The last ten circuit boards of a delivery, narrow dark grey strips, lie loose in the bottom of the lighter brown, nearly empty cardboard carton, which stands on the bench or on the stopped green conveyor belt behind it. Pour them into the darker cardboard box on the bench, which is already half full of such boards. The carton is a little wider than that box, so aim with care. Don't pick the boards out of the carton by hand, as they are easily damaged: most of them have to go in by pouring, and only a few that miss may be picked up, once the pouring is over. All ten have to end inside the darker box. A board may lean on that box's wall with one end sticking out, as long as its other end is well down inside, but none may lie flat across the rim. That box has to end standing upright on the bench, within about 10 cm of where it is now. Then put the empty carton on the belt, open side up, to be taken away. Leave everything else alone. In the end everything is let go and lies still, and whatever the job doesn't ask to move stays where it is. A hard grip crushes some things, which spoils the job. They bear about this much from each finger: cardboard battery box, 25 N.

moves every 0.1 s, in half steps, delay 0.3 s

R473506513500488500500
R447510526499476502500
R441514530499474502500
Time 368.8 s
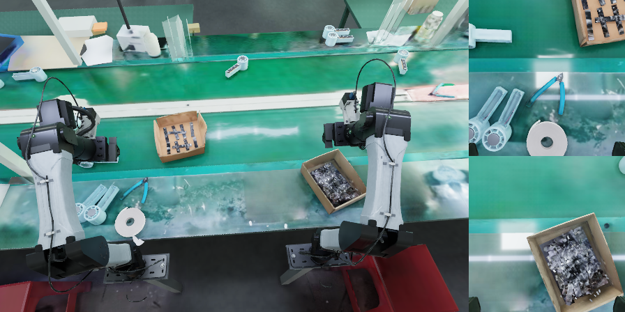C558 R577656367497587548600501505092 L398659356497589545600500507092

R435516534499472502492
R426514533501468503492
R421516535501464503500
R419518535500464504500
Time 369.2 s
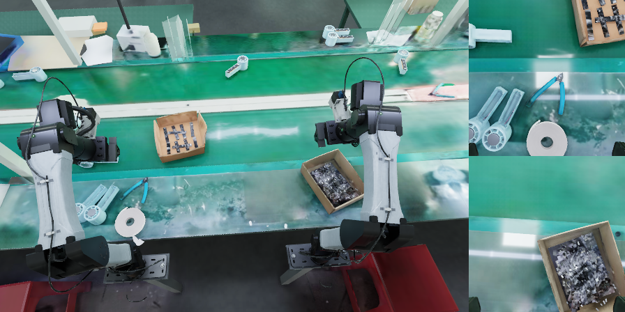C558 R570658370492588547599501514090 L398659356497589545600500507092

R415520535500462504500
R411518533502462505500
R409516533503460503492
R408516530503460503492
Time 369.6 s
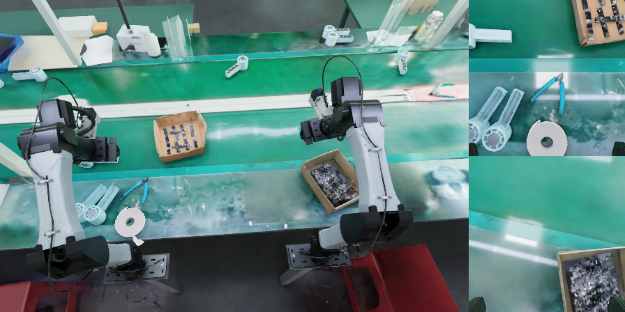C558 R558661376484588545595502531085 L398659356497589545600500507092

R408514530505460504500
R435502523507472505500
R435498522507472505500
R425498526509468506500
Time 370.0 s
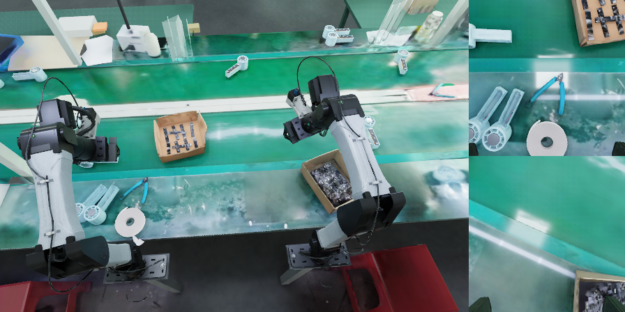C558 R545666381475588540588503548077 L398659356497589545600500507092

R408504530508462507500
R428502523506470507500
R427502520506470507492
R420498522510468506492
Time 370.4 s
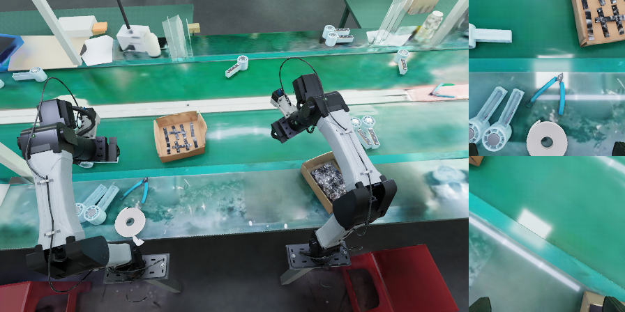C558 R534669385469588537580503560077 L398659356497589545600500507092

R406504525510464508500
R426504518506470507500
R426506518506470507500
R419504519510468508500
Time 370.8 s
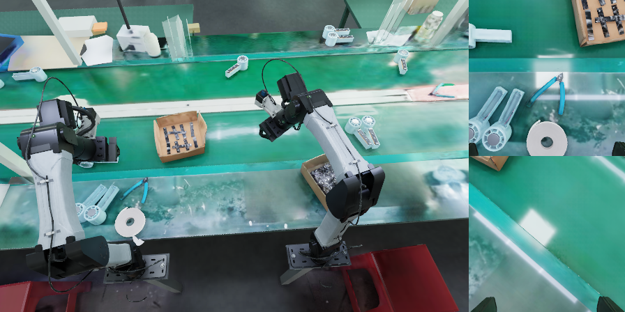C558 R523672388464587533571503571070 L398659356497589545600500507092

R405508522510462508500
R423506515506470507500
R423508515508468507492
R417506514510468508492
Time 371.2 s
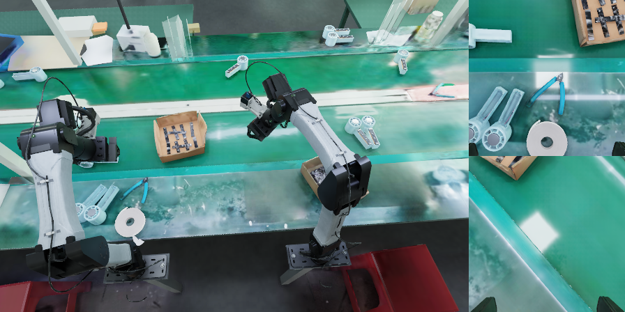C558 R512676391458586528560503580070 L398659356497589545600500507092

R403510515512462509500
R421510509508468507500
R423514508508468507495
R420512511511468511495
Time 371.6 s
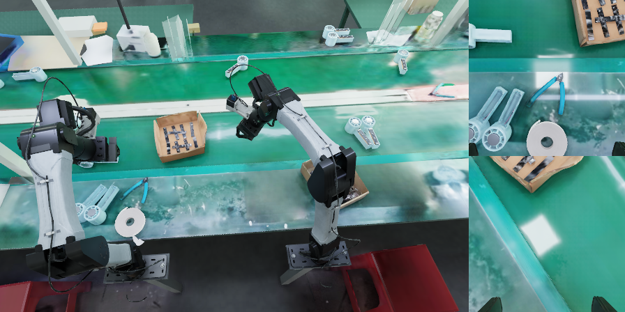C558 R501680394454586524548502588062 L398659356497589545600500507092

R406516510511464511500
R423514504507470509500
R424518502509468510500
R419516504511466511500
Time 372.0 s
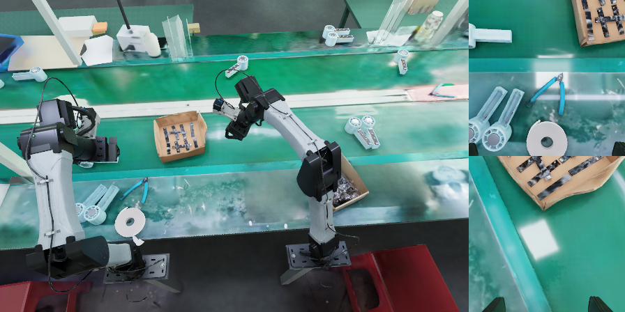C558 R490684396450584519535499594058 L398659356497589545600500507092

R406520503513462512500
R423518499509468510500
R424522496509468510492
R420520500511468511492
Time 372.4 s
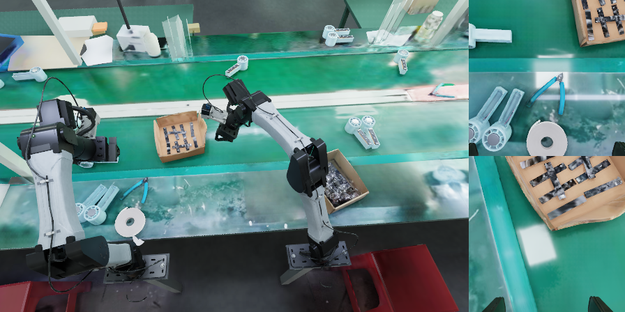C558 R479689397446583515522497598058 L398659356497589545600500507092

R408526500512464513500
R425524494509470510500
R427528488509468510500
R428524491512468513500
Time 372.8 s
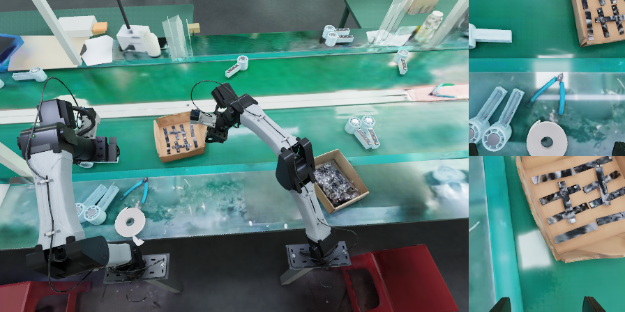C558 R469695398442581510508493599050 L398659356497589545600500507092

R424524491512468513500
R430526487510470513500
R441524485508474512492
R453518483506478511492
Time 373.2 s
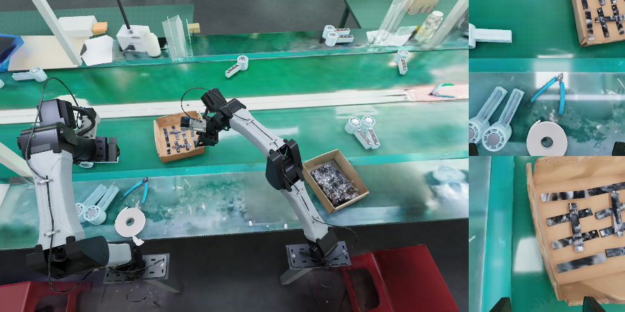C558 R459701398439579506495489599050 L398659356497589545600500507092

R458508487506480511500
R461504489507482509500
R466504489505484509500
R469508486503486508500
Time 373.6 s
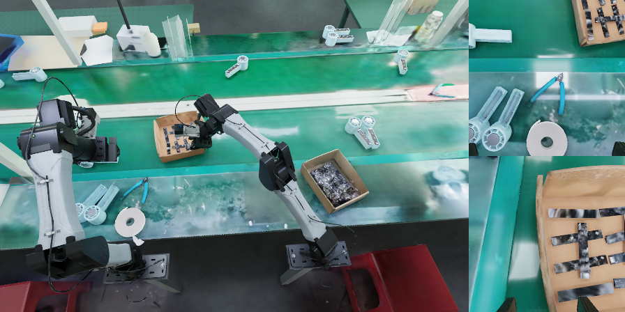C558 R452706397436577502486485598043 L398659356497589545600500507092

R469508486501486507500
R468508487503486508500
R471510486501486507500
R478506485500488506500
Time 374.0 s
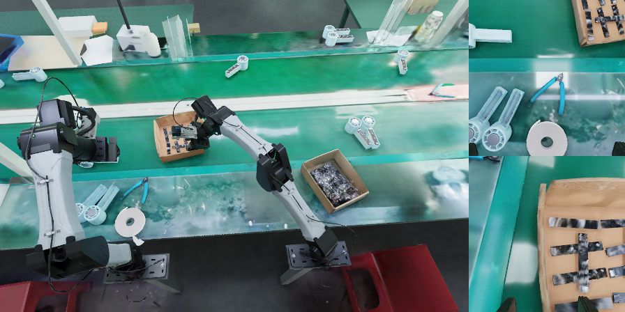C558 R449707396435576501481482597043 L398659356497589545600500507092

R482500486500490506500
R486498488499492504500
R486498488499494504500
R485498490500494504500
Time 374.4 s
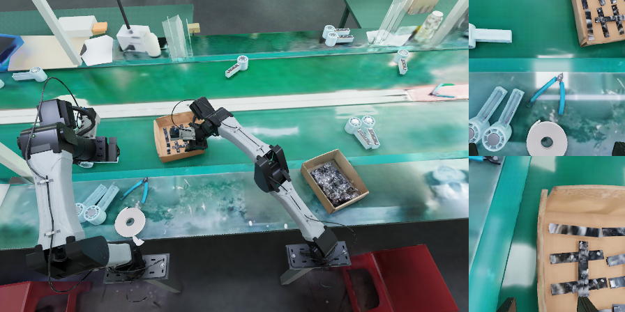C558 R447709396434575500479481596043 L398659356497589545600500507092

R487500488499494504500
R487502488499494504500
R487500488499494504500
R487502488499494504500
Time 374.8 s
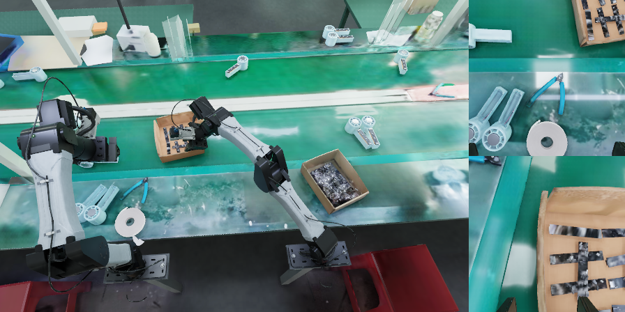C558 R446709396434575500478481596043 L398659356497589545600500507092

R487500488499494504500
R487500488499494504500
R487500488499494504500
R487500488499494504500
R487500488499494504500
R487502488499494504500
R493502491
R495502496
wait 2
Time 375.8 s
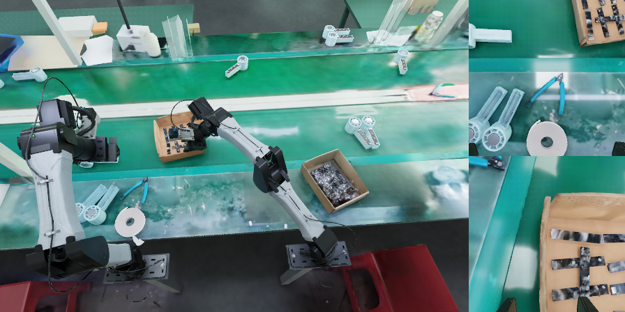C558 R445708395433574499477481595043 L398659356497589545600500507092

hold
hold
hold
R495524502
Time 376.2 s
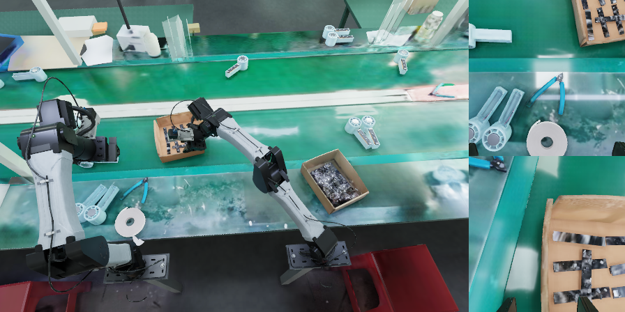C558 R445709395433574498476481595043 L398659356497589545600500507092

R491548505
R495550502
R501560498495500496500
R500558500
R500558500
R503552499495500496500
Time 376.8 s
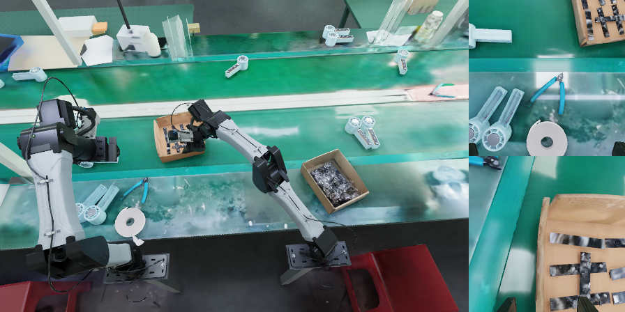C558 R443712396431573499476479595043 L398659356497589545600500507092

R502546501
R502544501
R503538503
R503534503
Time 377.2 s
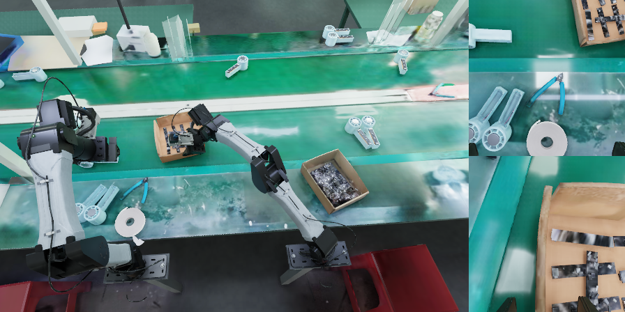C558 R443718397432573499476480595043 L398659356497589545600500507092

R504532501
R506534502
R506534502
R506530500
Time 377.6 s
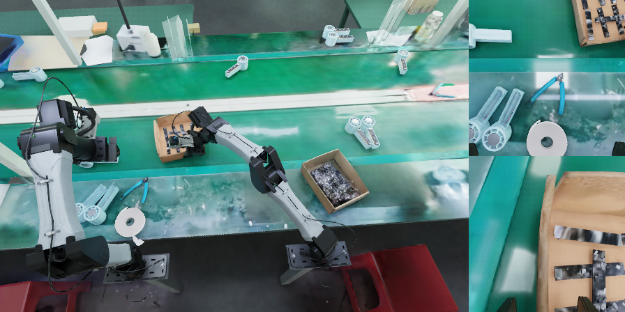C558 R442722397432573498476480595043 L398659356497589545600500507092

R508526501
R506516502
R506510502
R506510502
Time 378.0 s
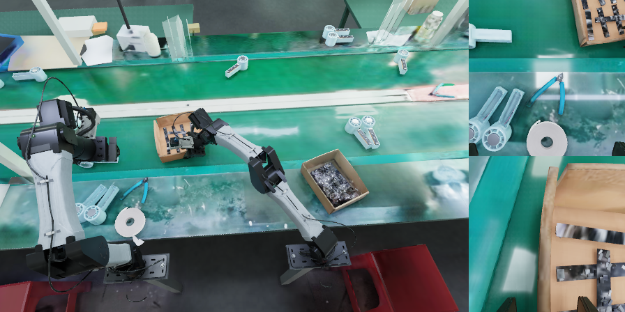C558 R442725397432573498476480595043 L398659356497589545600500507092

R506510502
R506510502
R506510502
R506510502
R506510502
R506510502
R506510502
R506510502
R506510502
R506512502
R506510500
R506504502
R504500501
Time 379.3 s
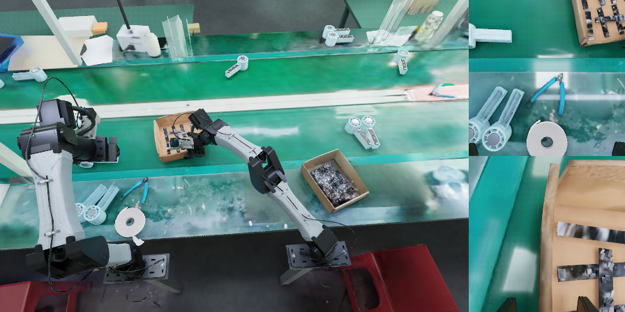C558 R442725397432573498476481595043 L398659356497589545600500507092

R503496503
R503496503
R503496503
R502496501
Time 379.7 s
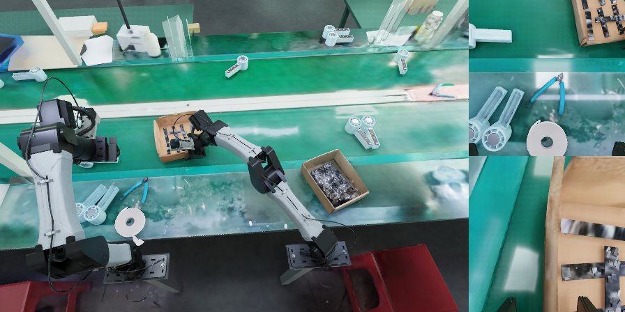C558 R442727397432574497475481595043 L398659356497589545600500507092

R502496501
hold
R502496501
R502496501
R499494502
R499492502
R499492502
R499492502502500501464
R499492502502500501464
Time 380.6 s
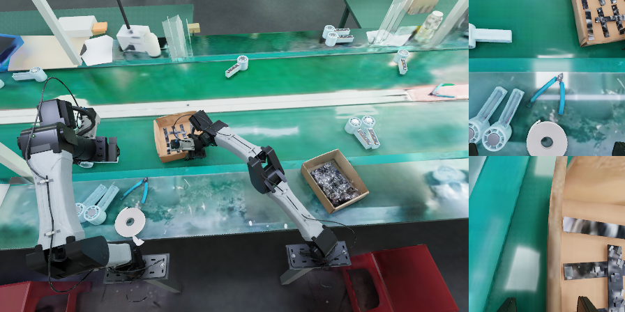C558 R442727397433574497475482595043 L398659356497589545600500507092

R501492503502500501485
R503496499
R503496499
R503496499
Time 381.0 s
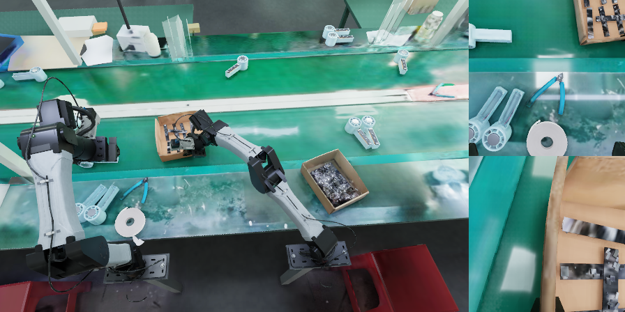C558 R442727398432573498475479595007 L398659356497589545600500507092

R503496499
R503496499
R503496499
R503496499
R503496499
R503496499
R503496499
R503496499
R502494501
R502494501
R500494500
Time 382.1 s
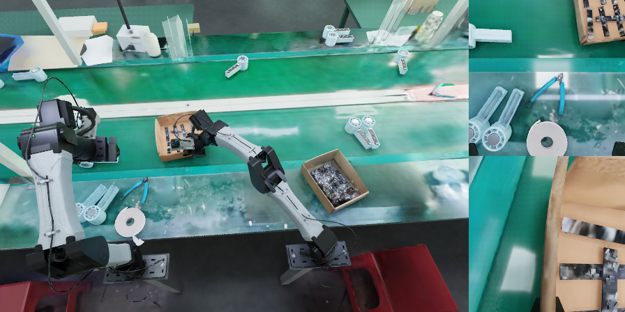C558 R442727397432573498475480595007 L398659356497589545600500507092

R500494500
R502496501
R501494503
R502494501
R500494500
R500494500
R500494500
R500494500
R499494502
R501494503
R501494503
R499494502
R499494502
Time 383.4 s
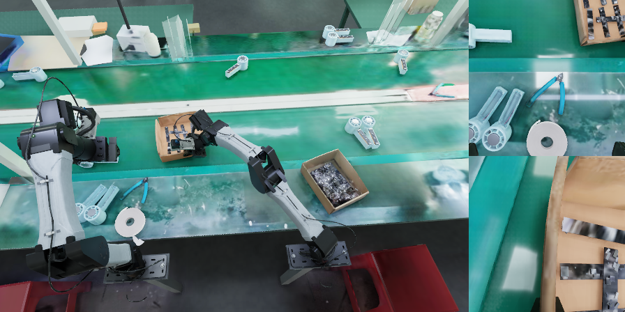C558 R443727397433574497475480595007 L398659356497589545600500507092

R499494502
R503462503502506501500
R508430507504508501500
R517386511504516501500
R523340518505522504500
R513350522510520508500
R520332536512530513500
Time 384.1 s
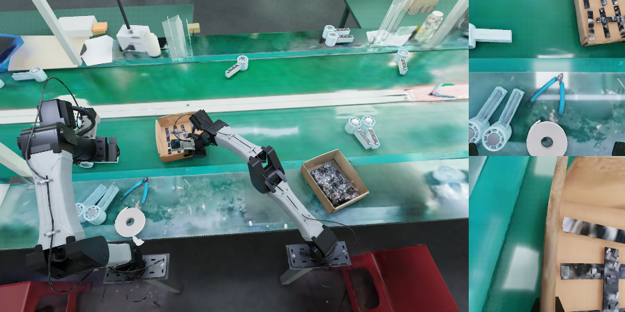C558 R443726396434575496475482595007 L398659356497589545600500507092

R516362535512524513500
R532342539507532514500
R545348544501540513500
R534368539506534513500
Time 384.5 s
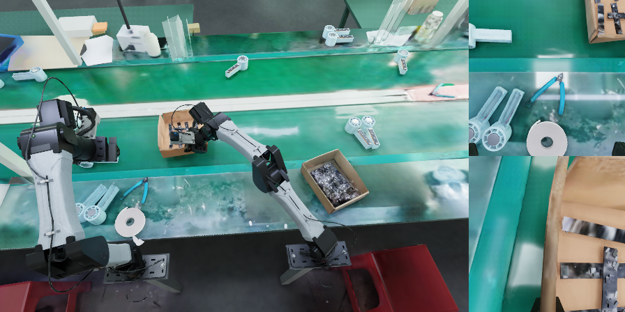C558 R446714396435576499483486598007 L398659356497589545600500507092

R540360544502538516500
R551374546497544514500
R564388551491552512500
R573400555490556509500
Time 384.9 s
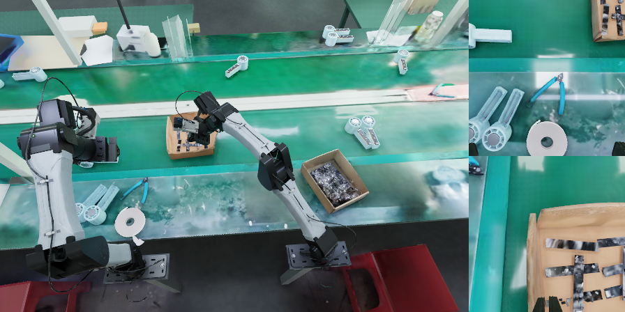C558 R451702400433574506498490599004 L398659356497589545600500507092

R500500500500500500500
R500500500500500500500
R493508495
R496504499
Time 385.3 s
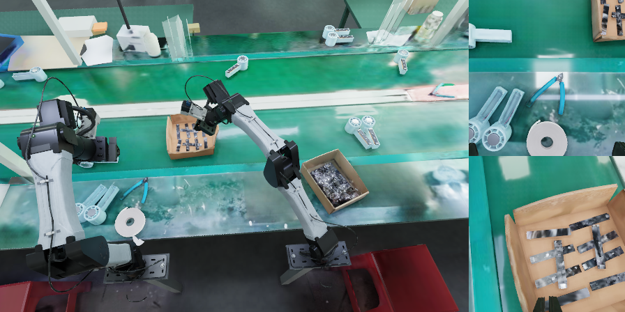C558 R459693407433573515519497598004 L398659356497589545600500507092

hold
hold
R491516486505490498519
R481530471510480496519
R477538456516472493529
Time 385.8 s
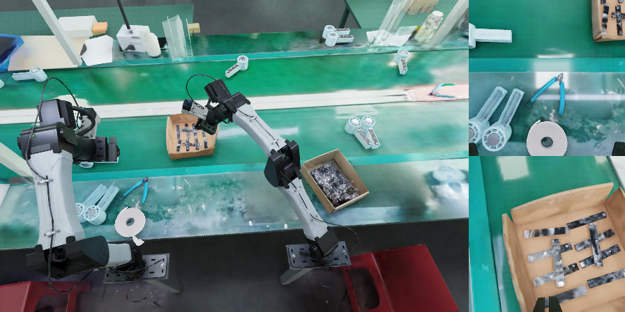C558 R459693407433573514518497598004 L398659356497589545600500507092

R469514449523466496520
R469496453529462499509
R472486463532462502500
R479500477529466503500
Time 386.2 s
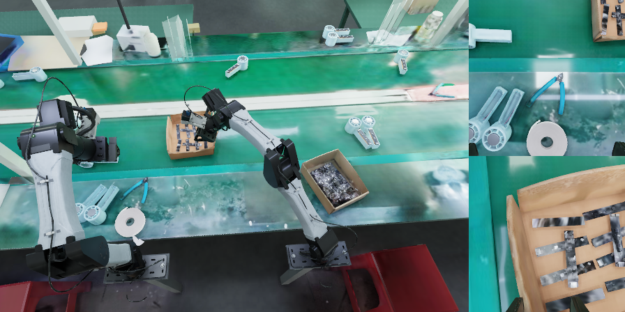C558 R457706403436576508510498599037 L398659356497589545600500507092

R483516484527468502500
R488524493521478502500
R489526500516486504500
R491532501508492501500
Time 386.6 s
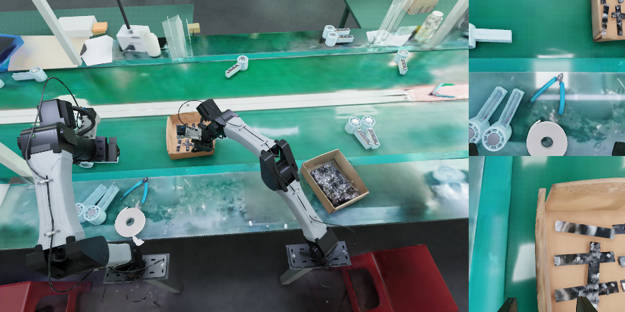C558 R453713398437577504493488599042 L398659356497589545600500507092

R494532500504494500500
R495534502504494501500
R496542500
R498542499
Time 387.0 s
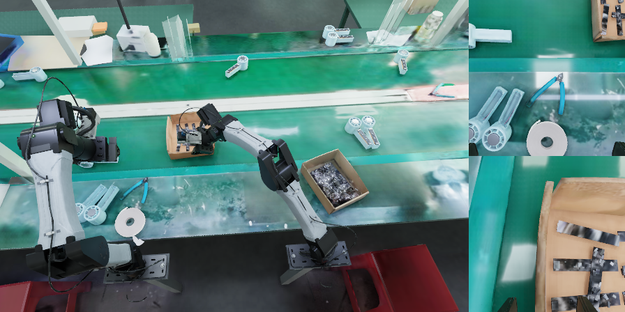C558 R452717398435576506487482597042 L398659356497589545600500507092

R500540500
R499534502
R501532503
R501534503
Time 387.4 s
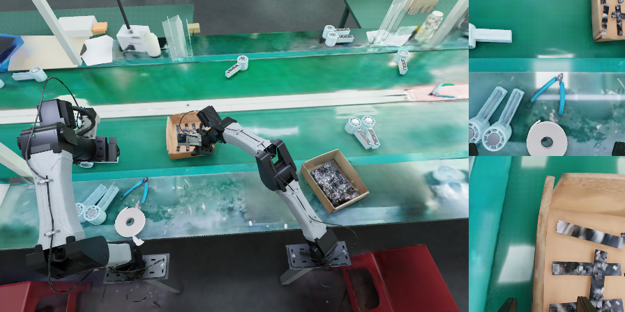C558 R451721399435576506486481597042 L398659356497589545600500507092

R502530501
R503526499
R503520499
R503516499
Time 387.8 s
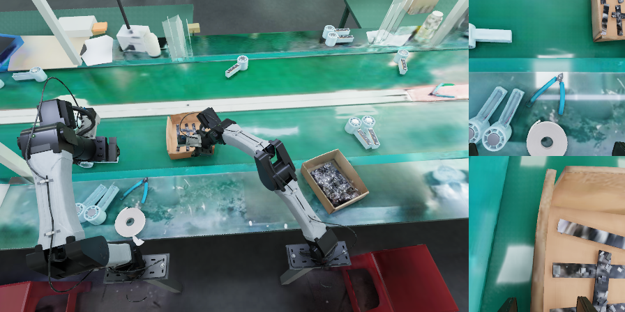C558 R451723399435575505485480597042 L398659356497589545600500507092

R503516499
R501514498
R500510500
R500510500
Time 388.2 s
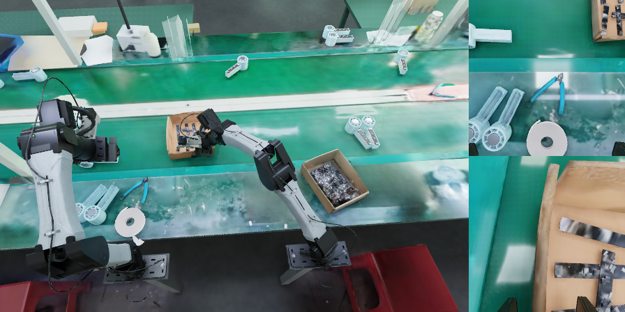C558 R451725399435576505485480597042 L398659356497589545600500507092

R500508500
R500508500
R502508501
R502508501
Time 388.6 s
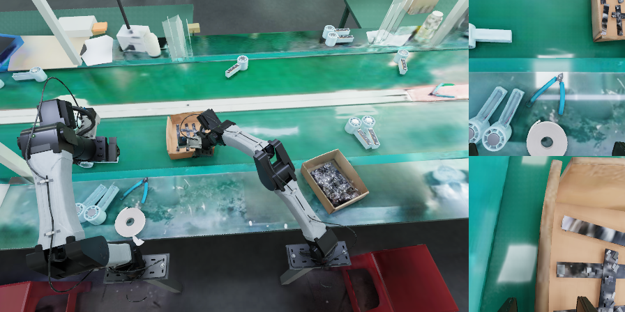C558 R451725399435576505485481597042 L398659356497589545600500507092

R500508500
R500508500
R500508500
R500508500
R500508500
R502508501
R502508501
R501508498
R501506498
R500506500
R502506501
R500506500
R500506500
R500506500
R500510500501500498486
R499512502501500498486
R501510503500500500472
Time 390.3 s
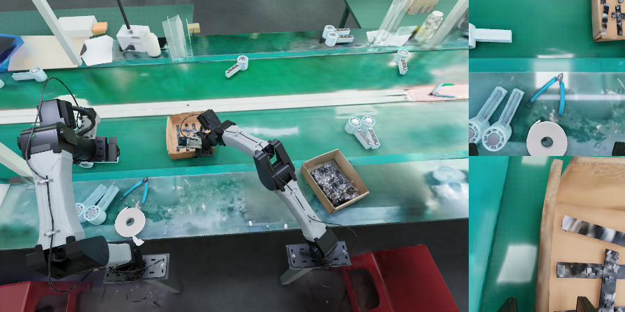C558 R451725399435576505485481597042 L398659356497589545600500507092

R501508503500500500478
R499502502502500501491
hold
hold
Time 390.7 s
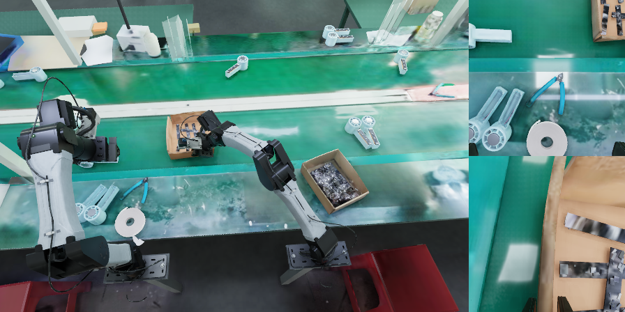C558 R451727399435576504484481597011 L398659356497589545600500507092

hold
R501482507501502498500
R503462510501504498500
R504424517503510499500
R503392525504514501500
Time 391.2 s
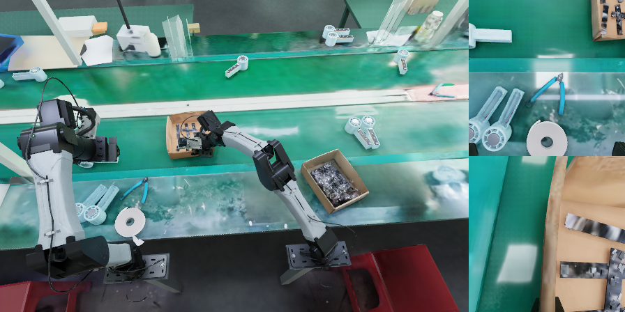C558 R451727399435576505484481597007 L398659356497589545600500507092

R509356536507524505500
R514328546509530510500
R514360540509526510500
R526348547509534514500
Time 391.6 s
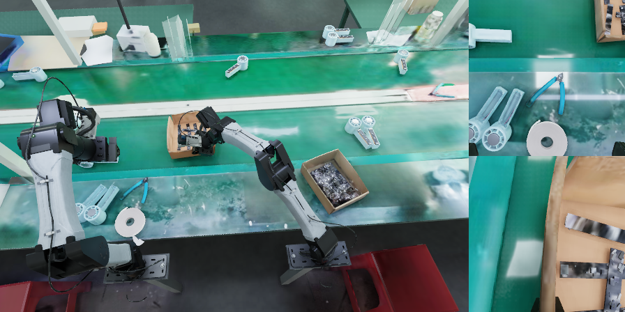C558 R452721398438578503486485598007 L398659356497589545600500507092

R540336546506542517500
R535344537509536516500
R520348532515524517500
R528346533512530518500
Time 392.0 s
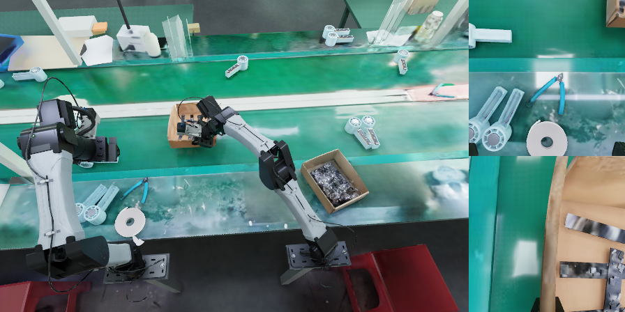C558 R455711402438578507497489599007 L398659356497589545600500507092

R543348537506540517500
R542364534507536516500
R556364544505542515500
R564366545502546516500
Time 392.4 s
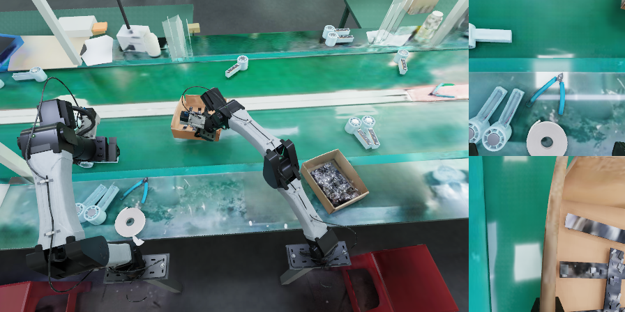C558 R458702405437577514511491599007 L398659356497589545600500507092

R576374548499552514500
R585376551499556513500
R590384549500558511500
R592390545500558511500
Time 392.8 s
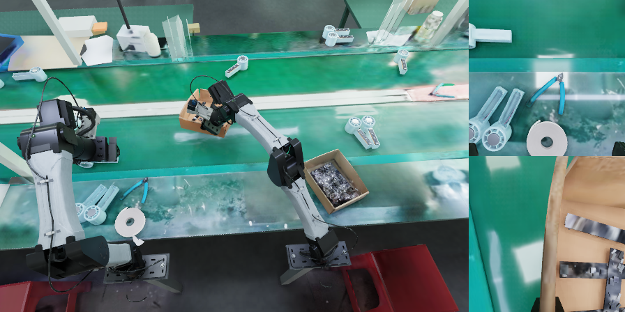C558 R466696411439577520529498596007 L398659356497589545600500507092

R595396538499558508500
R601410532496558505500
R605422527495558502500
R606428525496558500500
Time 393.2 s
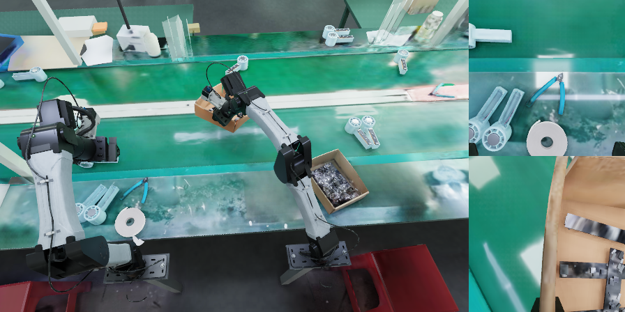C558 R478691418444577530553506585007 L398659356497589545600500507092

R580428515500544500500
R582422511502544501500
R587418509503546499500
R574412508508540501500
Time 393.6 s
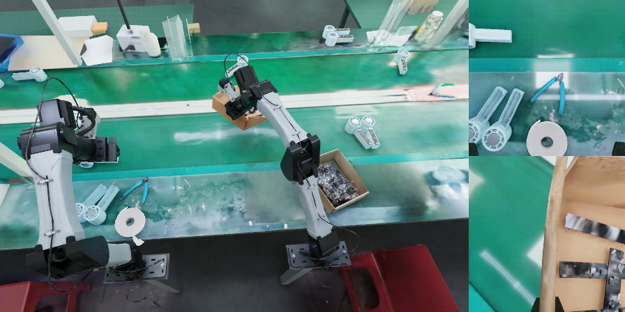C558 R492689423453581535572512568007 L398659356497589545600500507092

R584406510510544502500
R593404505509546499500
R581414498507540499500
R588422496505544498500
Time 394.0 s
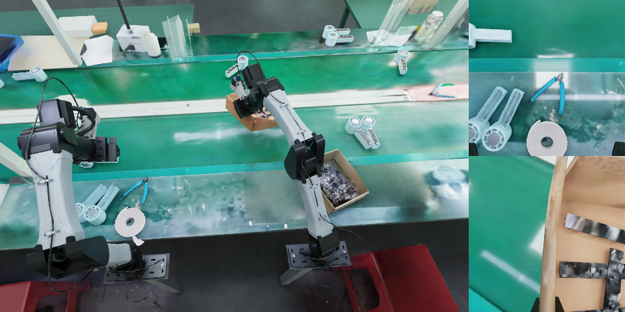C558 R502689424462585536583515553007 L398659356497589545600500507092

R593424494505546498500
R582424490507540499500
R589422486507544499500
R596426480503548497500
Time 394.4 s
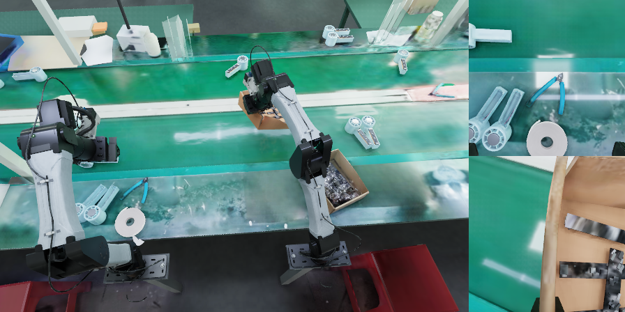C558 R512686424470587539592516537007 L398659356497589545600500507092

R581432481503540497500
R587432481503544497500
R592434474503548497500
R576434477506540496500
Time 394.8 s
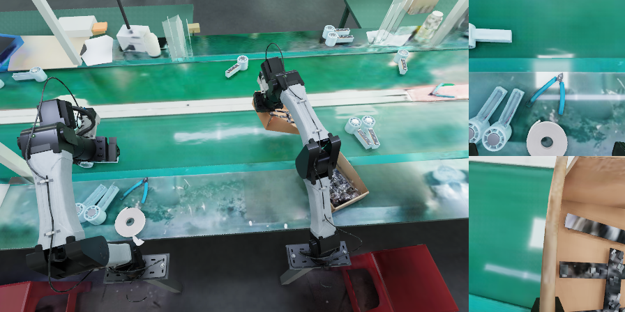C558 R523684422478589539597516519007 L398659356497589545600500507092

R584430473506544496500
R591434467504548495500
R600440460500556496500
R605440458500560496500
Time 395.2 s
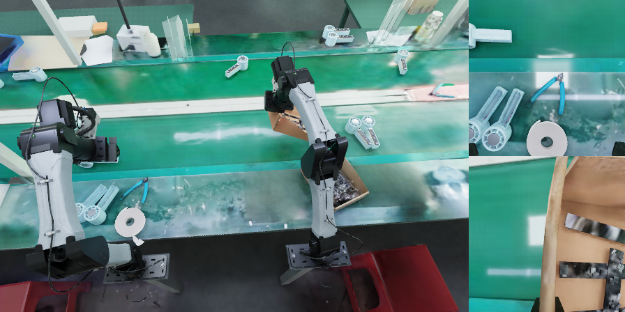C558 R534683420485592537599516500007 L398659356497589545600500507092

R601440457501560498500
R596442454503560499500
R590440452503560499500
R587440449502562501500
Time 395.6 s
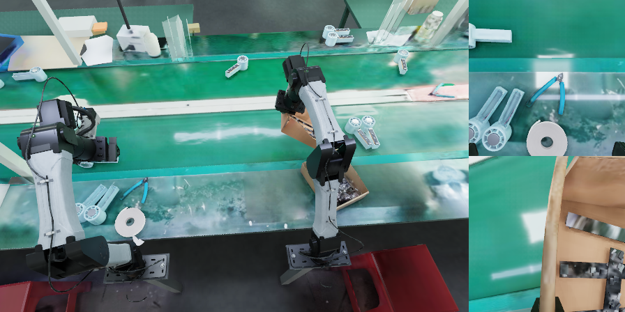C558 R546681415494595532596515476007 L398659356497589545600500507092

R580438450506562502500
R576438449507562505500
R569434446509560506500
R563434445510560508500
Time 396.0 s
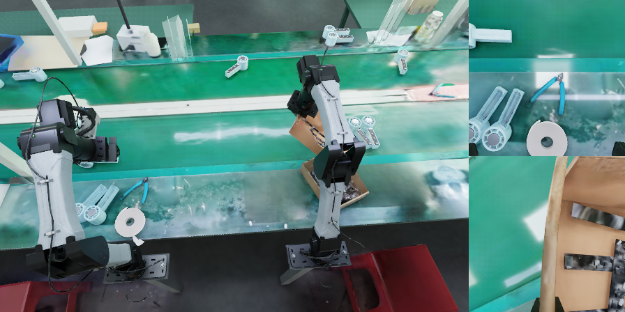C558 R557679409499596527585515450007 L398659356497589545600500507092

R556434447511558511500
R550436449510558513500
R545438453511558515500
R539442455513558516500
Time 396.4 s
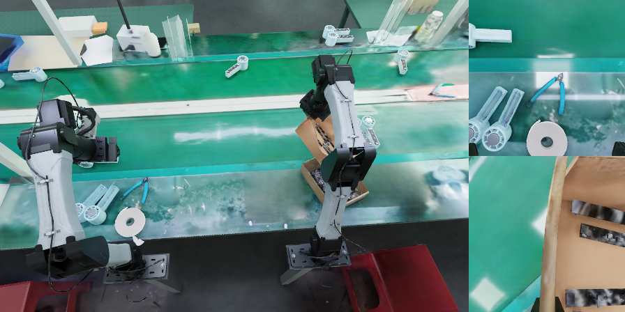C558 R567675403502597526567518428007 L398659356497589545600500507092

R538442459516556515500
R536440463517556516500
R536440474520556514500
R538442481520558514500
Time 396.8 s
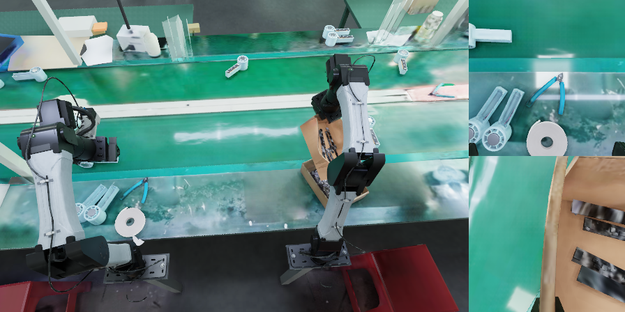C558 R573671398501596527544524413007 L398659356497589545600500507092

R538444491523558513500
R541446499524558510500
R545442507527558509500
R548440510527558507500
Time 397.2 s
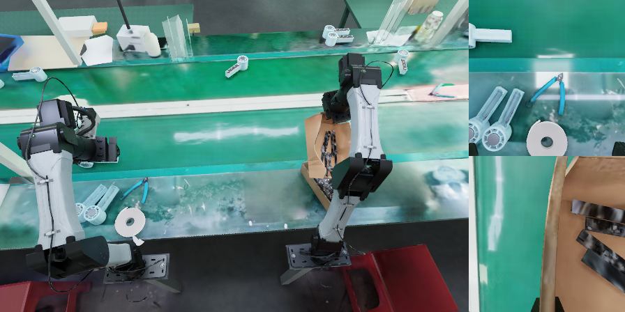C558 R578667396500595531518530407007 L398659356497589545600500507092

R552438516529558503500
R556436522530560501500
R559442524528560500500
R559454526524556499500
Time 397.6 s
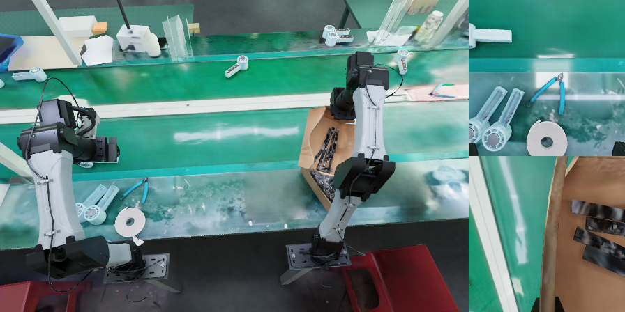C558 R583665399503593538492538408007 L398659356497589545600500507092

R551466518519548497500
R546468514517542496500
R543464511517538496500
R544462509517536496500
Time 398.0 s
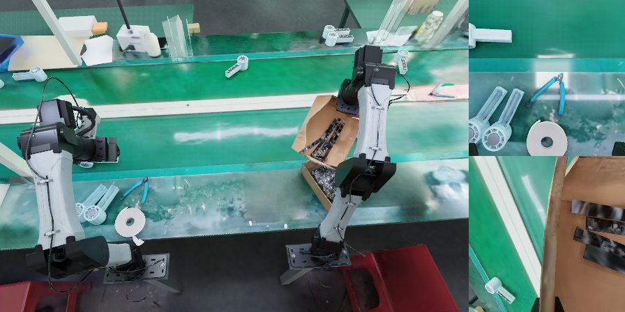C558 R589660404510588546469547417007 L398659356497589545600500507092

R540464507515532495500
R535466503514526493500
R535466503514526493500
R536466501514528493500
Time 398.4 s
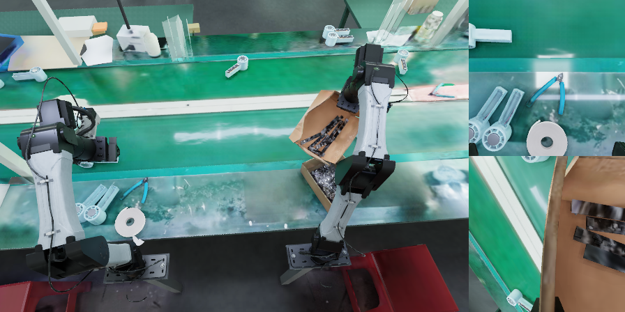C558 R592660406515587547457549424006 L398659356497589545600500507092

R538466502513530494500
R533466503513524494500
R529466499511518494500
R524468494509514493500
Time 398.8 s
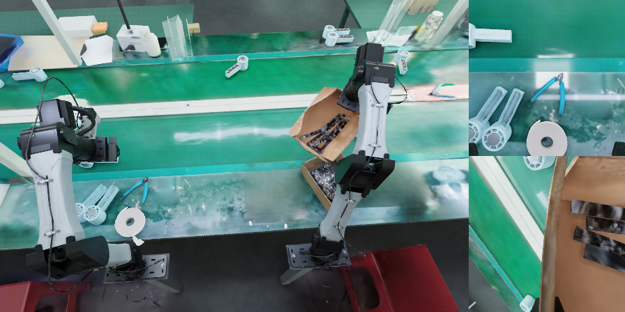C558 R594659408519586548451551429006 L398659356497589545600500507092

R522466494510512491500
R522468494510512491500
R520468493508510490500
R520472488507510492500
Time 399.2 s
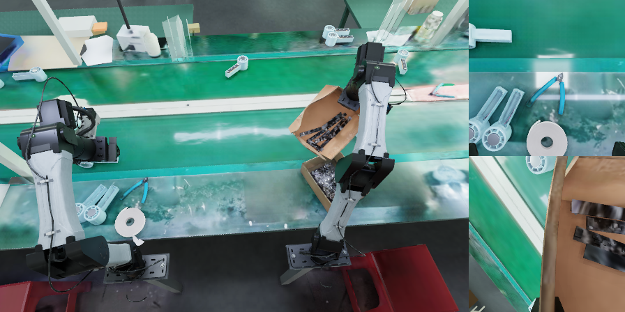C558 R595659409520585548447551432006 L398659356497589545600500507092

R520472488506510491500
R518472488506510491500
R518472488506510491500
R518472488505510493500
R518472488505510493500
R518472488507510494500
R517472490507510492500
R517472490506510491500
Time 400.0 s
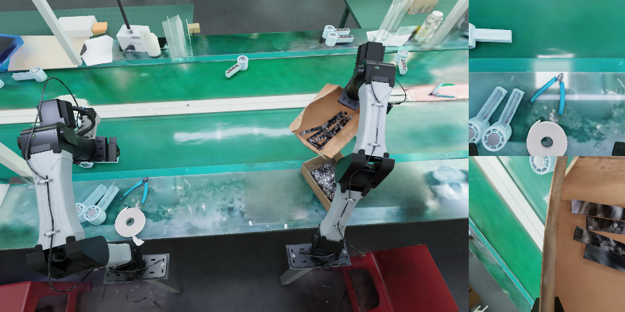C558 R596659409521584549447552433006 L398659356497589545600500507092

R518472488505510493500
R518472488505510493500
R517472490505508493500
R517472490507508492500
R517472490507508492500
R516472487505510493500
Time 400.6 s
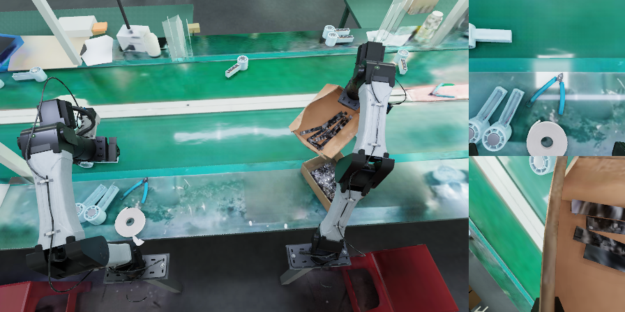C558 R596659409522584549447552434006 L398659356497589545600500507092

R517472485505510493500
R516470487505510493500
R516470487507508492500
R517470490507508492500
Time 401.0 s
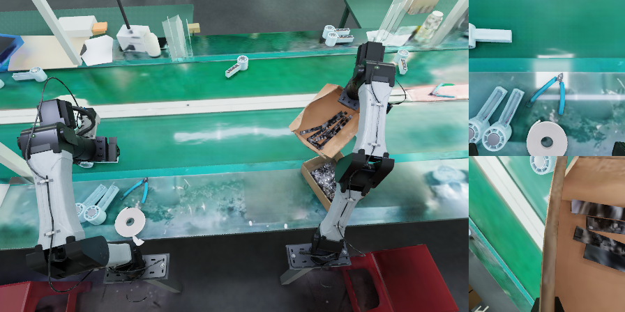C558 R596659410522584549447552434006 L398659356497589545600500507092

R525474486519508497500
R533474481530508501500
R536476452540506507500
R531464428549502511500
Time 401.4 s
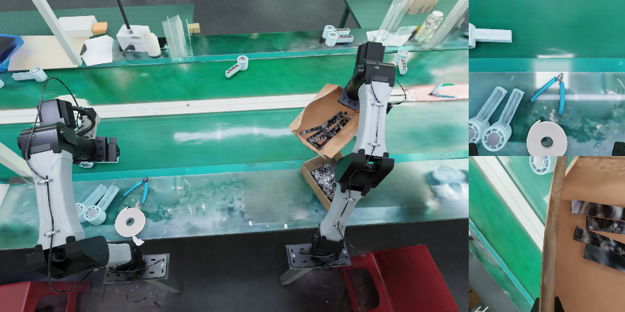C558 R596660410522584550447553434006 L398659356497589545600500507092

R521458409551500512500
R512462406551496512500
R503466411548494509500
R498470418545494507500
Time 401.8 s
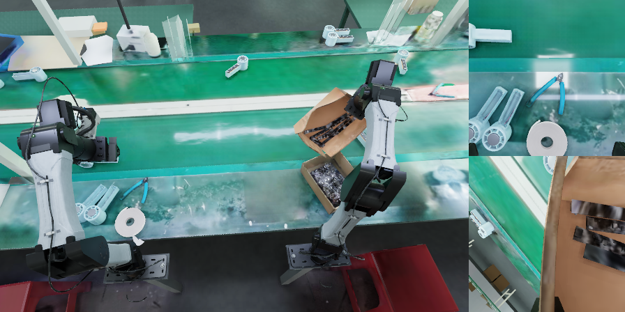C558 R604663406521573565442563448006 L398659356497589545600500507092

R492466428541494506500
R492460434538494502500
R488458437537496500500
R487458436538496498500
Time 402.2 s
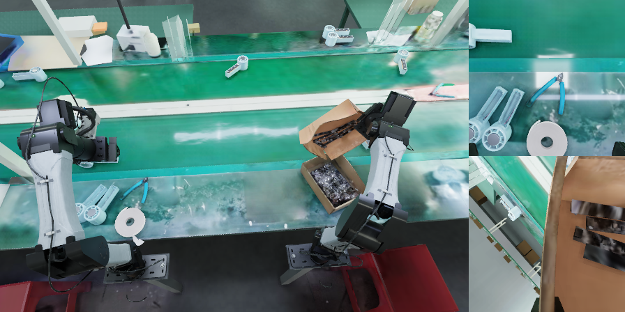C558 R607662393518556581438571465006 L398659356497589545600500507092

R480460436536498495500
R478462437535498493500
R474468440534500490500
R474472442532500489500
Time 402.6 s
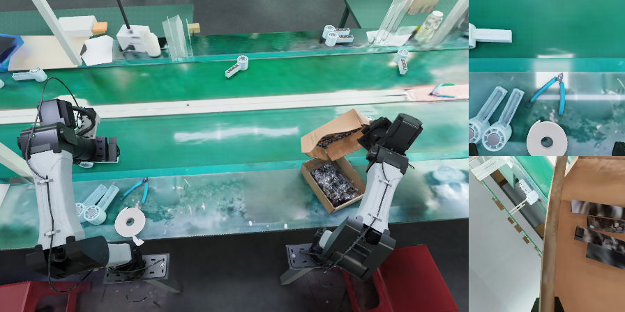C558 R607661384517540590440576477006 L398659356497589545600500507092

R473478444531502487500
R472480446529504486500
R471482448528506483500
R473484448528506483500
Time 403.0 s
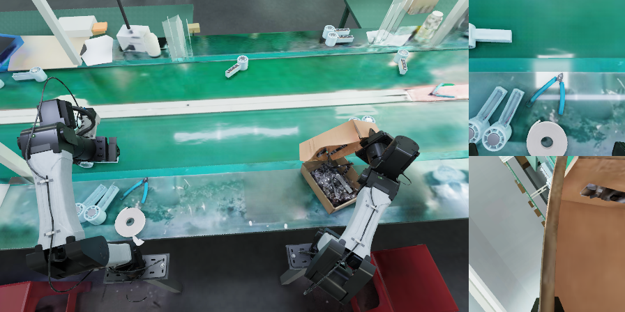C558 R604659375519523595445583491006 L398659356497589545600500507092

R473488448529508481500
R473492448529510481500
R477494450530512484500
R482494454527512485500
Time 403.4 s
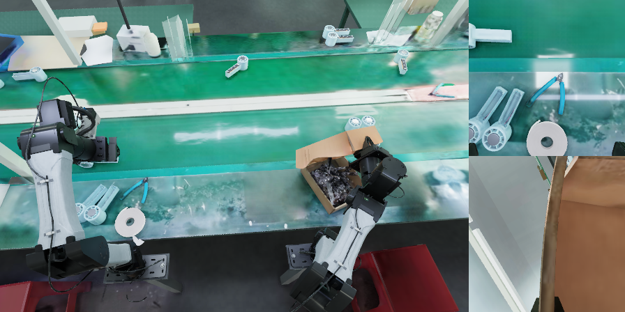C558 R599659368520507598454589504006 L398659356497589545600500507092

R488492461526512489500
R493492469520512493500
R496488473519512495500
R498484473519512495500
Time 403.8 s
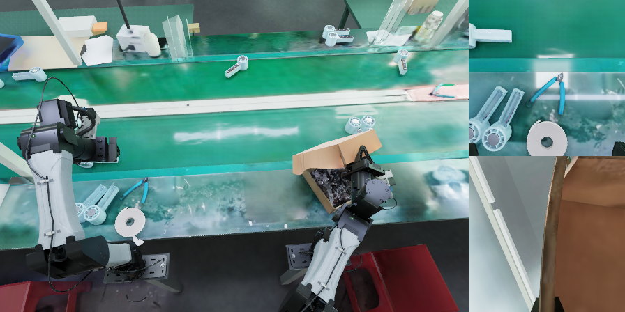C558 R593659360522489597464591518006 L398659356497589545600500507092

R500484474519512495500
R500486474519512497500
R500486474519510497500
R500486474519510497500
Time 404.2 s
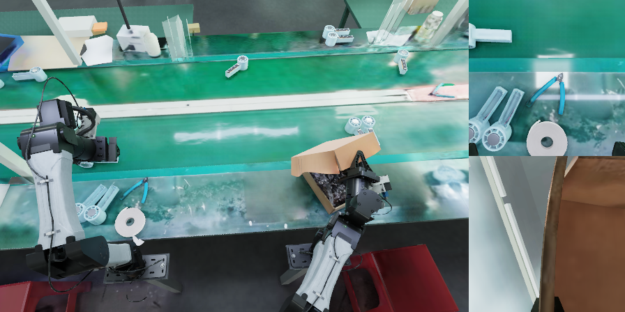C558 R591661357523482596468591525006 L398659356497589545600500507092

R502482479514510497500
R504482484511508500500
R507480488508508501500
R507482488508508501500
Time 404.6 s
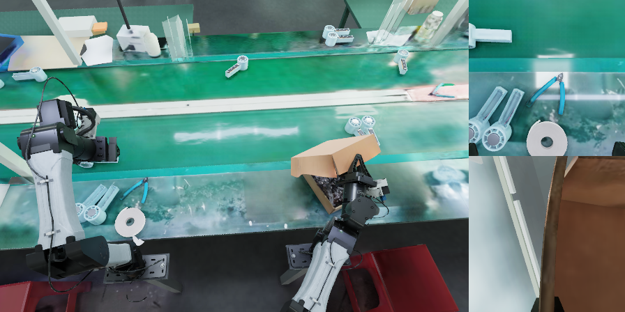C558 R590661355524475594471590531006 L398659356497589545600500507092

R507482488508508501500
R506482490508506501500
R504482489508506501500
R504482489508506501500
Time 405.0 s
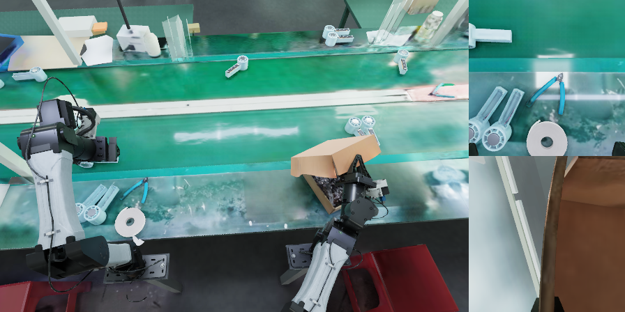C558 R590661355524475594471590532006 L398659356497589545600500507092

R504482489508506501500
R504482489508506501500
R504482489508506501500
R504482489508506501500
R504486491506506500500
R503488493504504500500
R501492496
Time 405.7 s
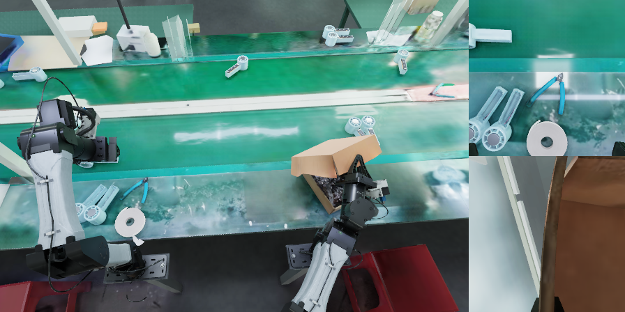C558 R590661354525474593471590533006 L398659356497589545600500507092

R501494496
R501494498
R501494498
R501494498
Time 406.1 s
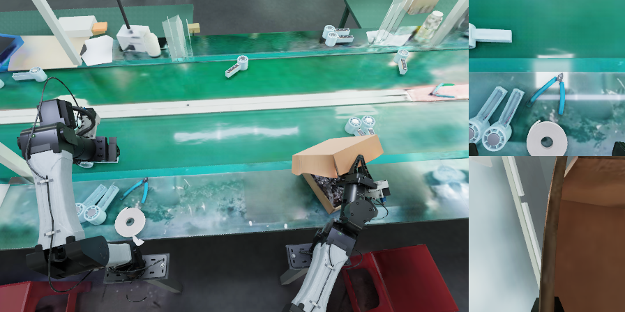C558 R591660354527472592472589535006 L398659356497589545600500507092

R501494498
R501494498
R501494498
R501494498
R501494498
R501494498
R492478510495496491500
R482460519487494484500
R470438531479490472500
R463420535477486461500
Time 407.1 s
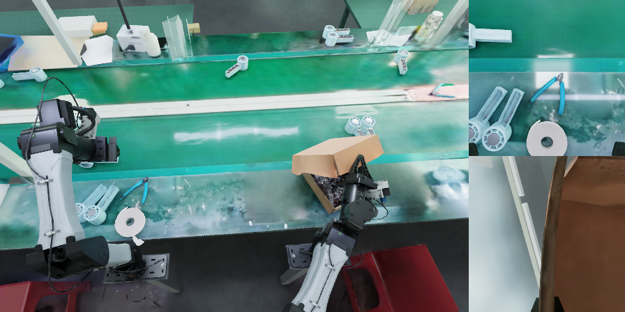C558 R591660354527472592472589535006 L398659356497589545600500507092

R461422538476488452500
R458430541477486450500
R454438546481484445500
R458444550484486444500
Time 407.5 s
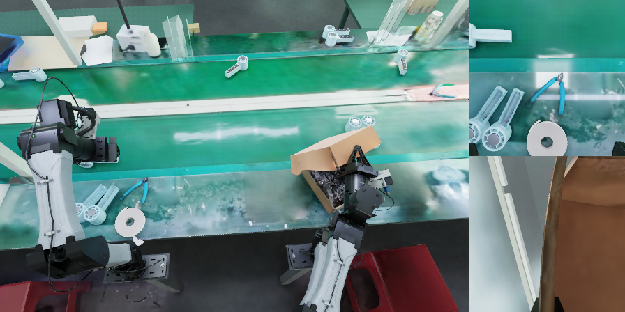C558 R587653359519482597477595522006 L398659356497589545600500507092

R454456555486486443500
R453464559491486442500
R448472559493488441500
R448476561498488441500
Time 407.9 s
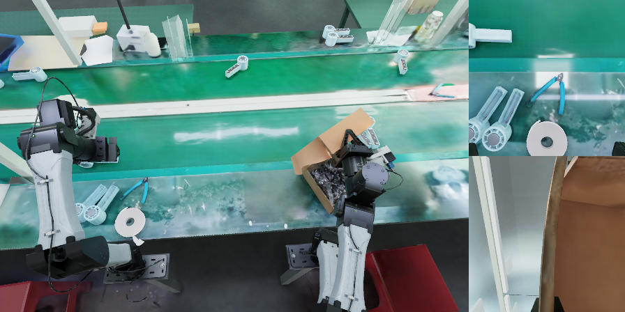C558 R579645368504492600498600509006 L398659356497589545600500507092

R467474540503494454500
R465474538503494454500
R455478542501492453500
R463468533505492461500
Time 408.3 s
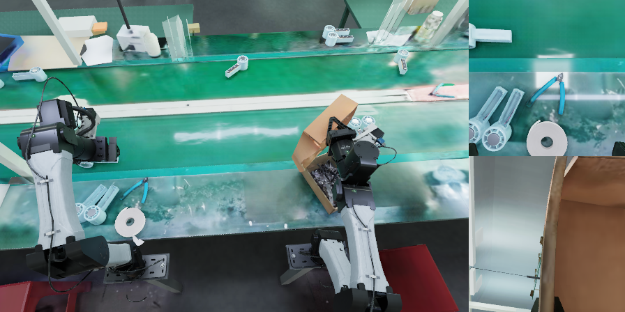C558 R570645379492499600521598502006 L398659356497589545600500507092

R463476535504492458500
R454480540503492454500
R461480534505492461500
R459488533504492458500
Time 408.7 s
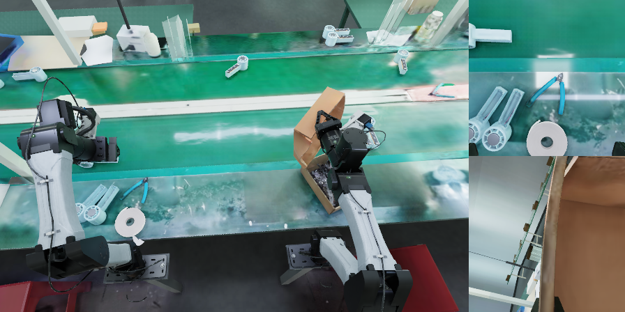C558 R563647386487505599539592501006 L398659356497589545600500507092

R453490537503492454500
R460484531504492463500
R461494534503492460500
R455502536501492455500
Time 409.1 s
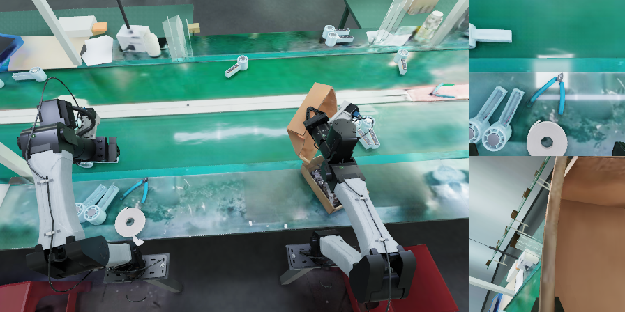C558 R555649392482510598554584502006 L398659356497589545600500507092

R461498527501492464500
R460510529499492459500
R459514533499492454500
R448528539495488448500
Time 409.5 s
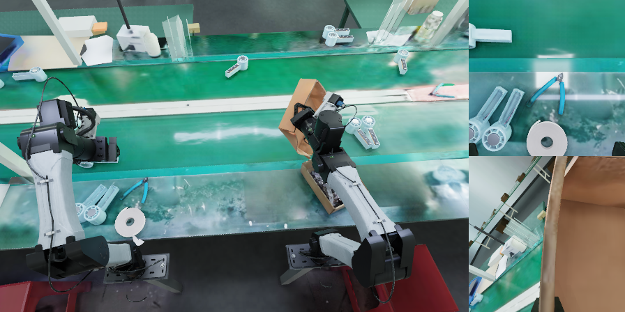C558 R547651397478515596568573504006 L398659356497589545600500507092

R448540539494488446500
R452544539494486446500
R455546538494486446500
R473524526497490458500
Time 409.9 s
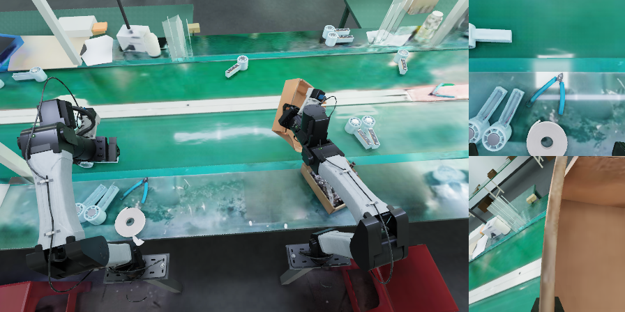C558 R539658402476525594581558506006 L398659356497589545600500507092

R475528525497490460500
R473534526496490457500
R475526525494490465500
R474542522491490462500
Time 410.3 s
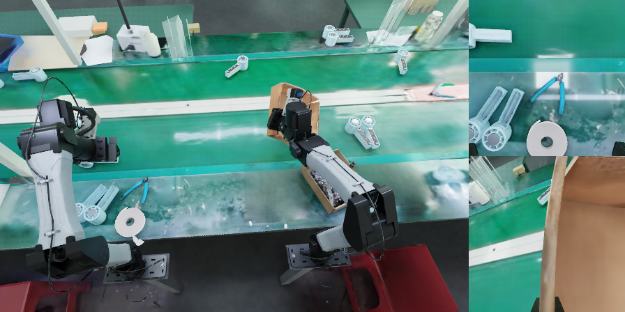C558 R532668407476537590592539509006 L398659356497589545600500507092

R475542525492488460500
R477532521494490465500
R477544521492488467500
R478550523491488464500
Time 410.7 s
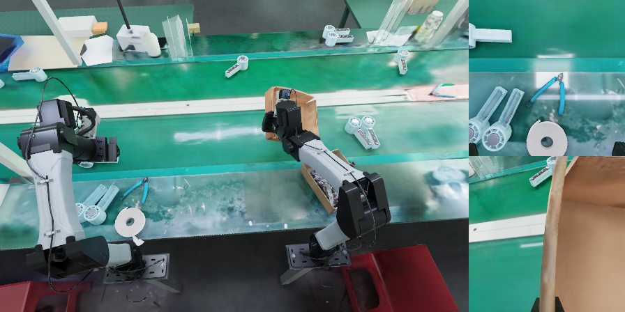C558 R528677410479546586597524511006 L398659356497589545600500507092

R477546525492488467500
R476556523489488468500
R475558525490488470500
R474564528489488468500
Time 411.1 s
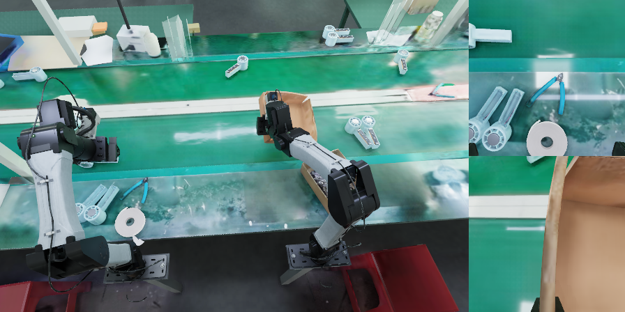C558 R524687412482556581598509516006 L398659356497589545600500507092

R482544519493490475500
R484544519494490478500
R482546523493490480500
R476564527490488477500
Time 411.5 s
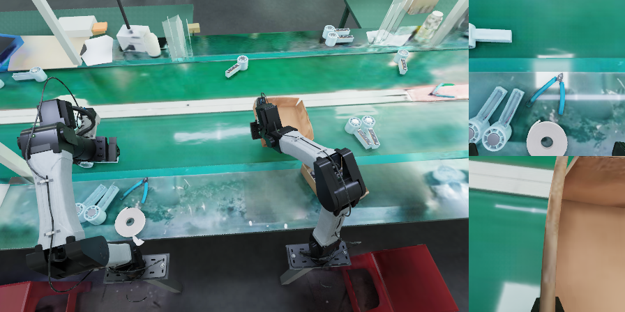C558 R521699415486564575598497521006 L398659356497589545600500507092

R480556518491490479500
R481554516492490482500
R481544520495490485500
R482546523496492488500
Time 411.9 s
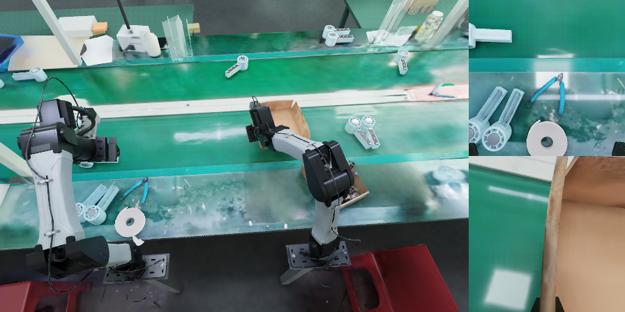C558 R518709418488570571596490525006 L398659356497589545600500507092

R484544517496492488500
R485528516497492490500
R484516517501494492500
R484510519502494494500
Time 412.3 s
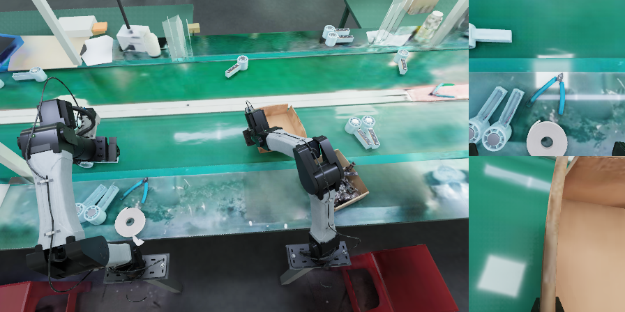C558 R517719419490574567595486529006 L398659356497589545600500507092

R485514516502494494500
R486516514500494494500
R486514514500494494500
R486512514500494494500
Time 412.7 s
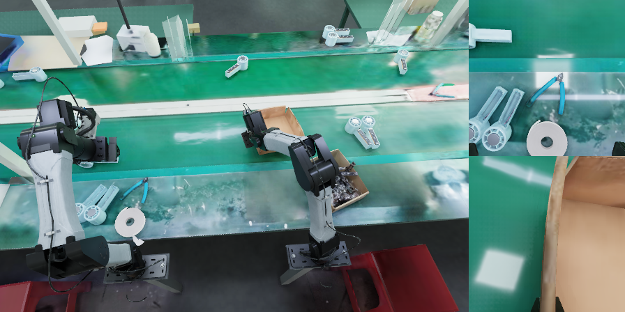C558 R516723420491575565594485531006 L398659356497589545600500507092

R487514512500494496500
R487512510500494496500
R486510507
R486508507
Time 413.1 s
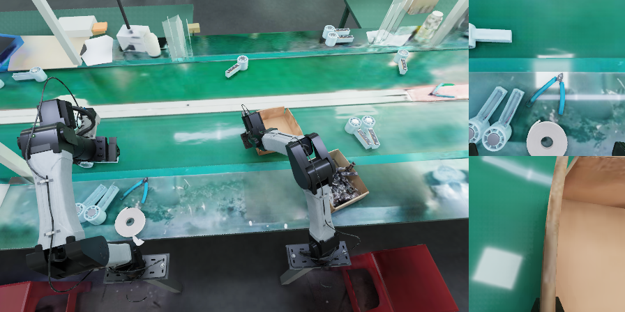C558 R515725421492576564593483532007 L398659356497589545600500507092

R487506506
R487506506
R487506506
R487506506
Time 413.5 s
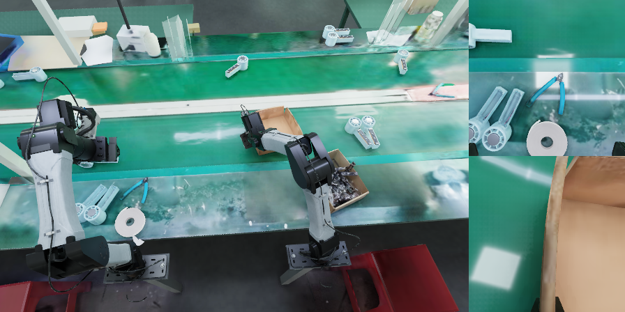C558 R515726422492576564593482532006 L398659356497589545600500507092

R487506506
R487506506
R490504503
R494502500
R494502500
R496500500
R496500500
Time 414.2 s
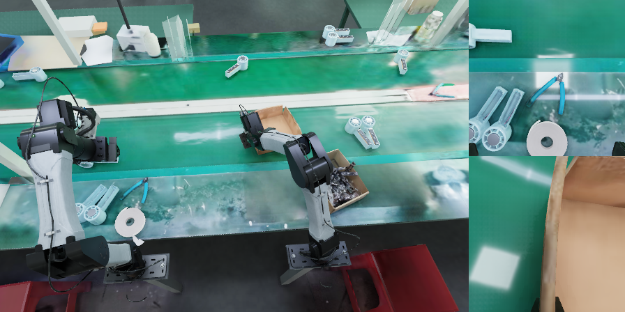C558 R514727423492576565592481533006 L398659356497589545600500507092

R496500499
R496500499
R496500499
R496500499
R496500499
R496500499
hold
R498500499500500500536
R500500500500500500536
R501502498500500500518
hold
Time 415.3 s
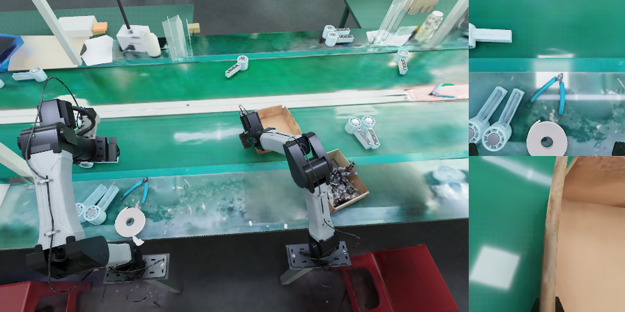C558 R514727423492576565592481534015 L398659356497589545600500507092

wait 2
R499482497
R495464496
R491438496
R485412500505502504500
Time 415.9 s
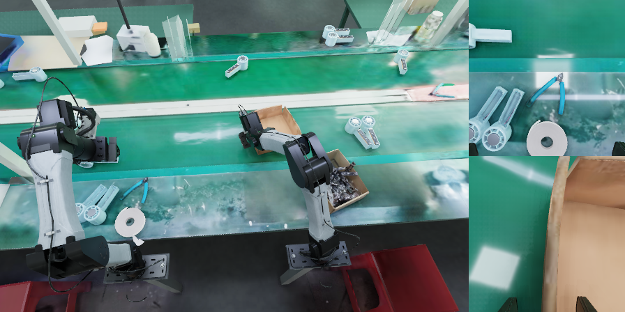C558 R513727423492576565592481534041 L398659356497589545600500507092

R484370498505510509500
R484336496508518512500
R487354506514518514500
R520364487516524515500
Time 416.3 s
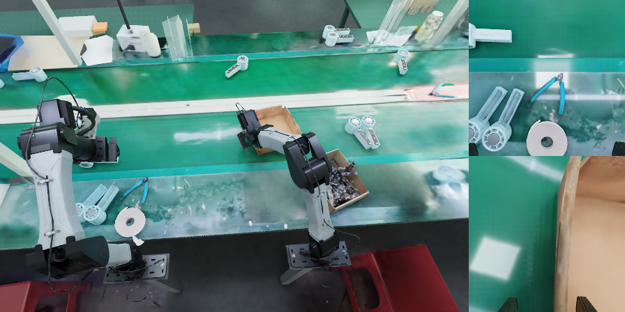C558 R512724420493580559591480537041 L398659356497589545600500507092

R559390455506528511500
R587396433503532510500
R601398426503532510500
R607408422501534509500
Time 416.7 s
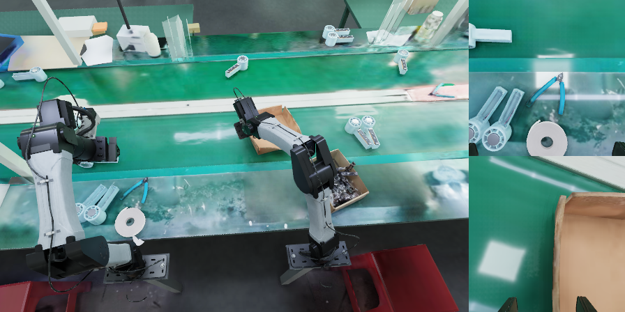C558 R510706418493579560593484532041 L398659356497589545600500507092

R614418420499536508500
R612424420497536507500
R610424419498534510500
R609426421499534508500
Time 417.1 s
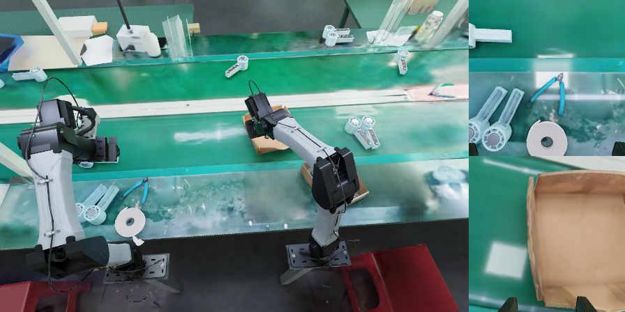C558 R521691405496580559597489522041 L398659356497589545600500507092

R606428418498534510500
R602432416498532510500
R600430417498532510500
R595426418500530511500
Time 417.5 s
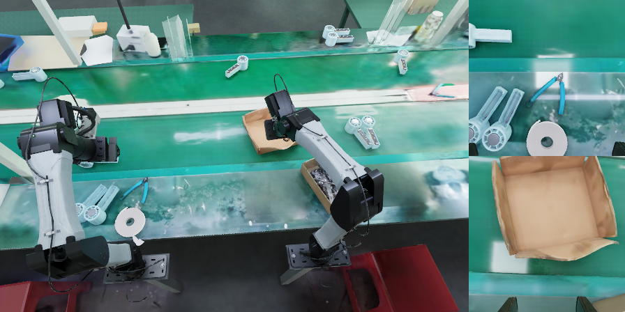C558 R537678392502582557599492509041 L398659356497589545600500507092

R589418422501530513500
R589412423503528514500
R587414423504528512500
R579424426504524510500
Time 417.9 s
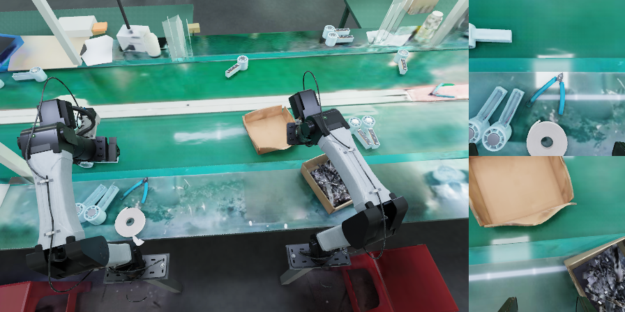C558 R553669378508586551600494495041 L398659356497589545600500507092

R571432431503520510500
R544454455503512508500
R520474478505504504500
R505492487
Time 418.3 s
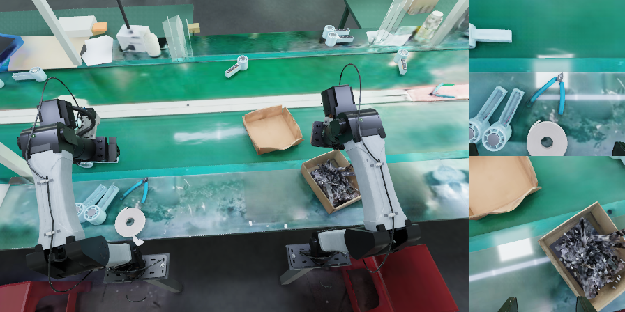C558 R567656366511587548598499480041 L398659356497589545600500507092

R505496487
R508496486
R508496486
R508496486
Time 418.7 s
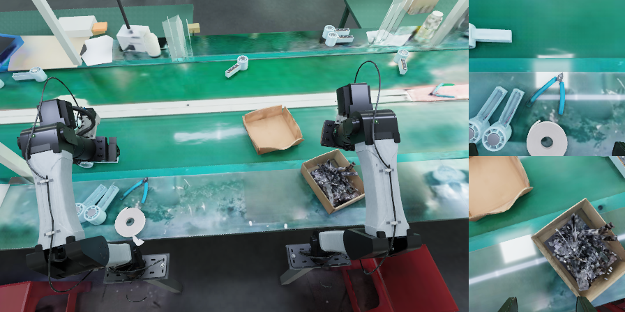C558 R570652363511587549597501477041 L398659356497589545600500507092

R508496486
R508496486
R508496486
R508496486
R507496488
R506498491
R504502495
R503504499
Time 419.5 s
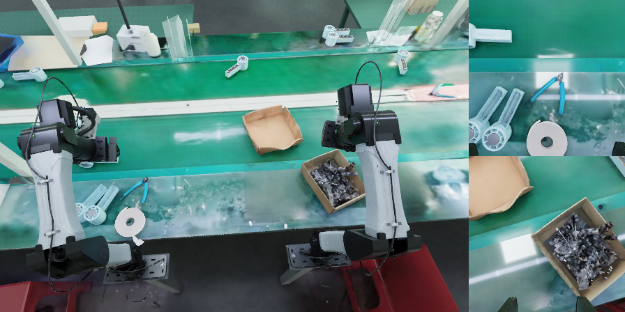C558 R571652362510586549597501477041 L398659356497589545600500507092

R501504498
R501504498
R501504498
R501504498
R501504498
R501504498
R501504498
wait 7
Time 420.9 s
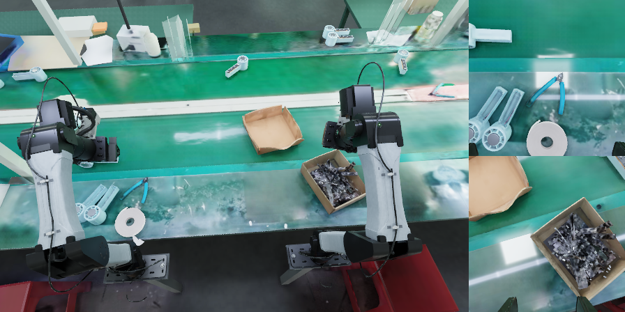C558 R571652362511586550597501477041 L398659356497589545600500507092

hold
hold
hold
hold
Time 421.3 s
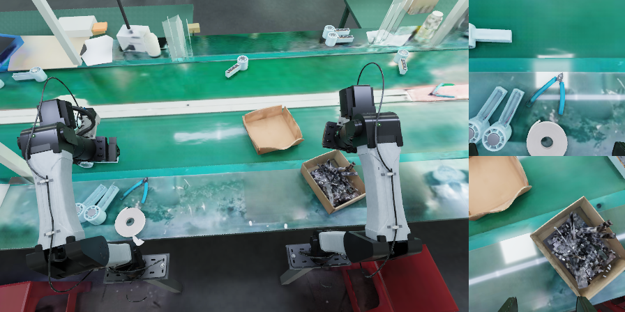C558 R571652362511586549597501477041 L398659356497589545600500507092

hold
hold
hold
hold
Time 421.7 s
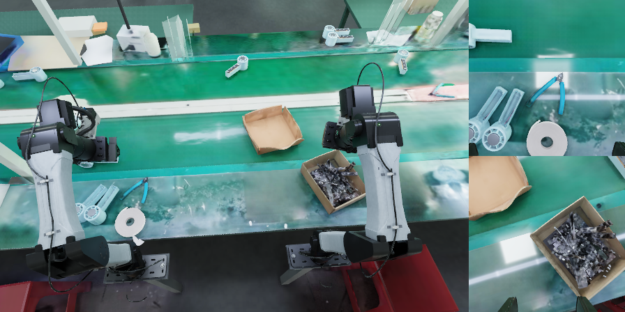C558 R571652362511586549597501477041 L398659356497589545600500507092

done
